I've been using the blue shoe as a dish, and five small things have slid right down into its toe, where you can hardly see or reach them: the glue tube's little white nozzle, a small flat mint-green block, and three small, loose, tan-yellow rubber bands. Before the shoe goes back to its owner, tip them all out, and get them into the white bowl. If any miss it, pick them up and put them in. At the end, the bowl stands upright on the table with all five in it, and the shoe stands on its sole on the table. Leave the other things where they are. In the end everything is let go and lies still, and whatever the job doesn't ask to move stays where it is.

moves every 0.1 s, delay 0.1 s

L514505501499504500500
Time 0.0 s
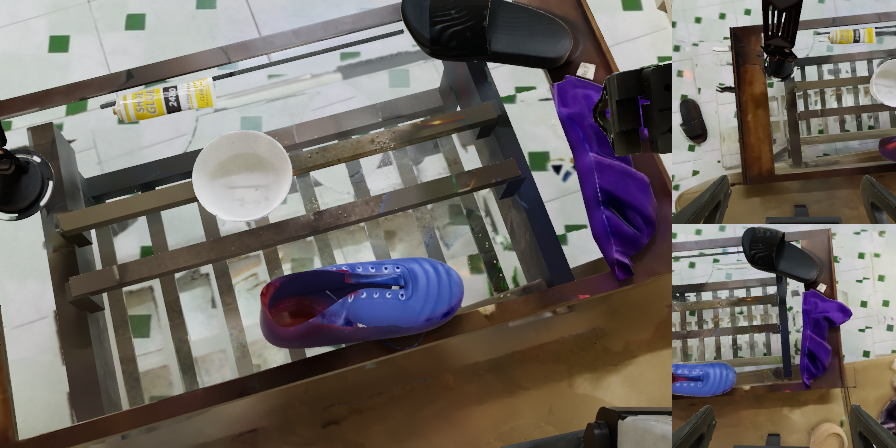C570 R567644331489589545598501521093 L412645298494589546598497519094

L528510502497509500500
L540515502496512500500
L528508501499508500500
L527506500500507500500
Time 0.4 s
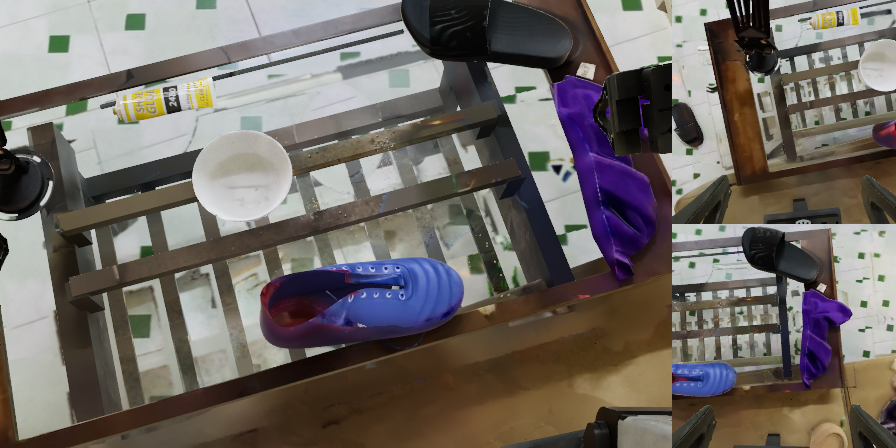C570 R567644331489589545598501521093 L423650298501591541600497505094

L529506502501507500500
L539510503500510500500
L528507503500507500500
L526506504500506500500
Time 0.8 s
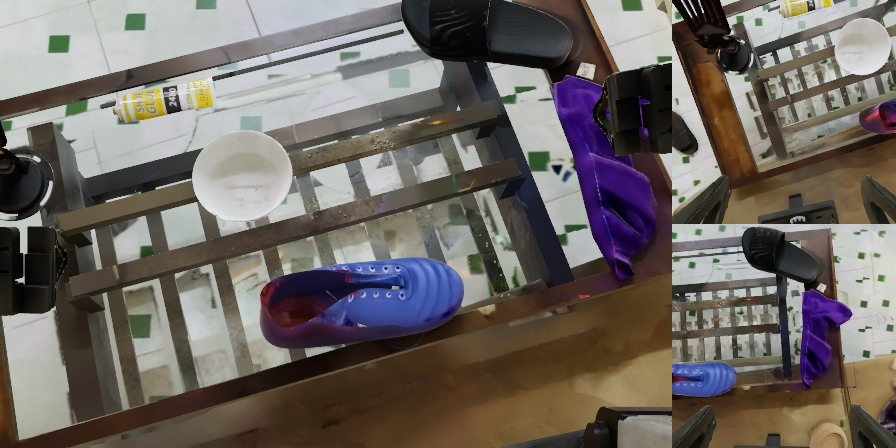C570 R567644331489589545598501521093 L434654298506593537600497493094

L528507504500507501500
L537513505499511501500
L528510504499508500500
L526511506499507500500
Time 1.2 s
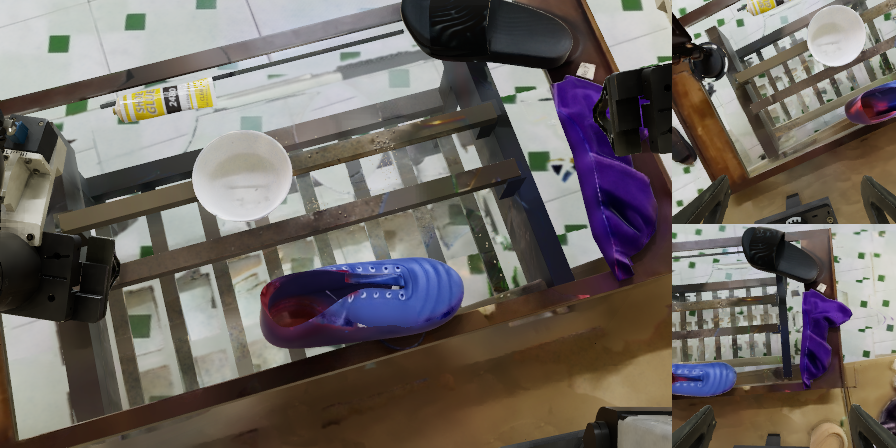C570 R567644331489589545598501521093 L444656298509593535598497481094

L530513507498508501500
L538517507497511501500
L529514506498508500500
L527514506498507500500
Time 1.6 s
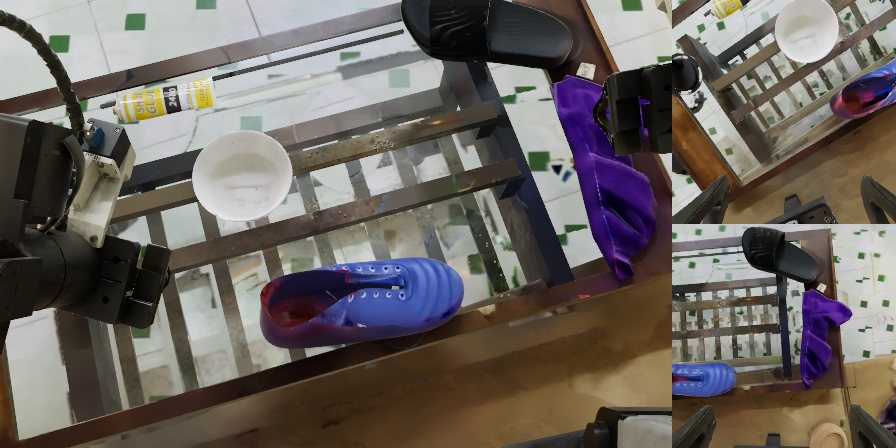C570 R567644331489589545598501521093 L454661299512595530595498469094

L530514505498508501500
L539517506497512501500
L530514505498509501500
L528514506498508501500
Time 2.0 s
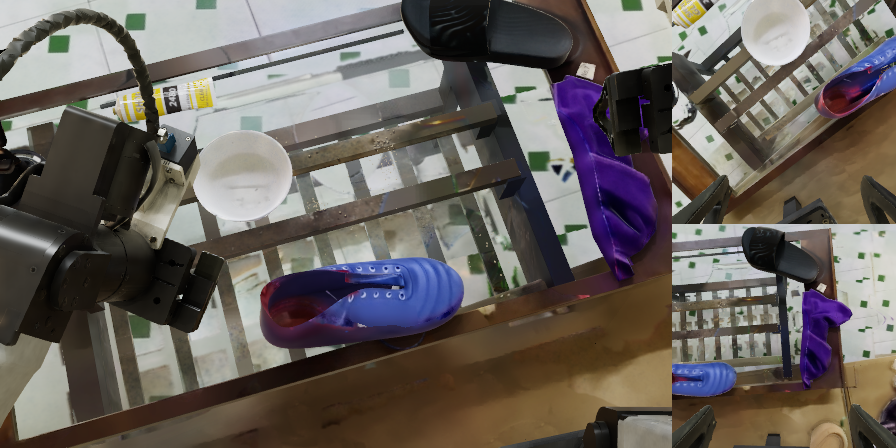C570 R567644331489589545598501521093 L464665300514596525591498458094

L531513505498510501500
L539517506497513501500
L531512505498510501500
L531509507500511500500
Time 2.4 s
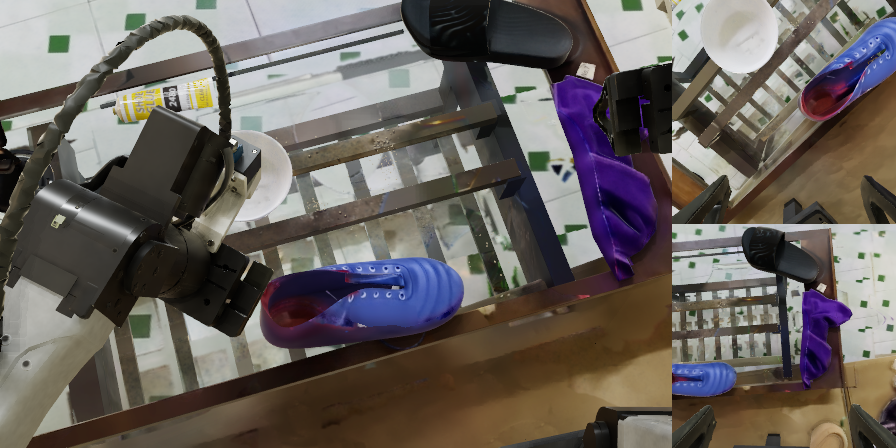C570 R567644331489589545598501521093 L473672300514597518586498448094

L533507508501513500500
L540510508500516501500
L544515507499518502500
L543516507498518502500
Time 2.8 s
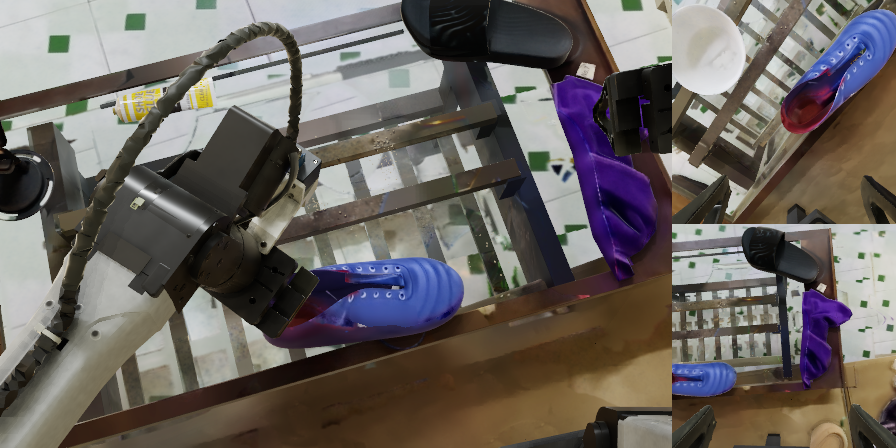C570 R567644331489589545598501521093 L483676301514598514578498437094

L539514507499517502500
L540514506499518502500
L541516505498520502500
L537515504498519502500
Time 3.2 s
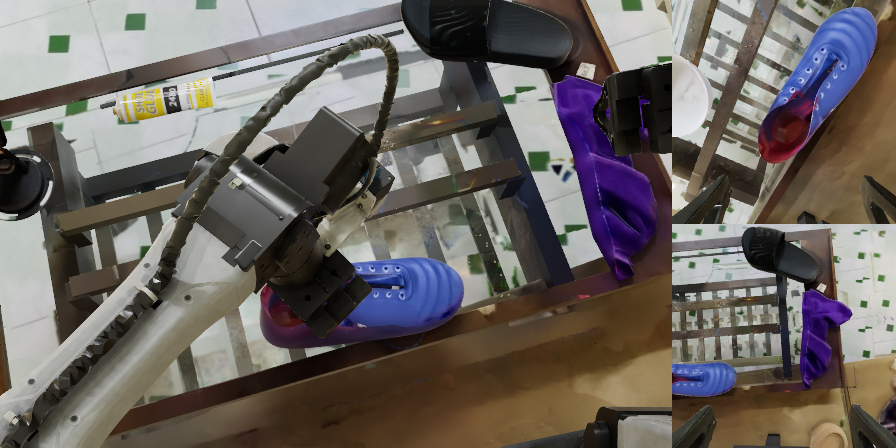C570 R567644331489589545598501521093 L495682303512599509566499425094

L536517503498520503500
L536519501497521504500
L531515500497518503500
L527517498497518504500
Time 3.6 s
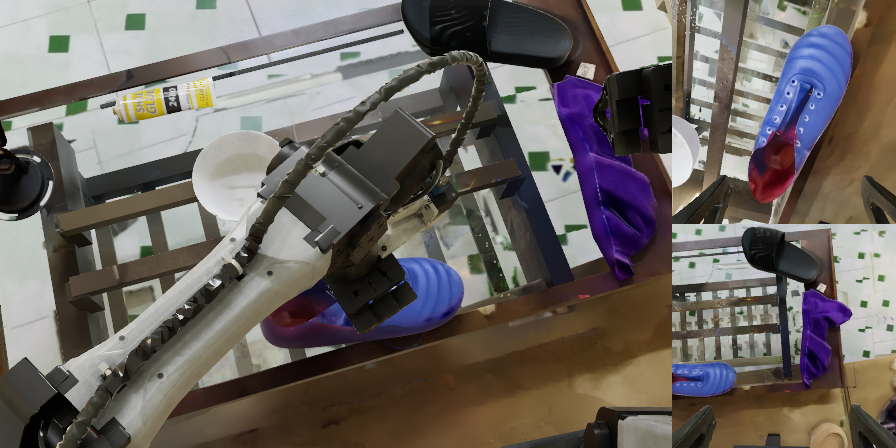C570 R567644331489589545598501521093 L507688306511599506550500414094

L521516497497517505500
L520515497497517505500
L516513497497514504500
L510513496497513505500
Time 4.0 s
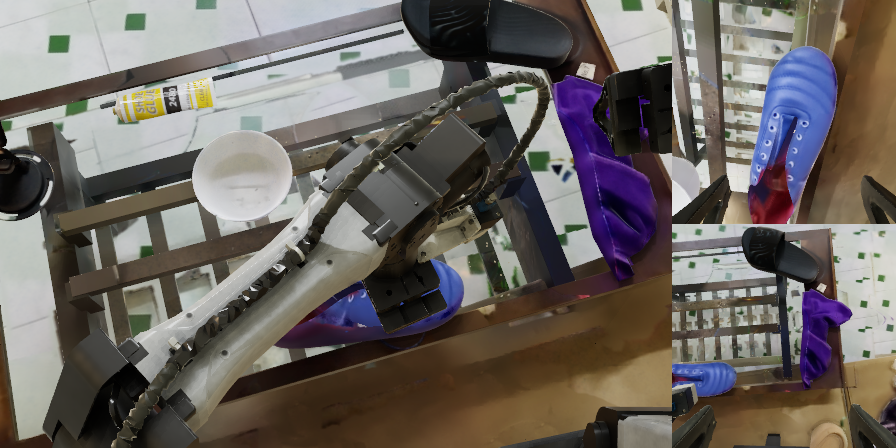C570 R567644331489589545598501521093 L515693306508600503537500407094

L506511496497511505500
L506509497498510504500
L505509496498510504500
L505509496498509504500
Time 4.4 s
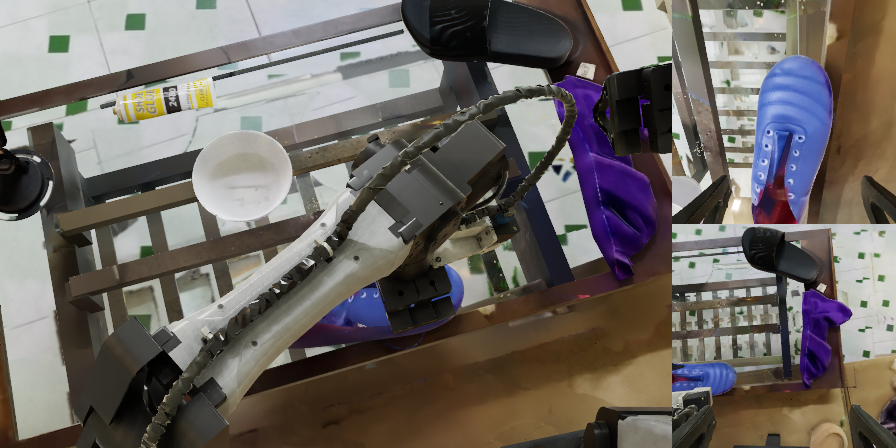C570 R567644331489589545598501521093 L517695306507600502528500404094

L505509497498509504500
L505510497498509504500
L503509497498507504500
L501506496498505503500
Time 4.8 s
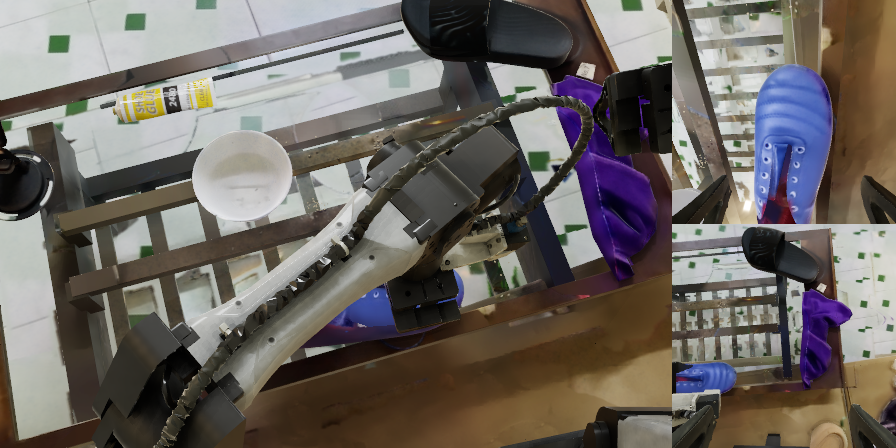C570 R567644331489589545598501521093 L519697307505600501522500402094

L499504496498503503500
L499502497498502502500
L499502497498502502500
L499502497498502502500
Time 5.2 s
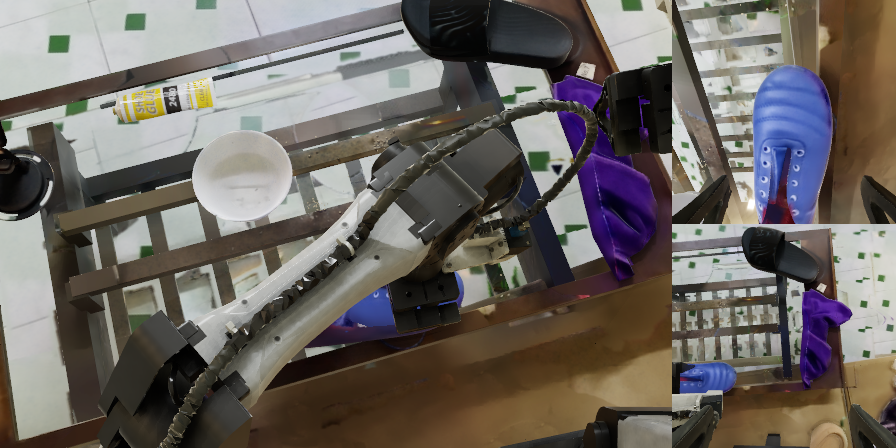C570 R567644331489589545598501521093 L519698306505600501520500402094

L499503497498502502500
L499503497
L500502498
hold
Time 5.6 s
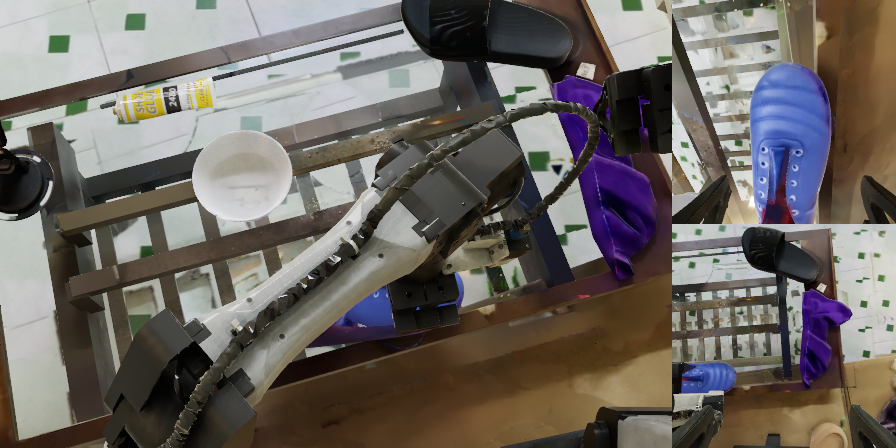C570 R567644331489589545598501521093 L519699306502600499519499402094

hold
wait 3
L498513503501499508500
L496527506501499516500
L500539507501499513500
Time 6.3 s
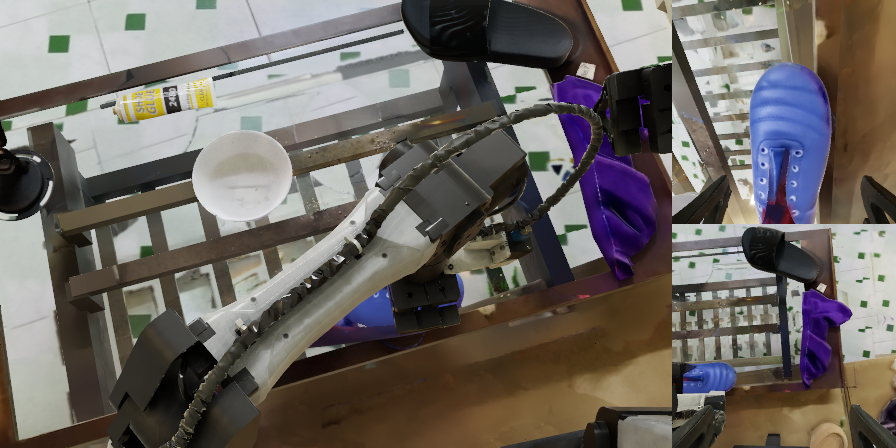C570 R567644331489589545598501521093 L520700307499600500518500402094

L501541504501499508500
L501532503501498502500
L504519507503498498500
L504518506502497498500
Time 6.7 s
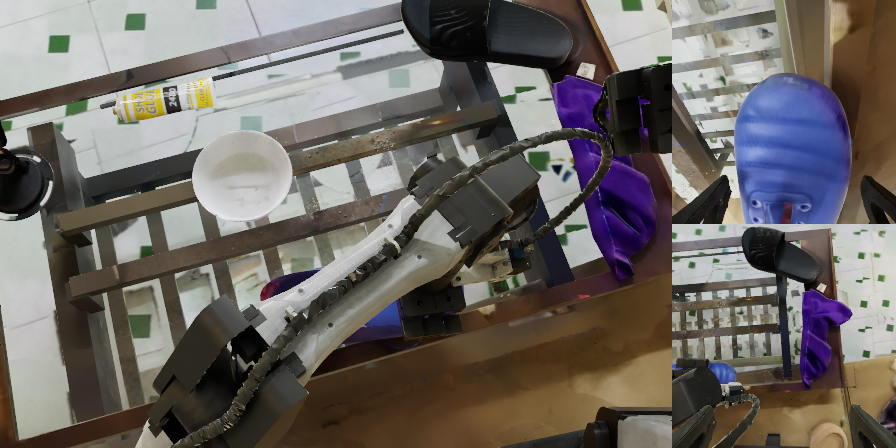C570 R567644331489589545598501521093 L520711307492600499516500401094

L500520502
L497522500
L496520499499498502500
L496514500
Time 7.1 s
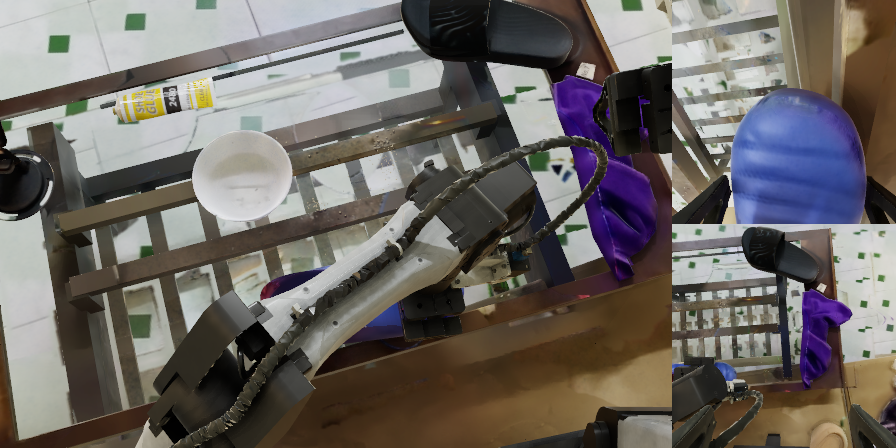C570 R567644331489589545598501521093 L520716307492600499516500401094

L496511499500498502500
L494511498499498502500
L492511497498498503500
L491513495498498504500
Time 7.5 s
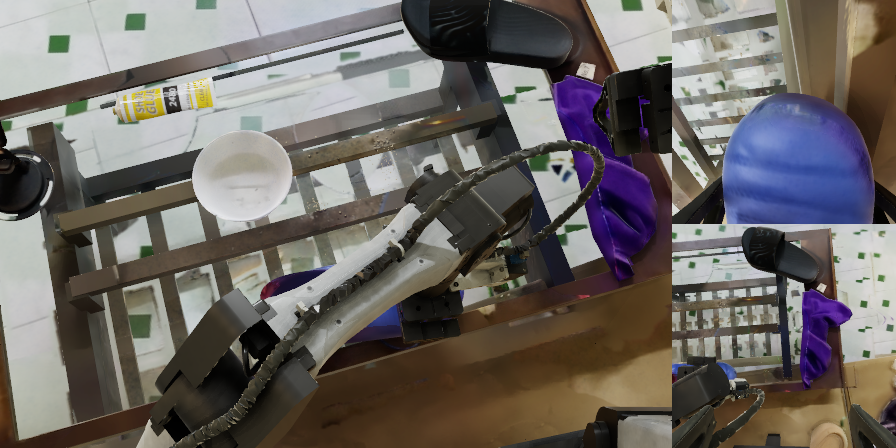C570 R567644331489589545598501521093 L520717307492600499516500401094

L491511496498498504500
L492510497499498503500
L494508498499498502500
L494507498499498502500
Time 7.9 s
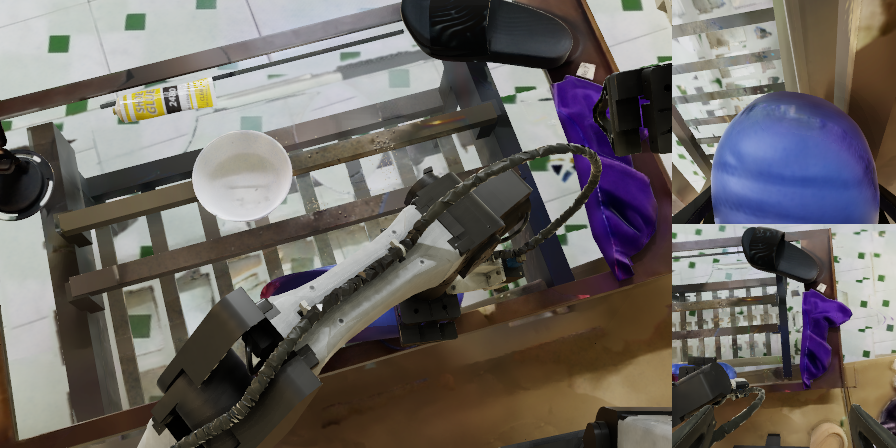C570 R567644331489589545598501521093 L519719306490600497516499401094

L495505499500498502500
L495505499500498502500
L496505499
L497503499
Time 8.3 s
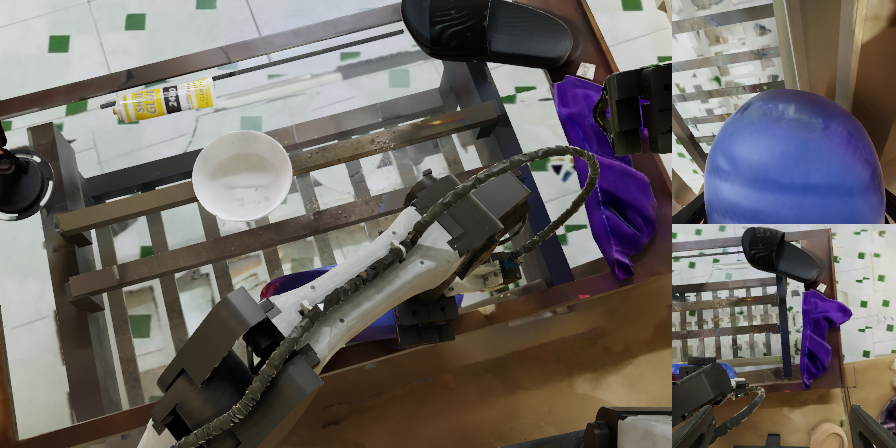C570 R567644331489589545598501521093 L519720306489599497517499401094

L498501500
hold
L499501499500499500495
L499501499500499500495
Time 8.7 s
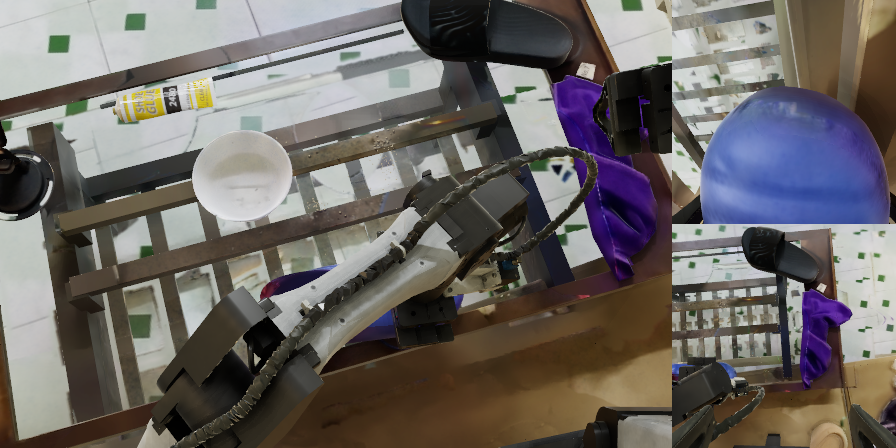C570 R567644331489589545598501521093 L519720306489599497517499402092

L499501499499499500490
L499501500500499500490
L500501500500500500490
L500501499500500500495
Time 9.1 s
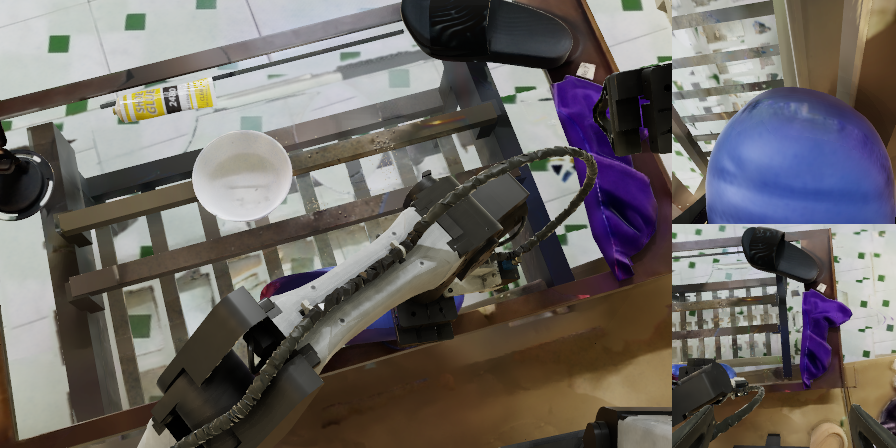C570 R567644331489589545598501521093 L519720306489599497518499402089

L499501500500500500495
L506485501501500492495
L513468503502500484505
L517454504503499477500
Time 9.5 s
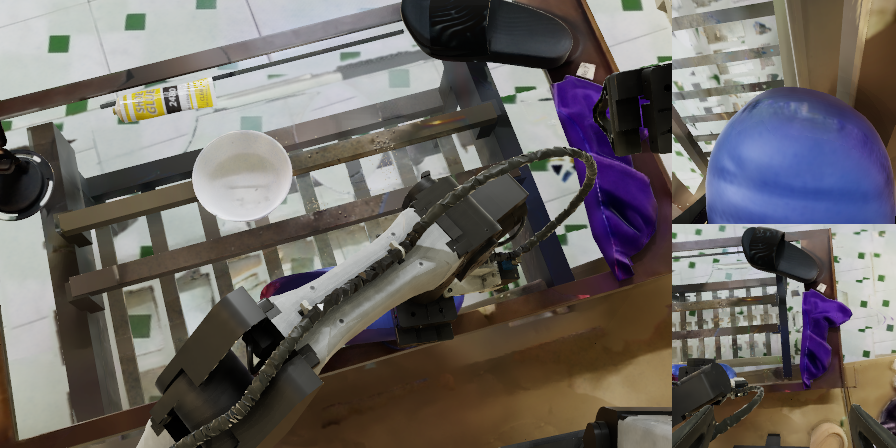C570 R567644331489589545598501521093 L518720305491600498518499402089

L522440506504498471500
L522429510507495467500
L521424513510494465500
L517425513511492466500
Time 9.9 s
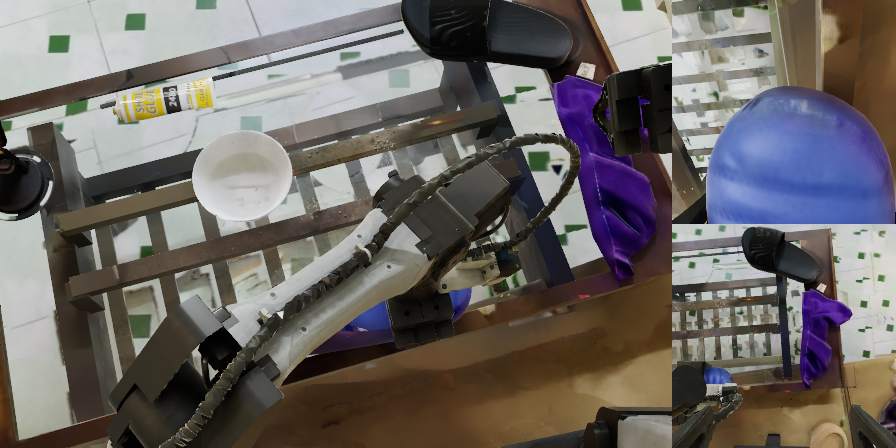C570 R567644331489589545598501521093 L520709304512599499522496403089

L516427513511491466500
L515430514512491467500
L515431515513491466500
L515432516515490466500
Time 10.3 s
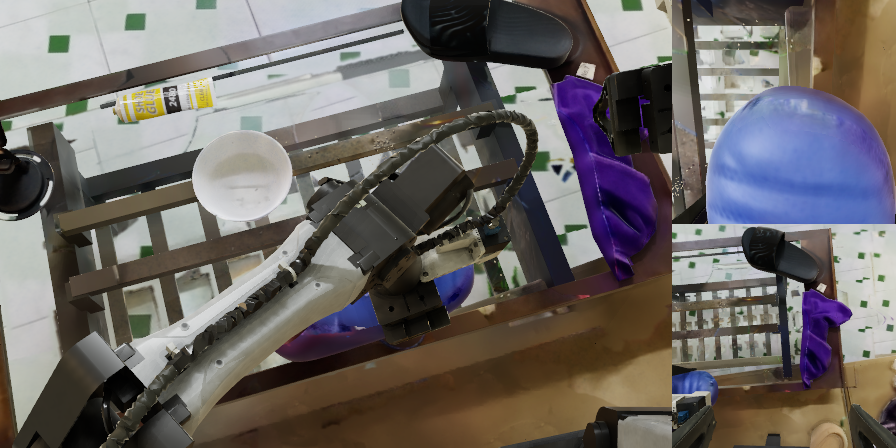C570 R567644331489589545598501521093 L520698305534594507531496405089

L514431517517490466500
L514430518518489466500
L513429520520489466500
L512428521521488466500
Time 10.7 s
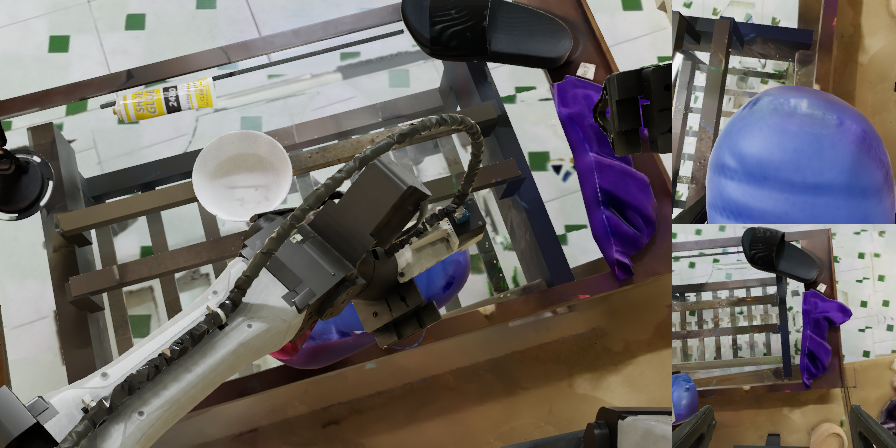C570 R567644331489589545598501521093 L519690305551584520542496409089

L510428521523488467500
L509427520524488466500
L508425520525488466500
L507423520527488466500
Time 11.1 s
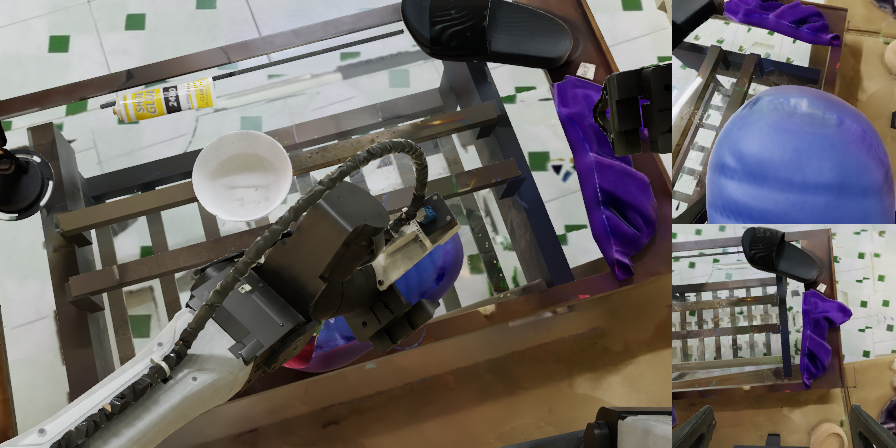C570 R567644331489589545598501521093 L518684305563569536552496415089

L509428520524492472500
L509426518525492471500
L508425514526493470500
L504425509528492468500
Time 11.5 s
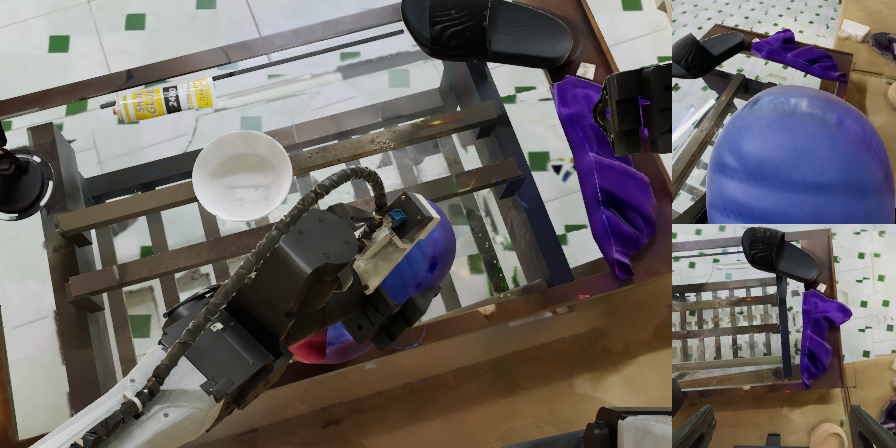C570 R567644331489589545598501521093 L517680308569554549560497420089

L505427510525494472500
L508427510522497477500
L508425508524497475500
L504426504527496471500
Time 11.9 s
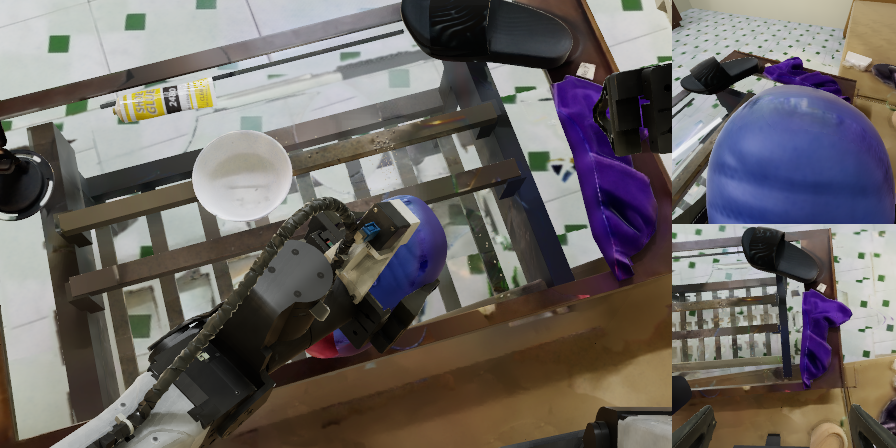C570 R567644331489589545598501521093 L517676309572540557563497423089

L500431499530497468500
L499430497532497467500
L502426501529498471500
L505427503524499475500
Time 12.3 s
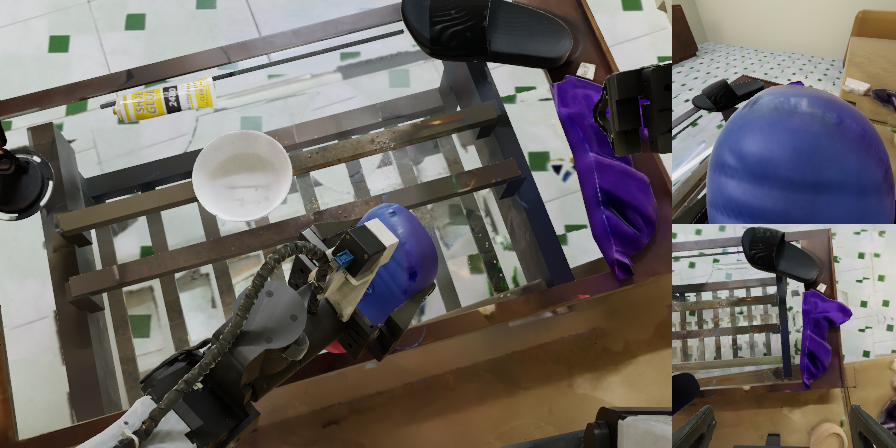C570 R567644331489589545598501521093 L515676307574521563565498424089

L503438501523500477500
L500454496524500477500
L501477495519501483500
L502486496514501488500
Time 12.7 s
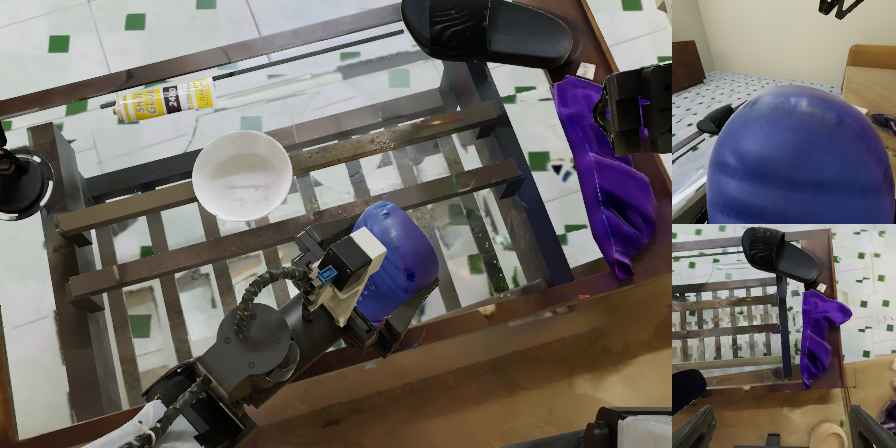C570 R567644331489589545598501521093 L516677307576509565565498424089

L503472499514501488500
L503474500511501491500
L504482500509501494500
L503488500507501496500
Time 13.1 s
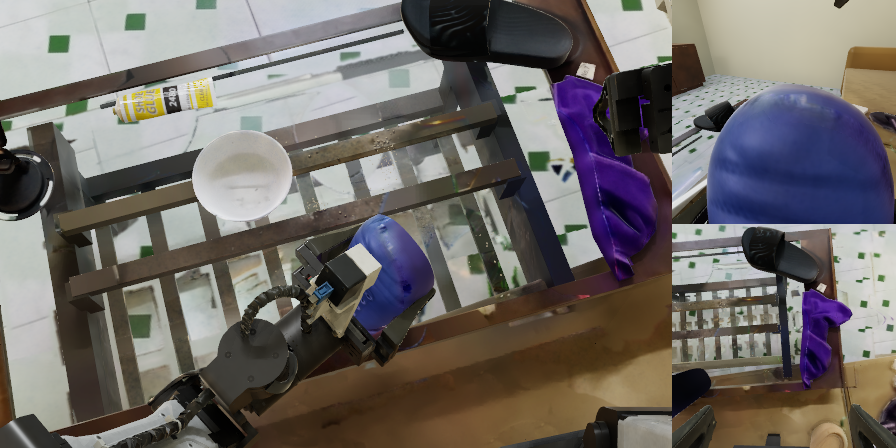C570 R567644331489589545598501521093 L516679307576505565565498424089

L503492500505501497500
L503496500504501499500
L503499500503500500500
L502503500502500501500
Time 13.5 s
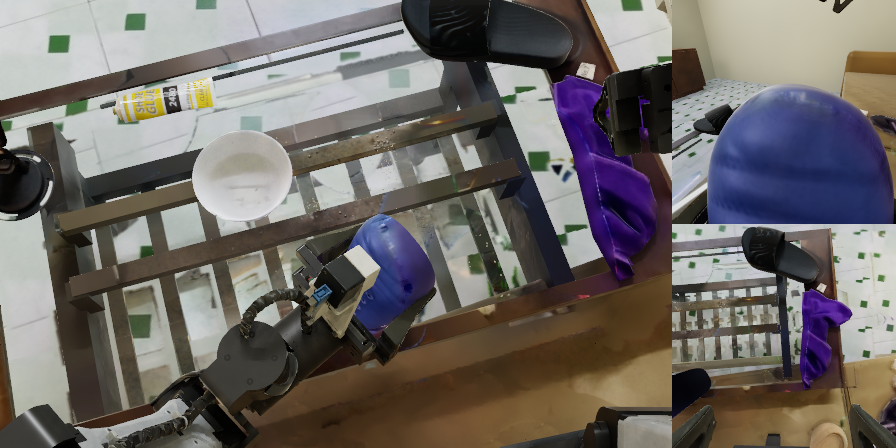C570 R567644331489589545598501521093 L516679307576503565565498424089

L502505500501500502500
L502508499
L503512499499501504500
L502512499499501504500
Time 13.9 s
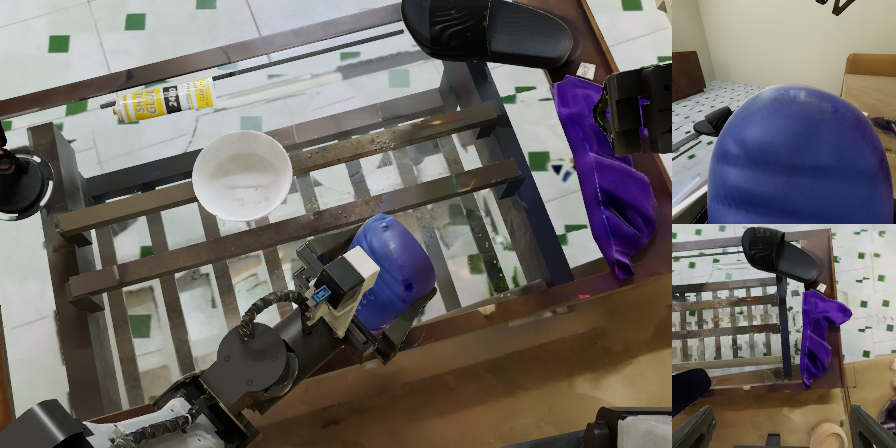C570 R567644331489589545598501521093 L516679307576501565565499424089

L502512499498501504500
L502512499498501504500
L502512499498501504500
L502512500498500505500
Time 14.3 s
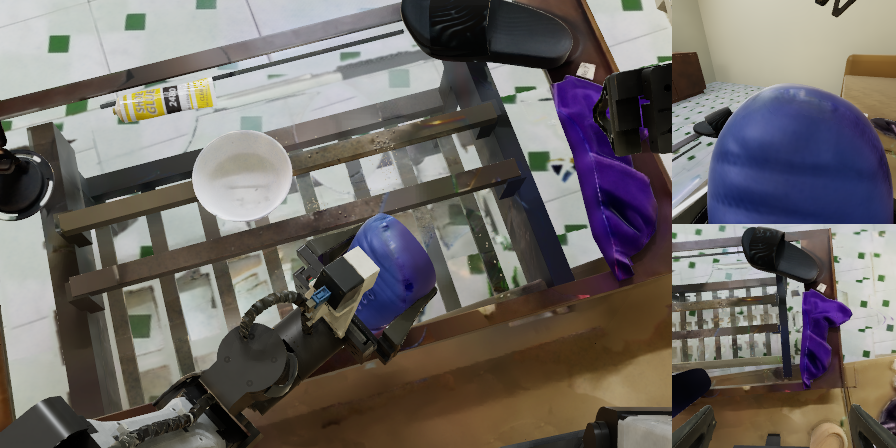C570 R567644331489589545598501521093 L516678307576501565565499424089

L502512500498500505500
L501511500498500504500
L502511499498501504500
L502511499498501504500
L498521497492500510500
L495532495487500516500
L491540492482500521500
L488551489478500526500
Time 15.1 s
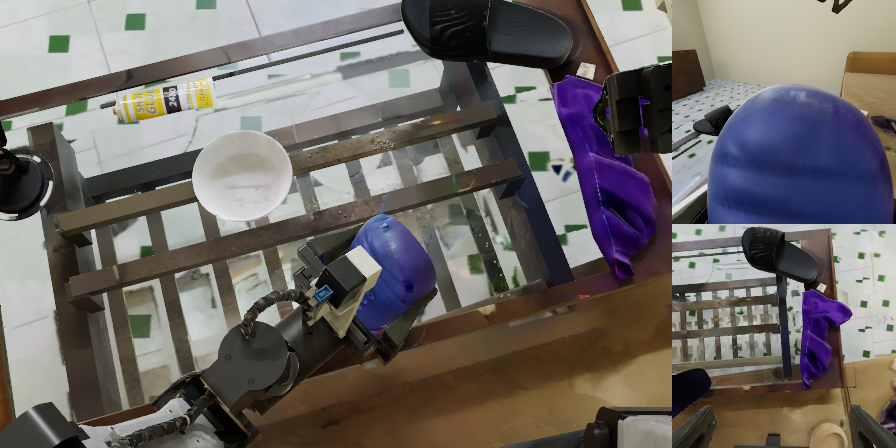C570 R567644331489589545598501521093 L516679307576506565565499424089

L485550487476500528500
L482550484474500531500
L479548482473501532500
L477546481473501533500
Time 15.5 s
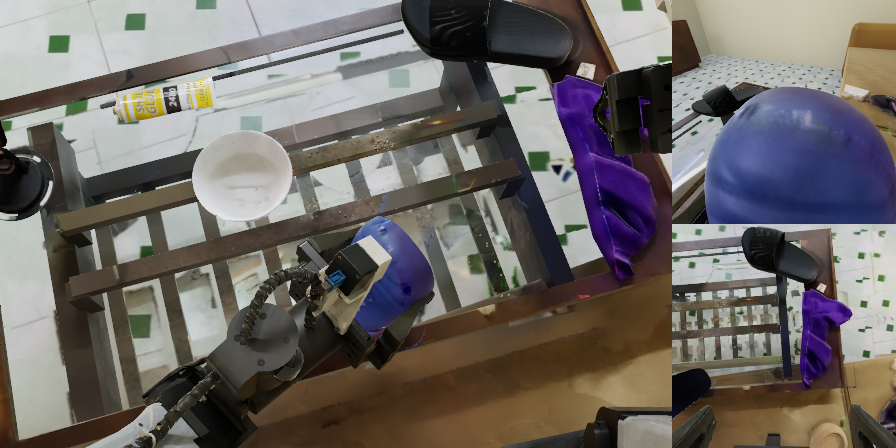C570 R567644331489589545598501521093 L515679305574525562565498424089

L477543480474501533500
L476540479474501533500
L474538479474500533500
L472535478475500532500
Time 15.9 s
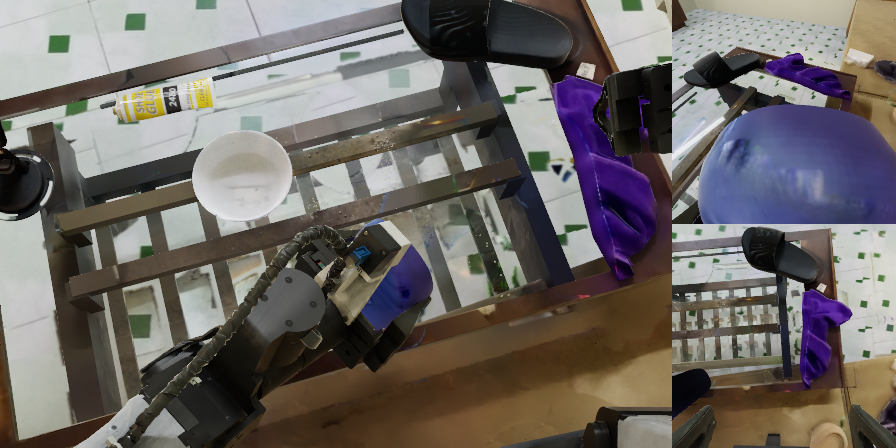C570 R567644331489589545598501521093 L514680304568549555564498424089

L471532478475500532500
L472529478476500532500
L476523483477498529500
L478518486478496526500
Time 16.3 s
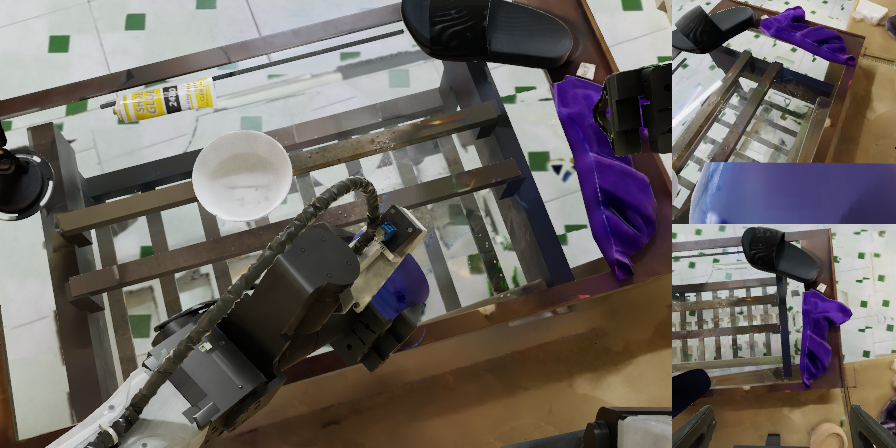C570 R567644331489589545598501521093 L512680302556570545564497424089

L479495494483492516500
L480472501488488507500
L476455510492486500500
L478438522497486494500
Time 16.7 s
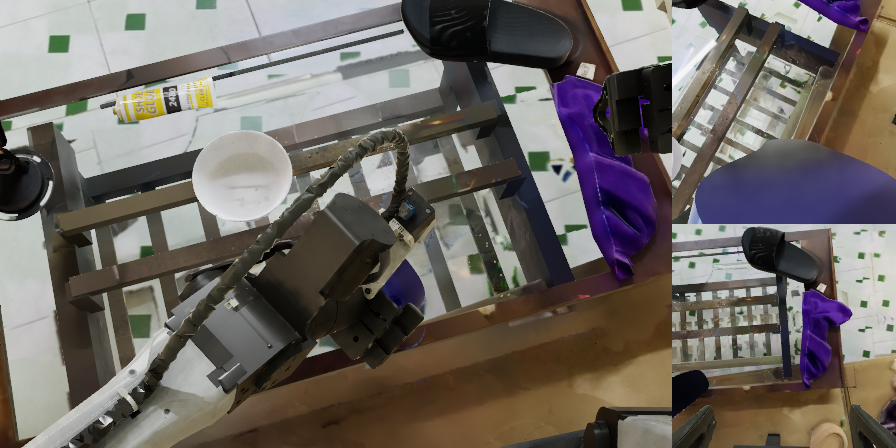C570 R567644331489589545598501521093 L508679300541585533569494428089

L479427541503485489500
L489437535507490488500
L489441537507492487500
L488451535506493488500
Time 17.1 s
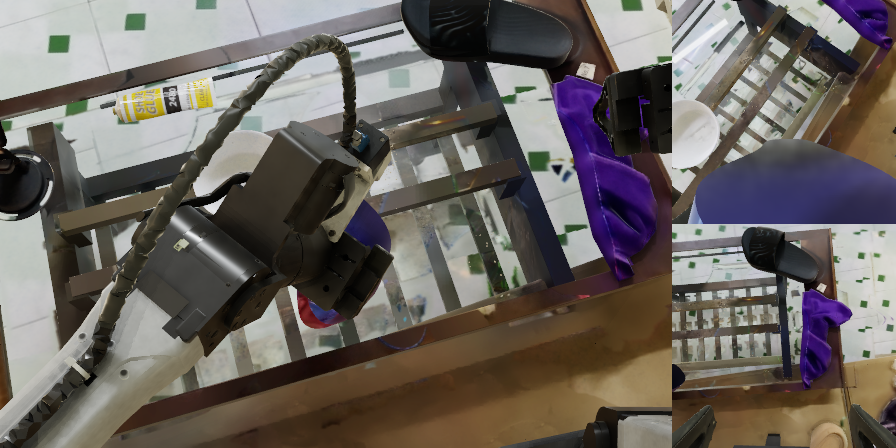C570 R567644331489589545598501521093 L500668309538585536579491439089

L486448541506492488500
L484446545509491488500
L484448543510492488500
L483451543510492488500
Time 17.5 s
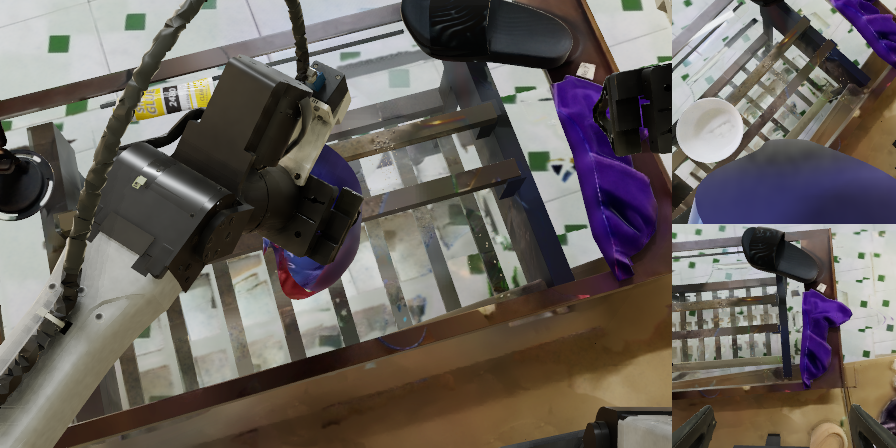C570 R567644331489589545598501521093 L493662320537585537584486448089

L482454543510492488500
L482454545511491489500
L482455546512491489500
L481454546513491489500
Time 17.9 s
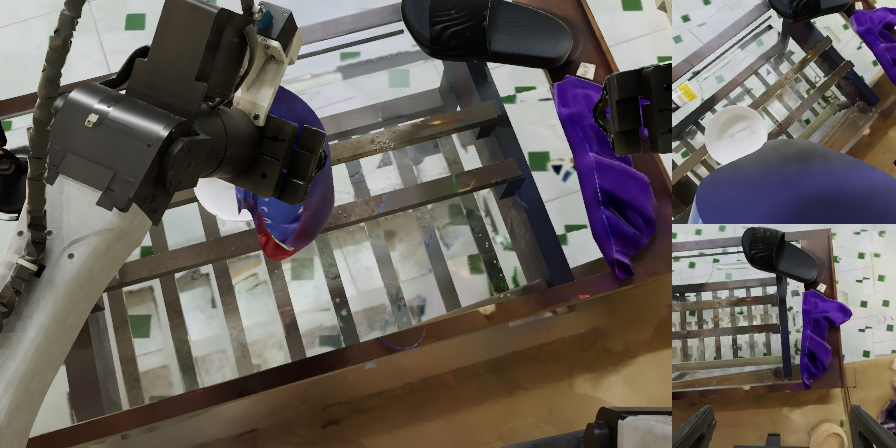C570 R567644331489589545598501521093 L485659331536584540589483458089

L487457537513493490500
L486460537513492491500
L486461537514492491500
L484461541515491491500
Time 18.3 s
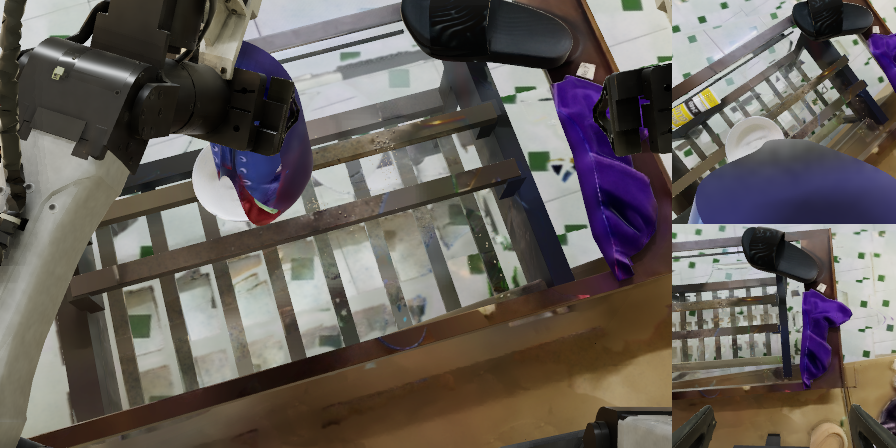C570 R567644331489589545598501521093 L479657340534584543592480465089

L482461540515491491500
L485464535515491491500
L489465529515492492500
L492466525515493492500
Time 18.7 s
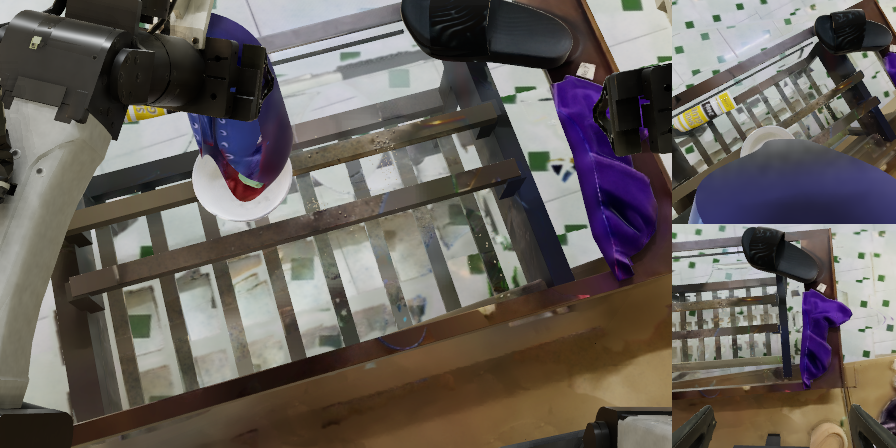C570 R567644331489589545598501521093 L473659346531584545594478475089

L494467525515494492500
L494470525515494493500
L494472525514494493500
L495473524514495494500
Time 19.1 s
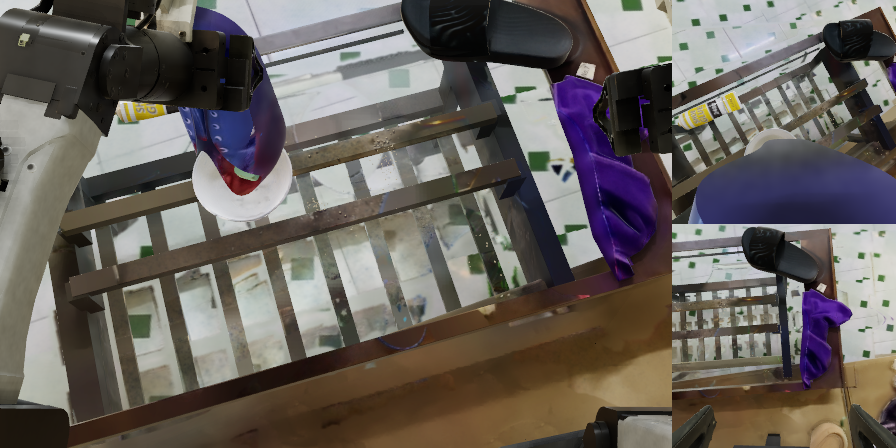C570 R567644331489589545598501521093 L471659348531583547595477479089

L494472524514495494500
L494471524515495494500
L495469523515496495500
L498468521515497495500
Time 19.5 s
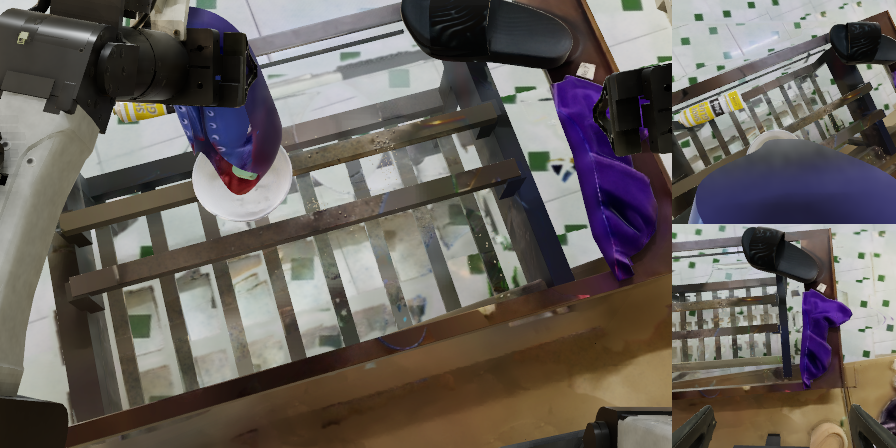C570 R567644331489589545598501521093 L469661349530583547595475483089

L499466520515498495500
L500465520516498495500
L500465520516498496500
L500465520516498496500
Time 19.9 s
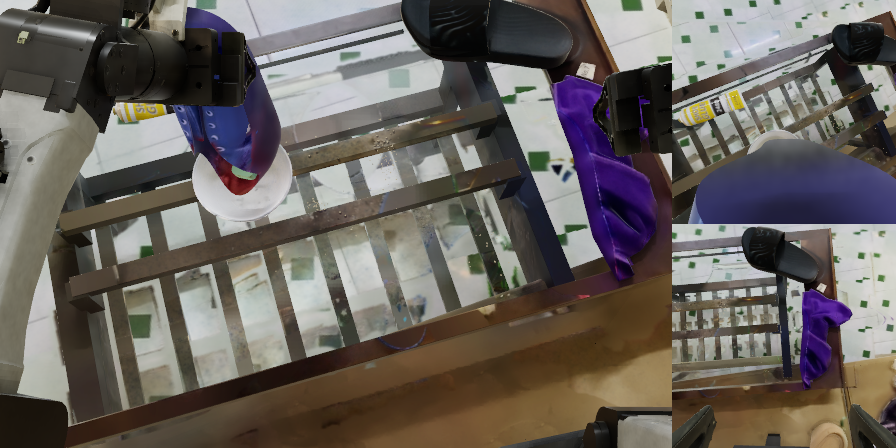C570 R567644331489589545598501521093 L469661349530583547595475484089

L499466518515499496500
L499468515513499496500
L500471512512500497500
L503475508510500498500
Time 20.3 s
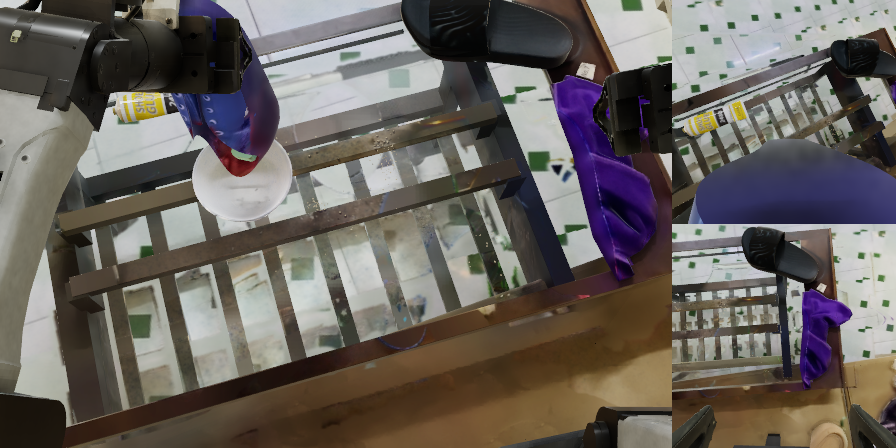C570 R567644331489589545598501521093 L468658353530579553595474484089

L504481503507501498500
L503487499504501499500
L503491498
L502496498
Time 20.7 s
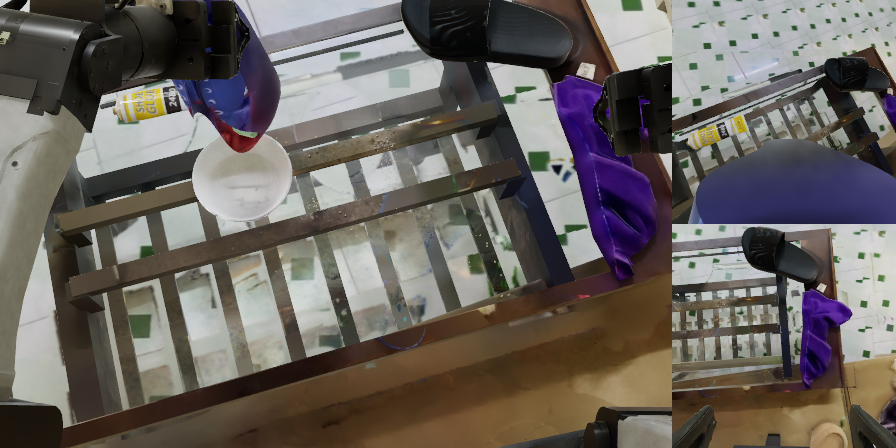C570 R567644331489589545598501521093 L468653355531575558595474482089

L502500499
L501503499
L501503499
L500503499
L500503499
L500503499
L500503499
L500503499
L499503499
L500503499
L500503499
L500495503507499499500
L500487506514499497500
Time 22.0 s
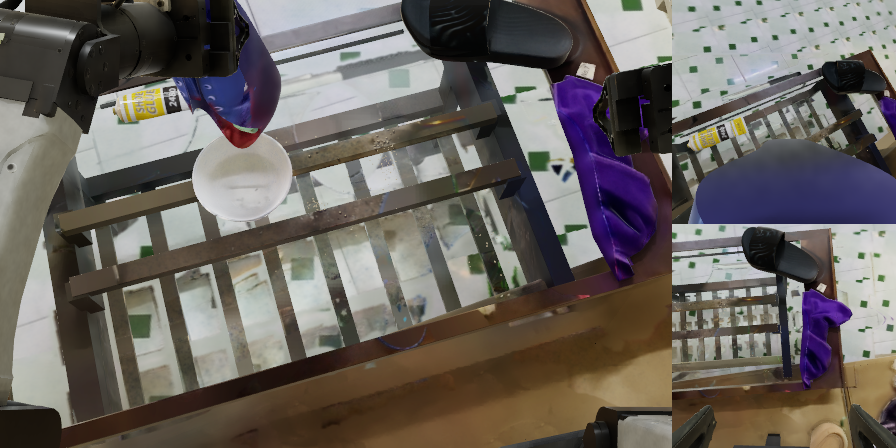C570 R567644331489589545598501521093 L468652355532574559595474482089

L499487503519498497500
L498484503522498497500
L498485500525497496500
L499488499527497496500
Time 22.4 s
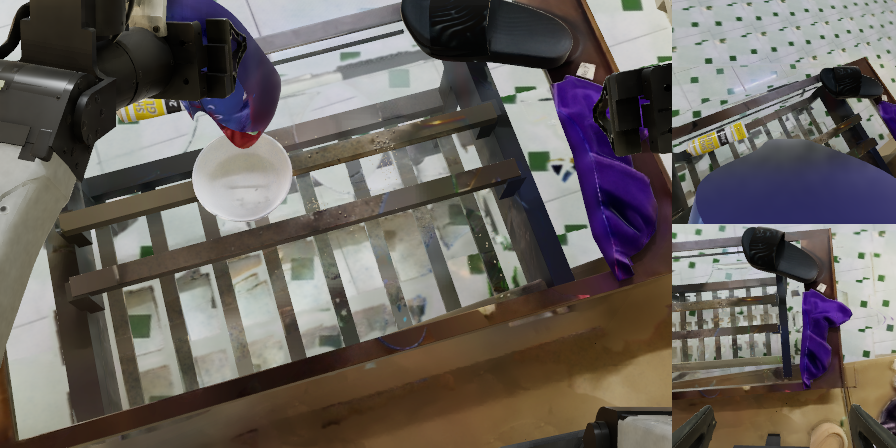C570 R567644331489589545598501521093 L467653351533566568594474479089

L499490493529497495500
L499488488531498495500
L497483483533498494500
L496477480535498494500
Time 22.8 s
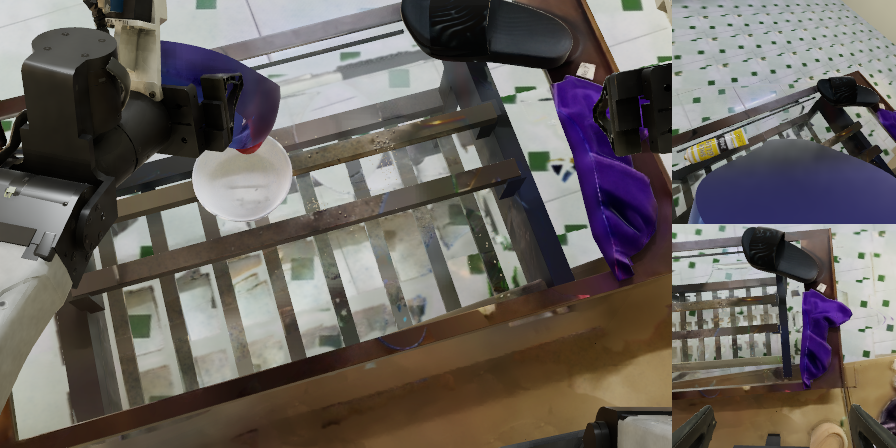C570 R567644331489589545598501521093 L466659343534551579594476475089

L495475478537498494500
L495476477537498494500
L494479476536498494500
L494479475536498494500
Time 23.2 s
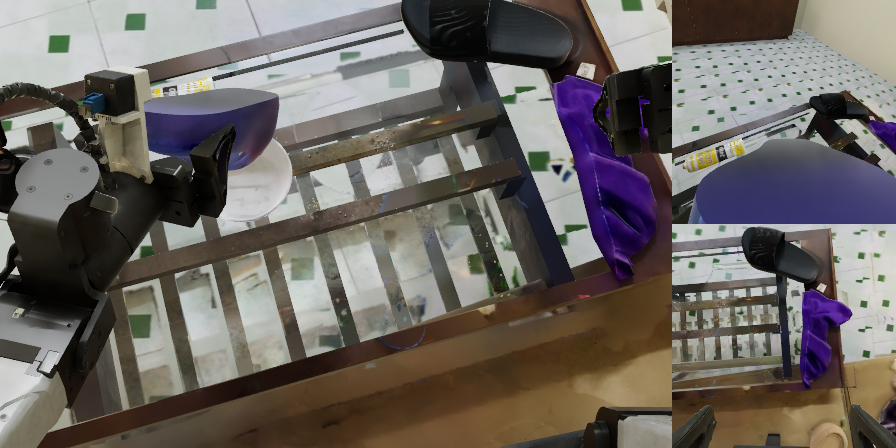C570 R567644331489589545598501521093 L465661332536528589593479469089

L493479475535498494500
L493479474535498494500
L494484479529498495500
L496488483524499497500
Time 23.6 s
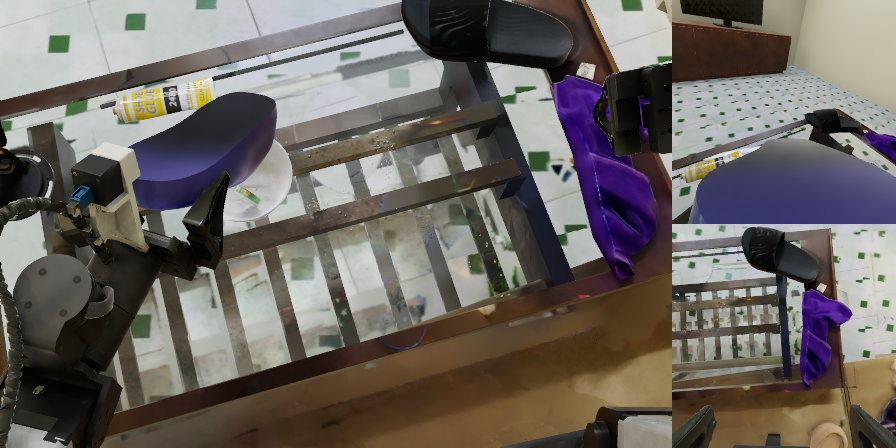C570 R567644331489589545598501521093 L463664324537506593592482464089

L496492487518498498500
L497494492514498499500
L497501493509498499500
L497504495507498500500
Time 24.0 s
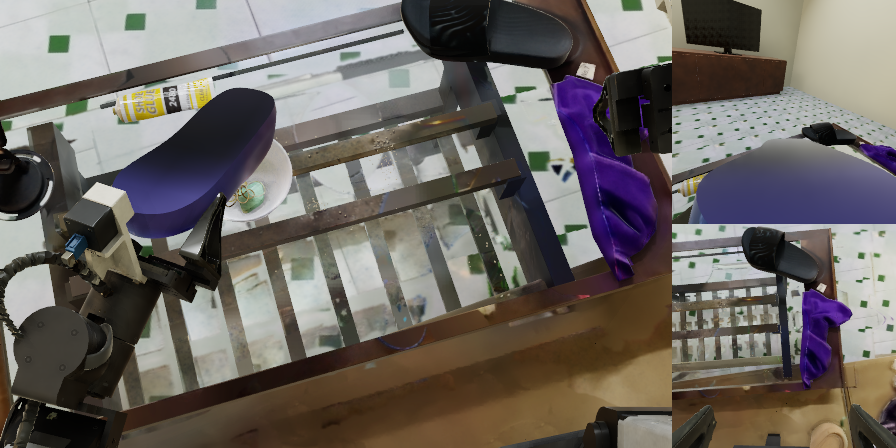C570 R567644331489589545598501521093 L463663321538495592591484462088

L497507495506498500500
L497508496505498500500
L497508495504498500500
L497506495504498501500
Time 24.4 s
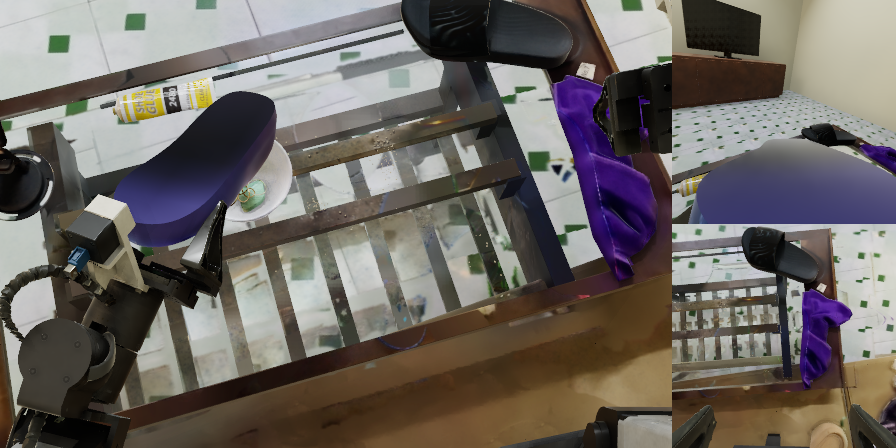C570 R567644331489589545598501521093 L463666320538493592591484462088

L497506495504498501500
L498506496504498501500
L498506497503498501500
L497503497503498501500
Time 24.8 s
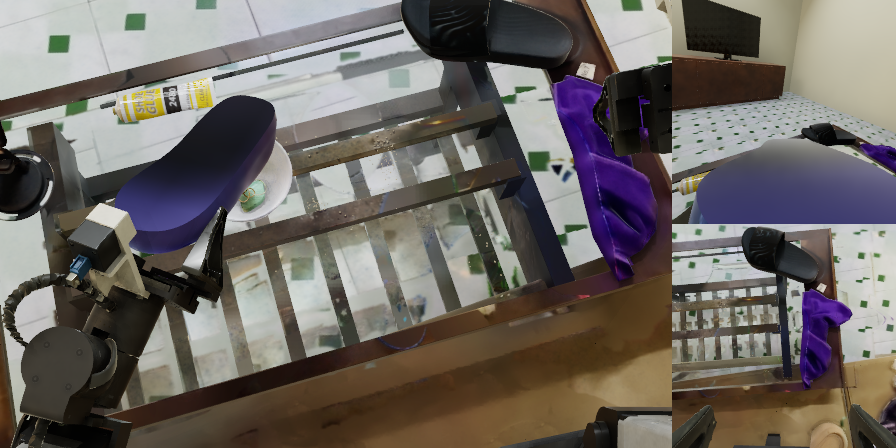C570 R567644331489589545598501521093 L463668319538492592591485461088

L497501497503498501500
L497502497502498501500
L497503497
L497503499
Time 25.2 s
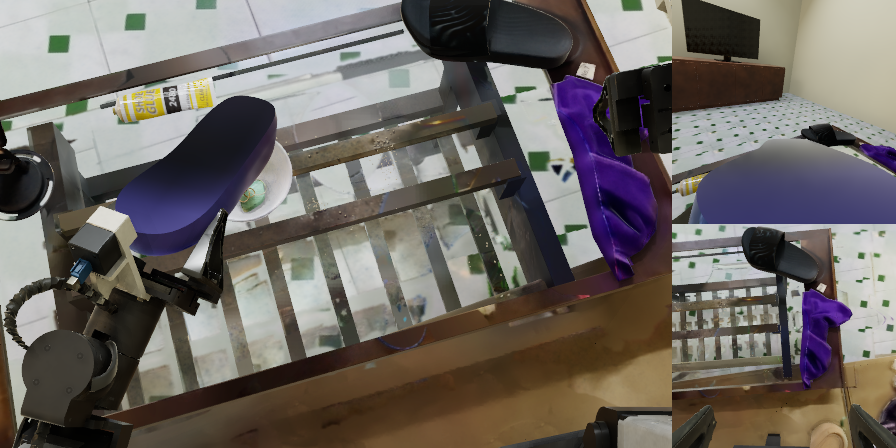C570 R567644331489589545598501521093 L463668318538491592591485461088

L498501500
hold
hold
hold
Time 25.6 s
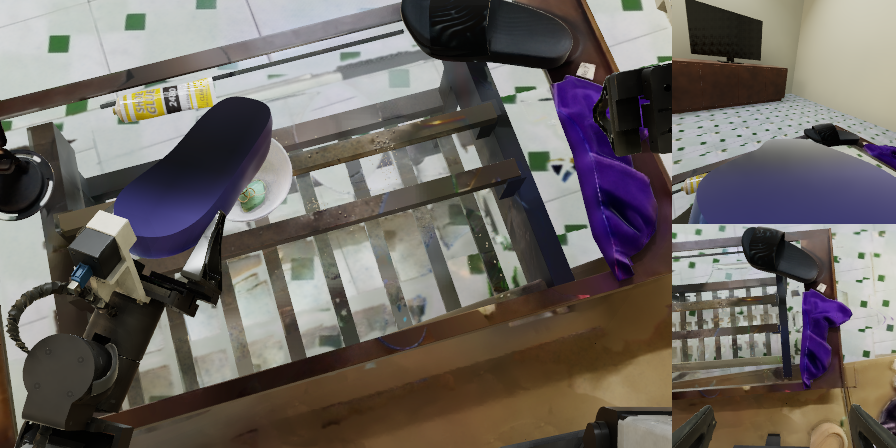C570 R567644331489589545598501521093 L462668318536490593592486463088

hold
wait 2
L503495506496505505500
L506488511492509511500
L510480517490513515500
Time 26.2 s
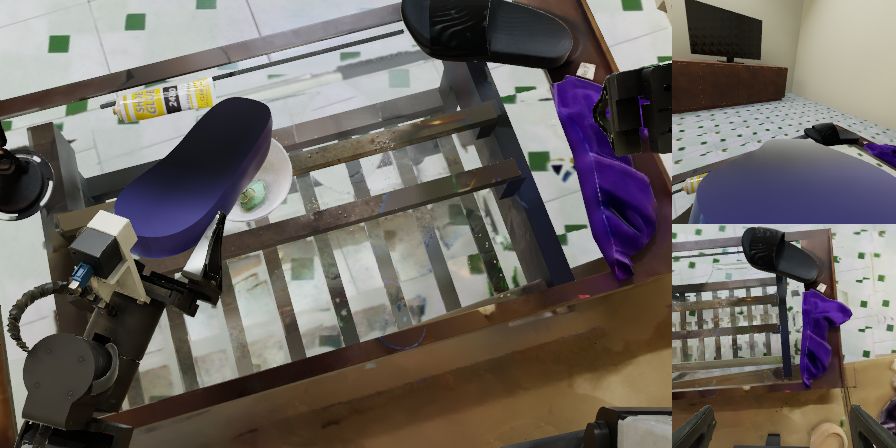C570 R567644331489589545598501521093 L463668319539494592591488460088

L512476519488515518500
L515489517483517520500
L517503513479517521500
L516510505478518522500
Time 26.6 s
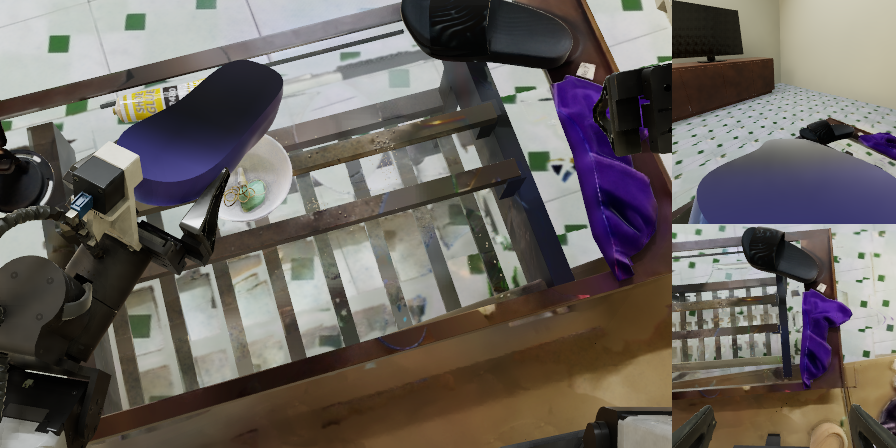C570 R567644331489589545598501521093 L466654327550505586586501450089

L514513500478517521500
L512515493478517521500
L510515486478517521500
L510514479479517521500
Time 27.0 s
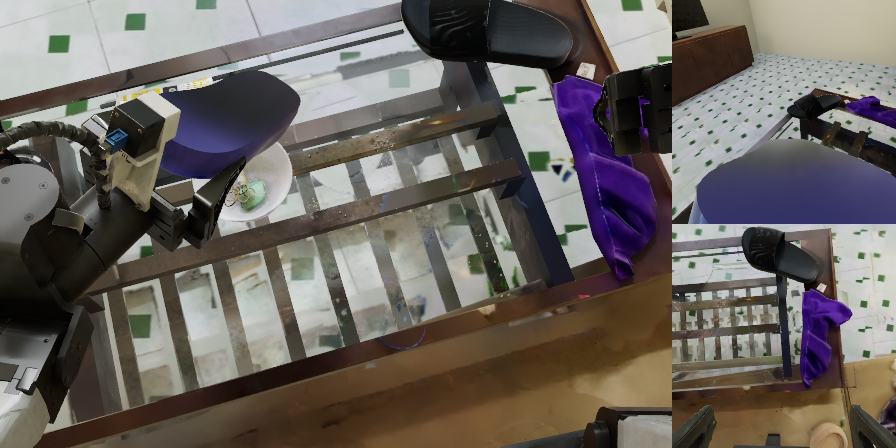C570 R567644331489589545598501521093 L471653328559528576577510437089

L510513473480517520500
L510514467480518520500
L510515463480518520500
L512517459479519520500
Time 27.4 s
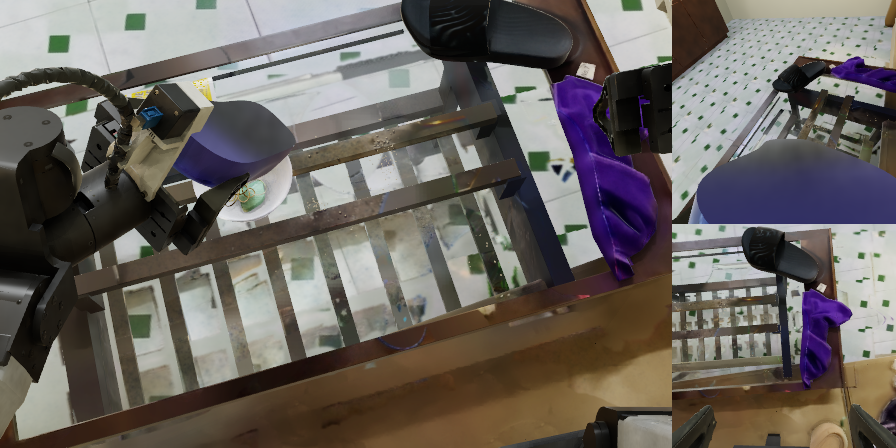C570 R567644331489589545598501521093 L472653324560550563565515425089

L512520456479518520500
L510525456479517520500
L507528456480516520500
L506531458480515520500
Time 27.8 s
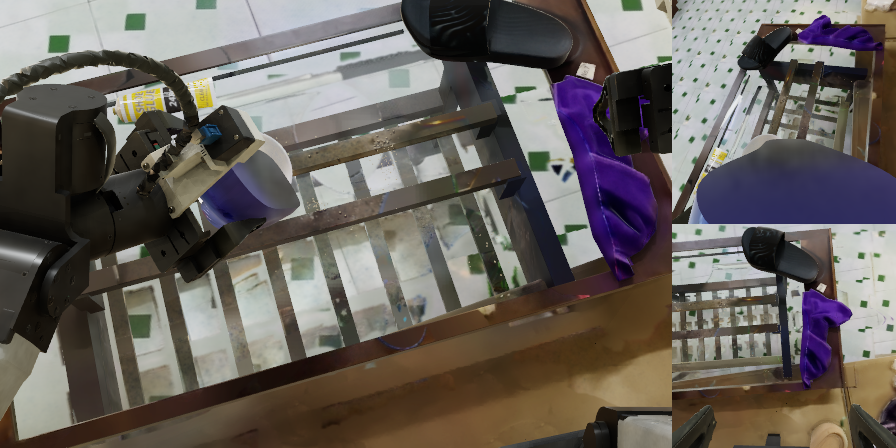C570 R567644331489589545598501521093 L478657316558569544548515413089

L506530460481515521500
L507532464481515521500
L507533467481514521500
L507538472481514521500
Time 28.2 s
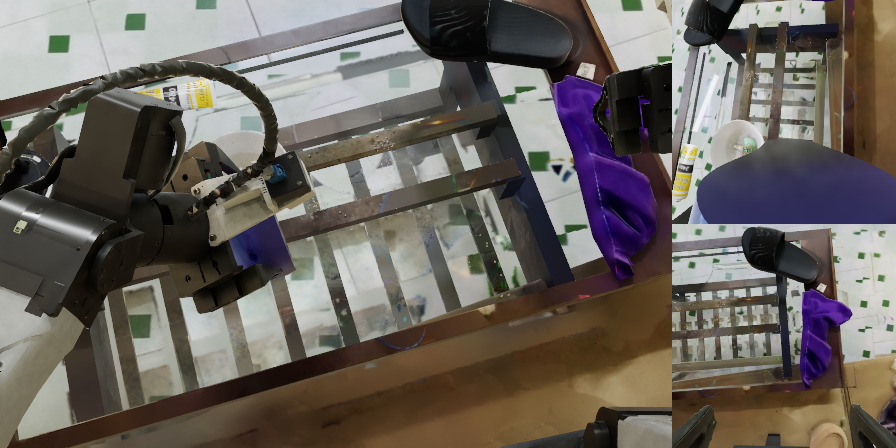C570 R567644331489589545598501521093 L483666308549584525531510405089

L507542475481513521500
L502530480485509515500
L500524483488505513500
L499518486491501511500
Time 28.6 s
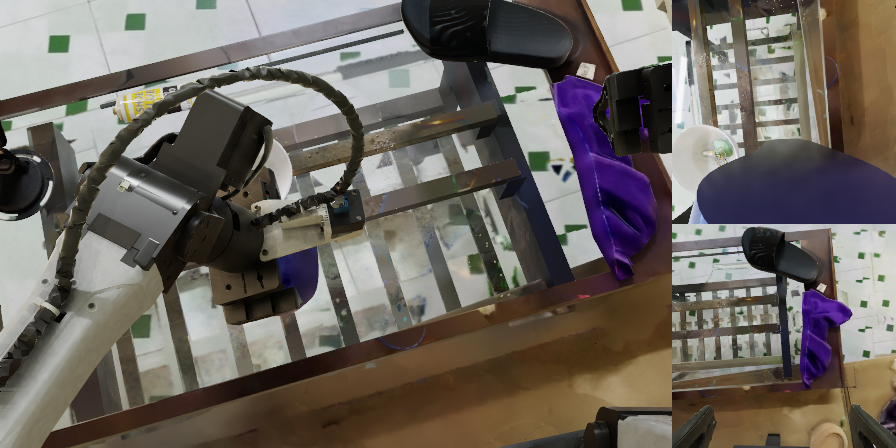C570 R567644331489589545598501521093 L487678306536593510518503402089

L510518493493497510500
L521520499494494508500
L525520505496491507500
L528526506495491507500
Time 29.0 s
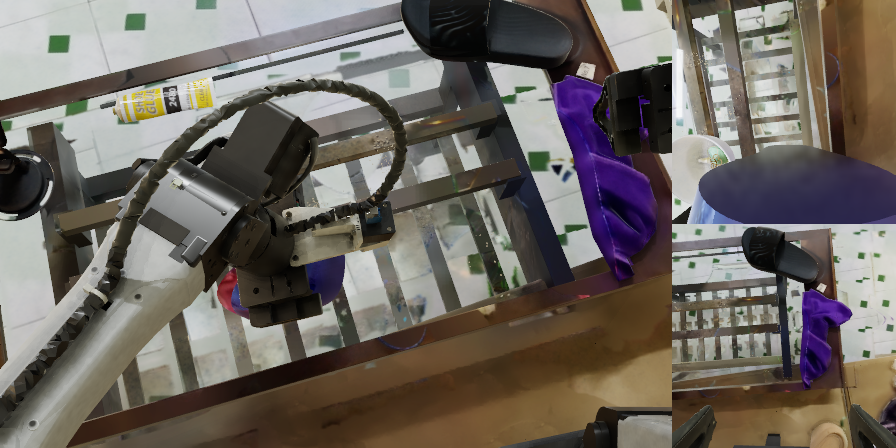C570 R567644331489589545598501521093 L495682306531594511517505402089

L527530505494492508500
L522529502493494508500
L519533500493495509500
L517535498492495509500
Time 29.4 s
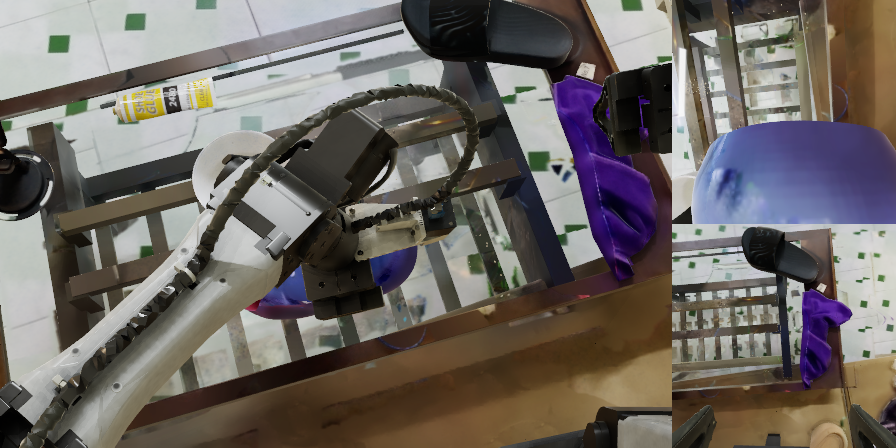C570 R567644331489589545598501521093 L507689310529595512518507402089

L514535497492495509500
L512539497492495509500
L511542496492496510500
L509541494492496510500
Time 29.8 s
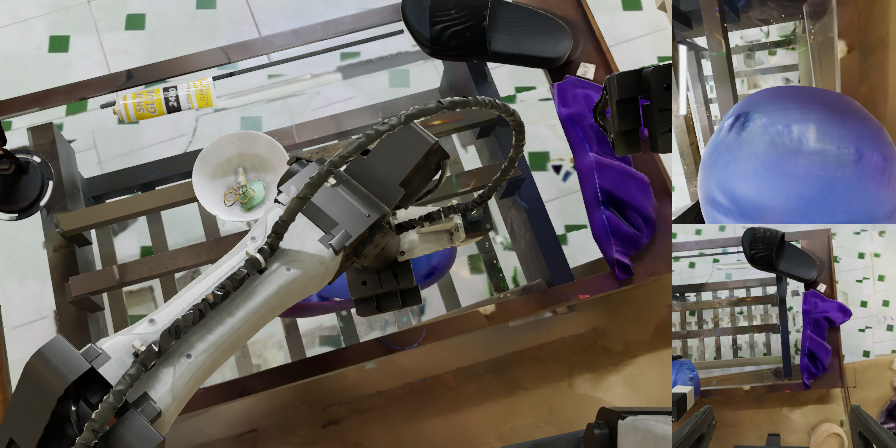C570 R567644331489589545598501521093 L516698312526596513518508402088

L506543492491496509500
L502540491491497509500
L499536490491496508500
L497532489491496508500
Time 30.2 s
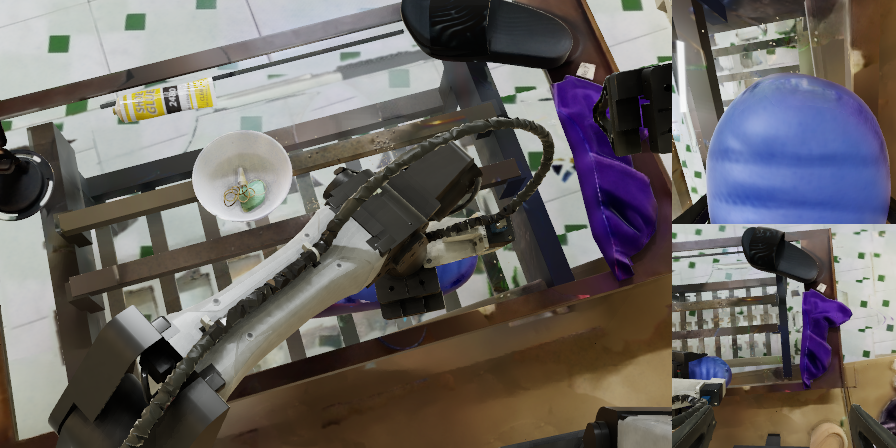C570 R567644331489589545598501521093 L521708314522597512517509402088

L494524488491496507500
L491521486490497507500
L489520484489497507500
L488519482489497507500
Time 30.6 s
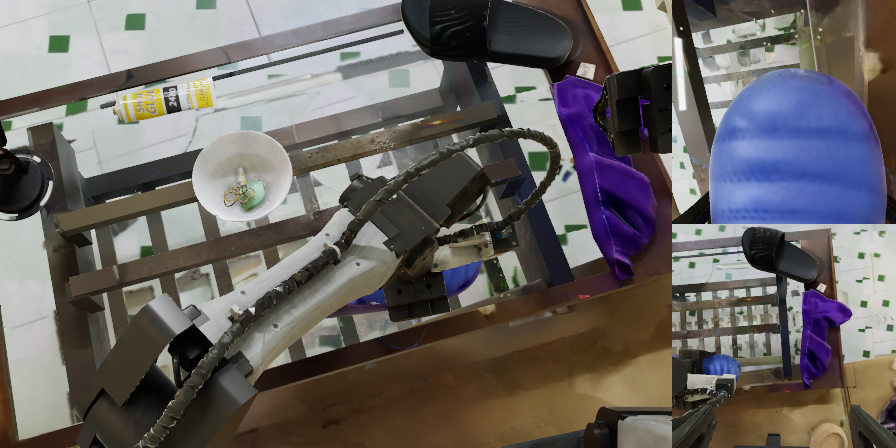C570 R567644331489589545598501521093 L522713314520597512517509402088

L488519481489497508500
L487519480488498508500
L487520479488498508500
L487520479488498508500
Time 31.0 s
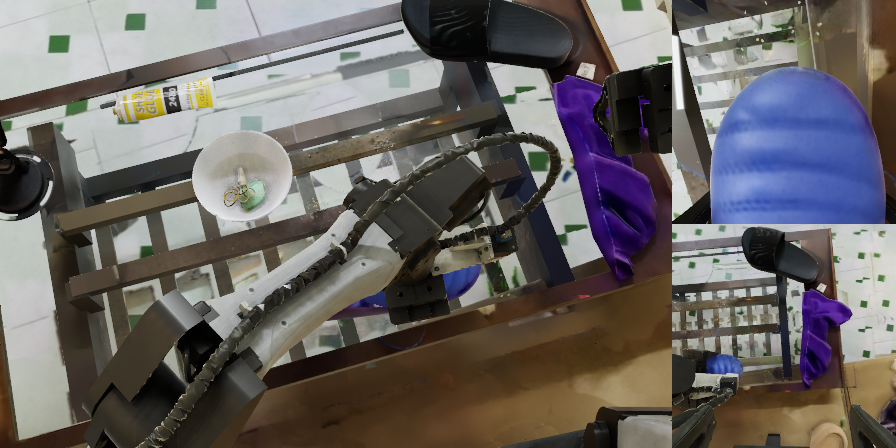C570 R567644331489589545598501521093 L522716313519598511516507402088

L487517480488498508500
L487514480489498507500
L486513480489498507500
L486513480489498507500
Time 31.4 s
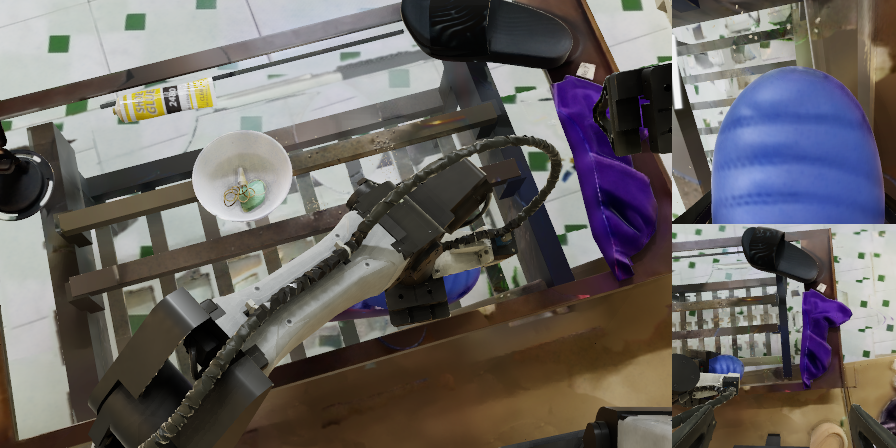C570 R567644331489589545598501521093 L523717313518598510517507402087

L486513480489498507500
L486513480489498507500
L486513481489498507500
L487513481489498507500
L488512482490498506500
L488511482491499506500
L488511483491500506500
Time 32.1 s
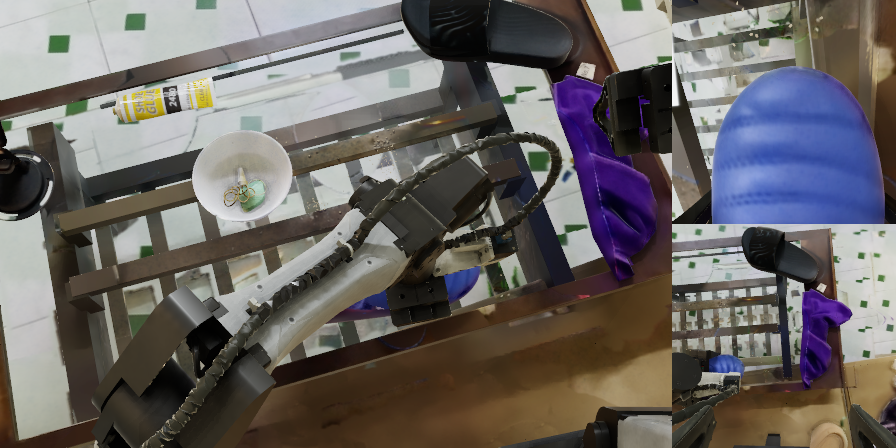C570 R567644331489589545598501521093 L523717313518598509518506402087

L488511483491500505500
L493505490495500503514
L499499498498501501507
L498484499499501502505
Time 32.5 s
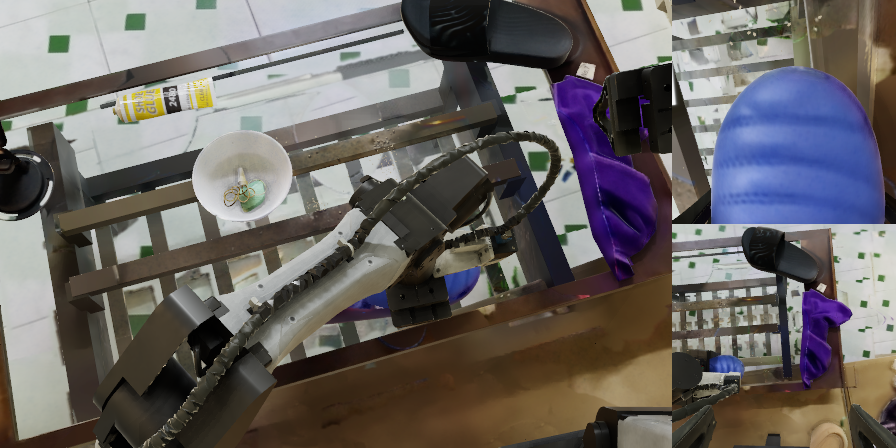C570 R567644331489589545598501521093 L522719312517598506518503402093

L498464502
L497441502502501497500
L494428500503501493500
L484417497504502488500
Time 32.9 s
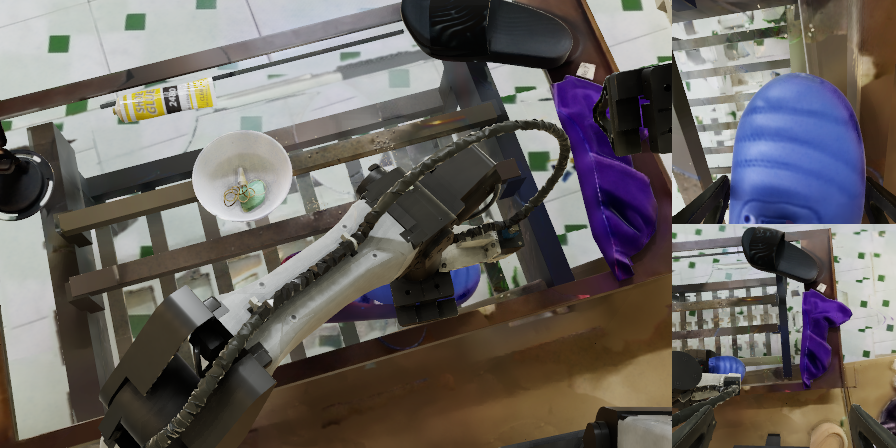C570 R567644331489589545598501521093 L523712312518598504518501402093

L486427498505502489500
L481422500506502485500
L481449500504501491500
L483470498502502496500
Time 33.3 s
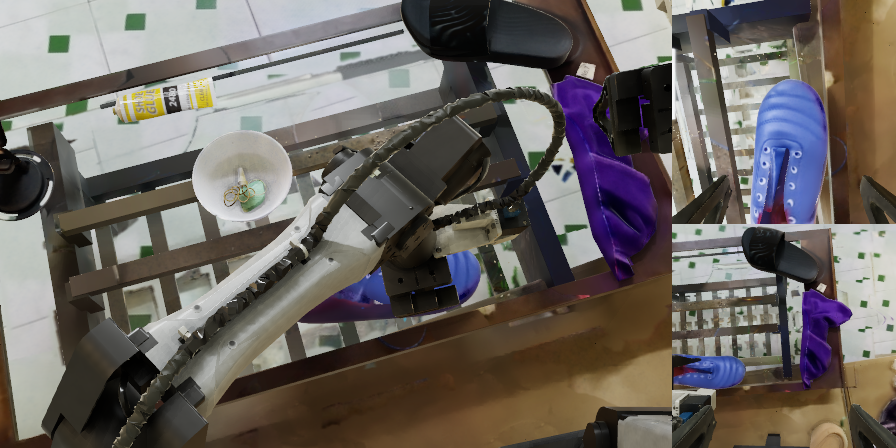C570 R567644331489589545598501521093 L522693311531595508519502402093

L488482499502502499500
L490486498
L490486499
L490486500503502500500
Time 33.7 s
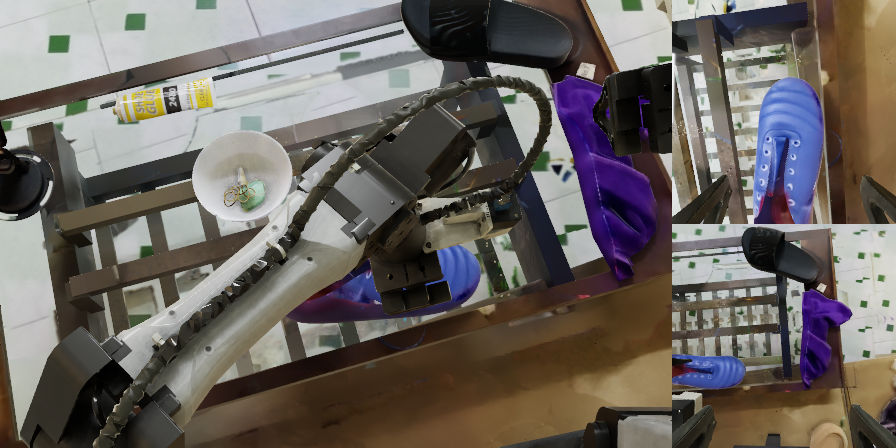C570 R567644331489589545598501521093 L521692311532595507518501402093

L491486501
L493487502
L496490502
L498497501
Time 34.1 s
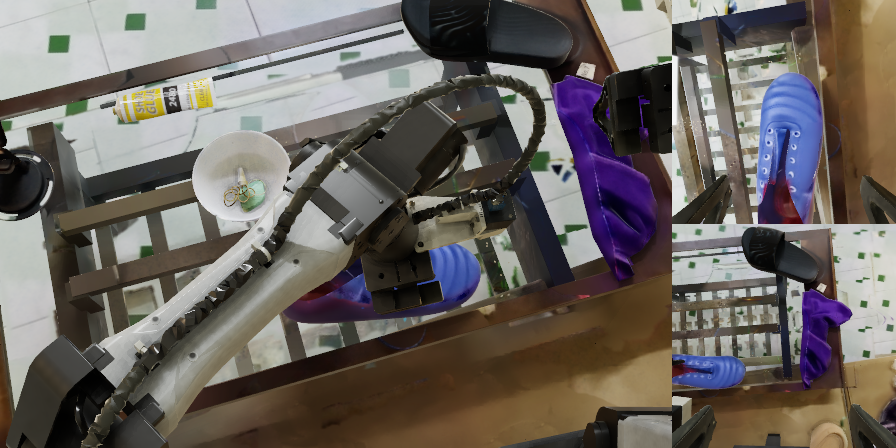C570 R567644331489589545598501521093 L519688311533594509516503401093

L499502501
L499503501
L500503501
L500503501
L500502501
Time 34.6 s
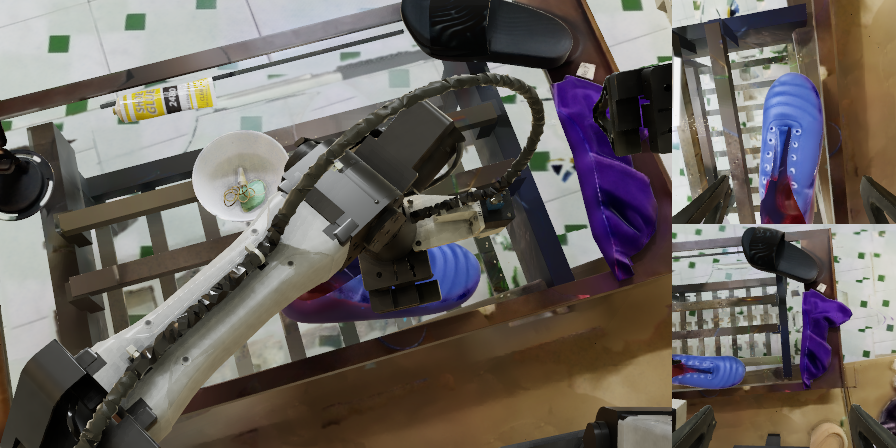C570 R567644331489589545598501521093 L519687311533594509516504401093

L500502501
L501502500
L501502500
L501502500
L501502500
L501502500
L501502500
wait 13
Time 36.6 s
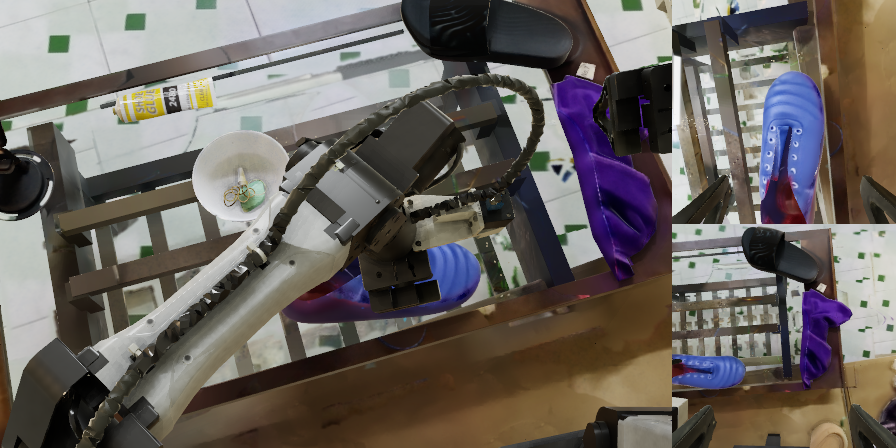C570 R567644331489589545598501521093 L519688311532594509516504401093

done
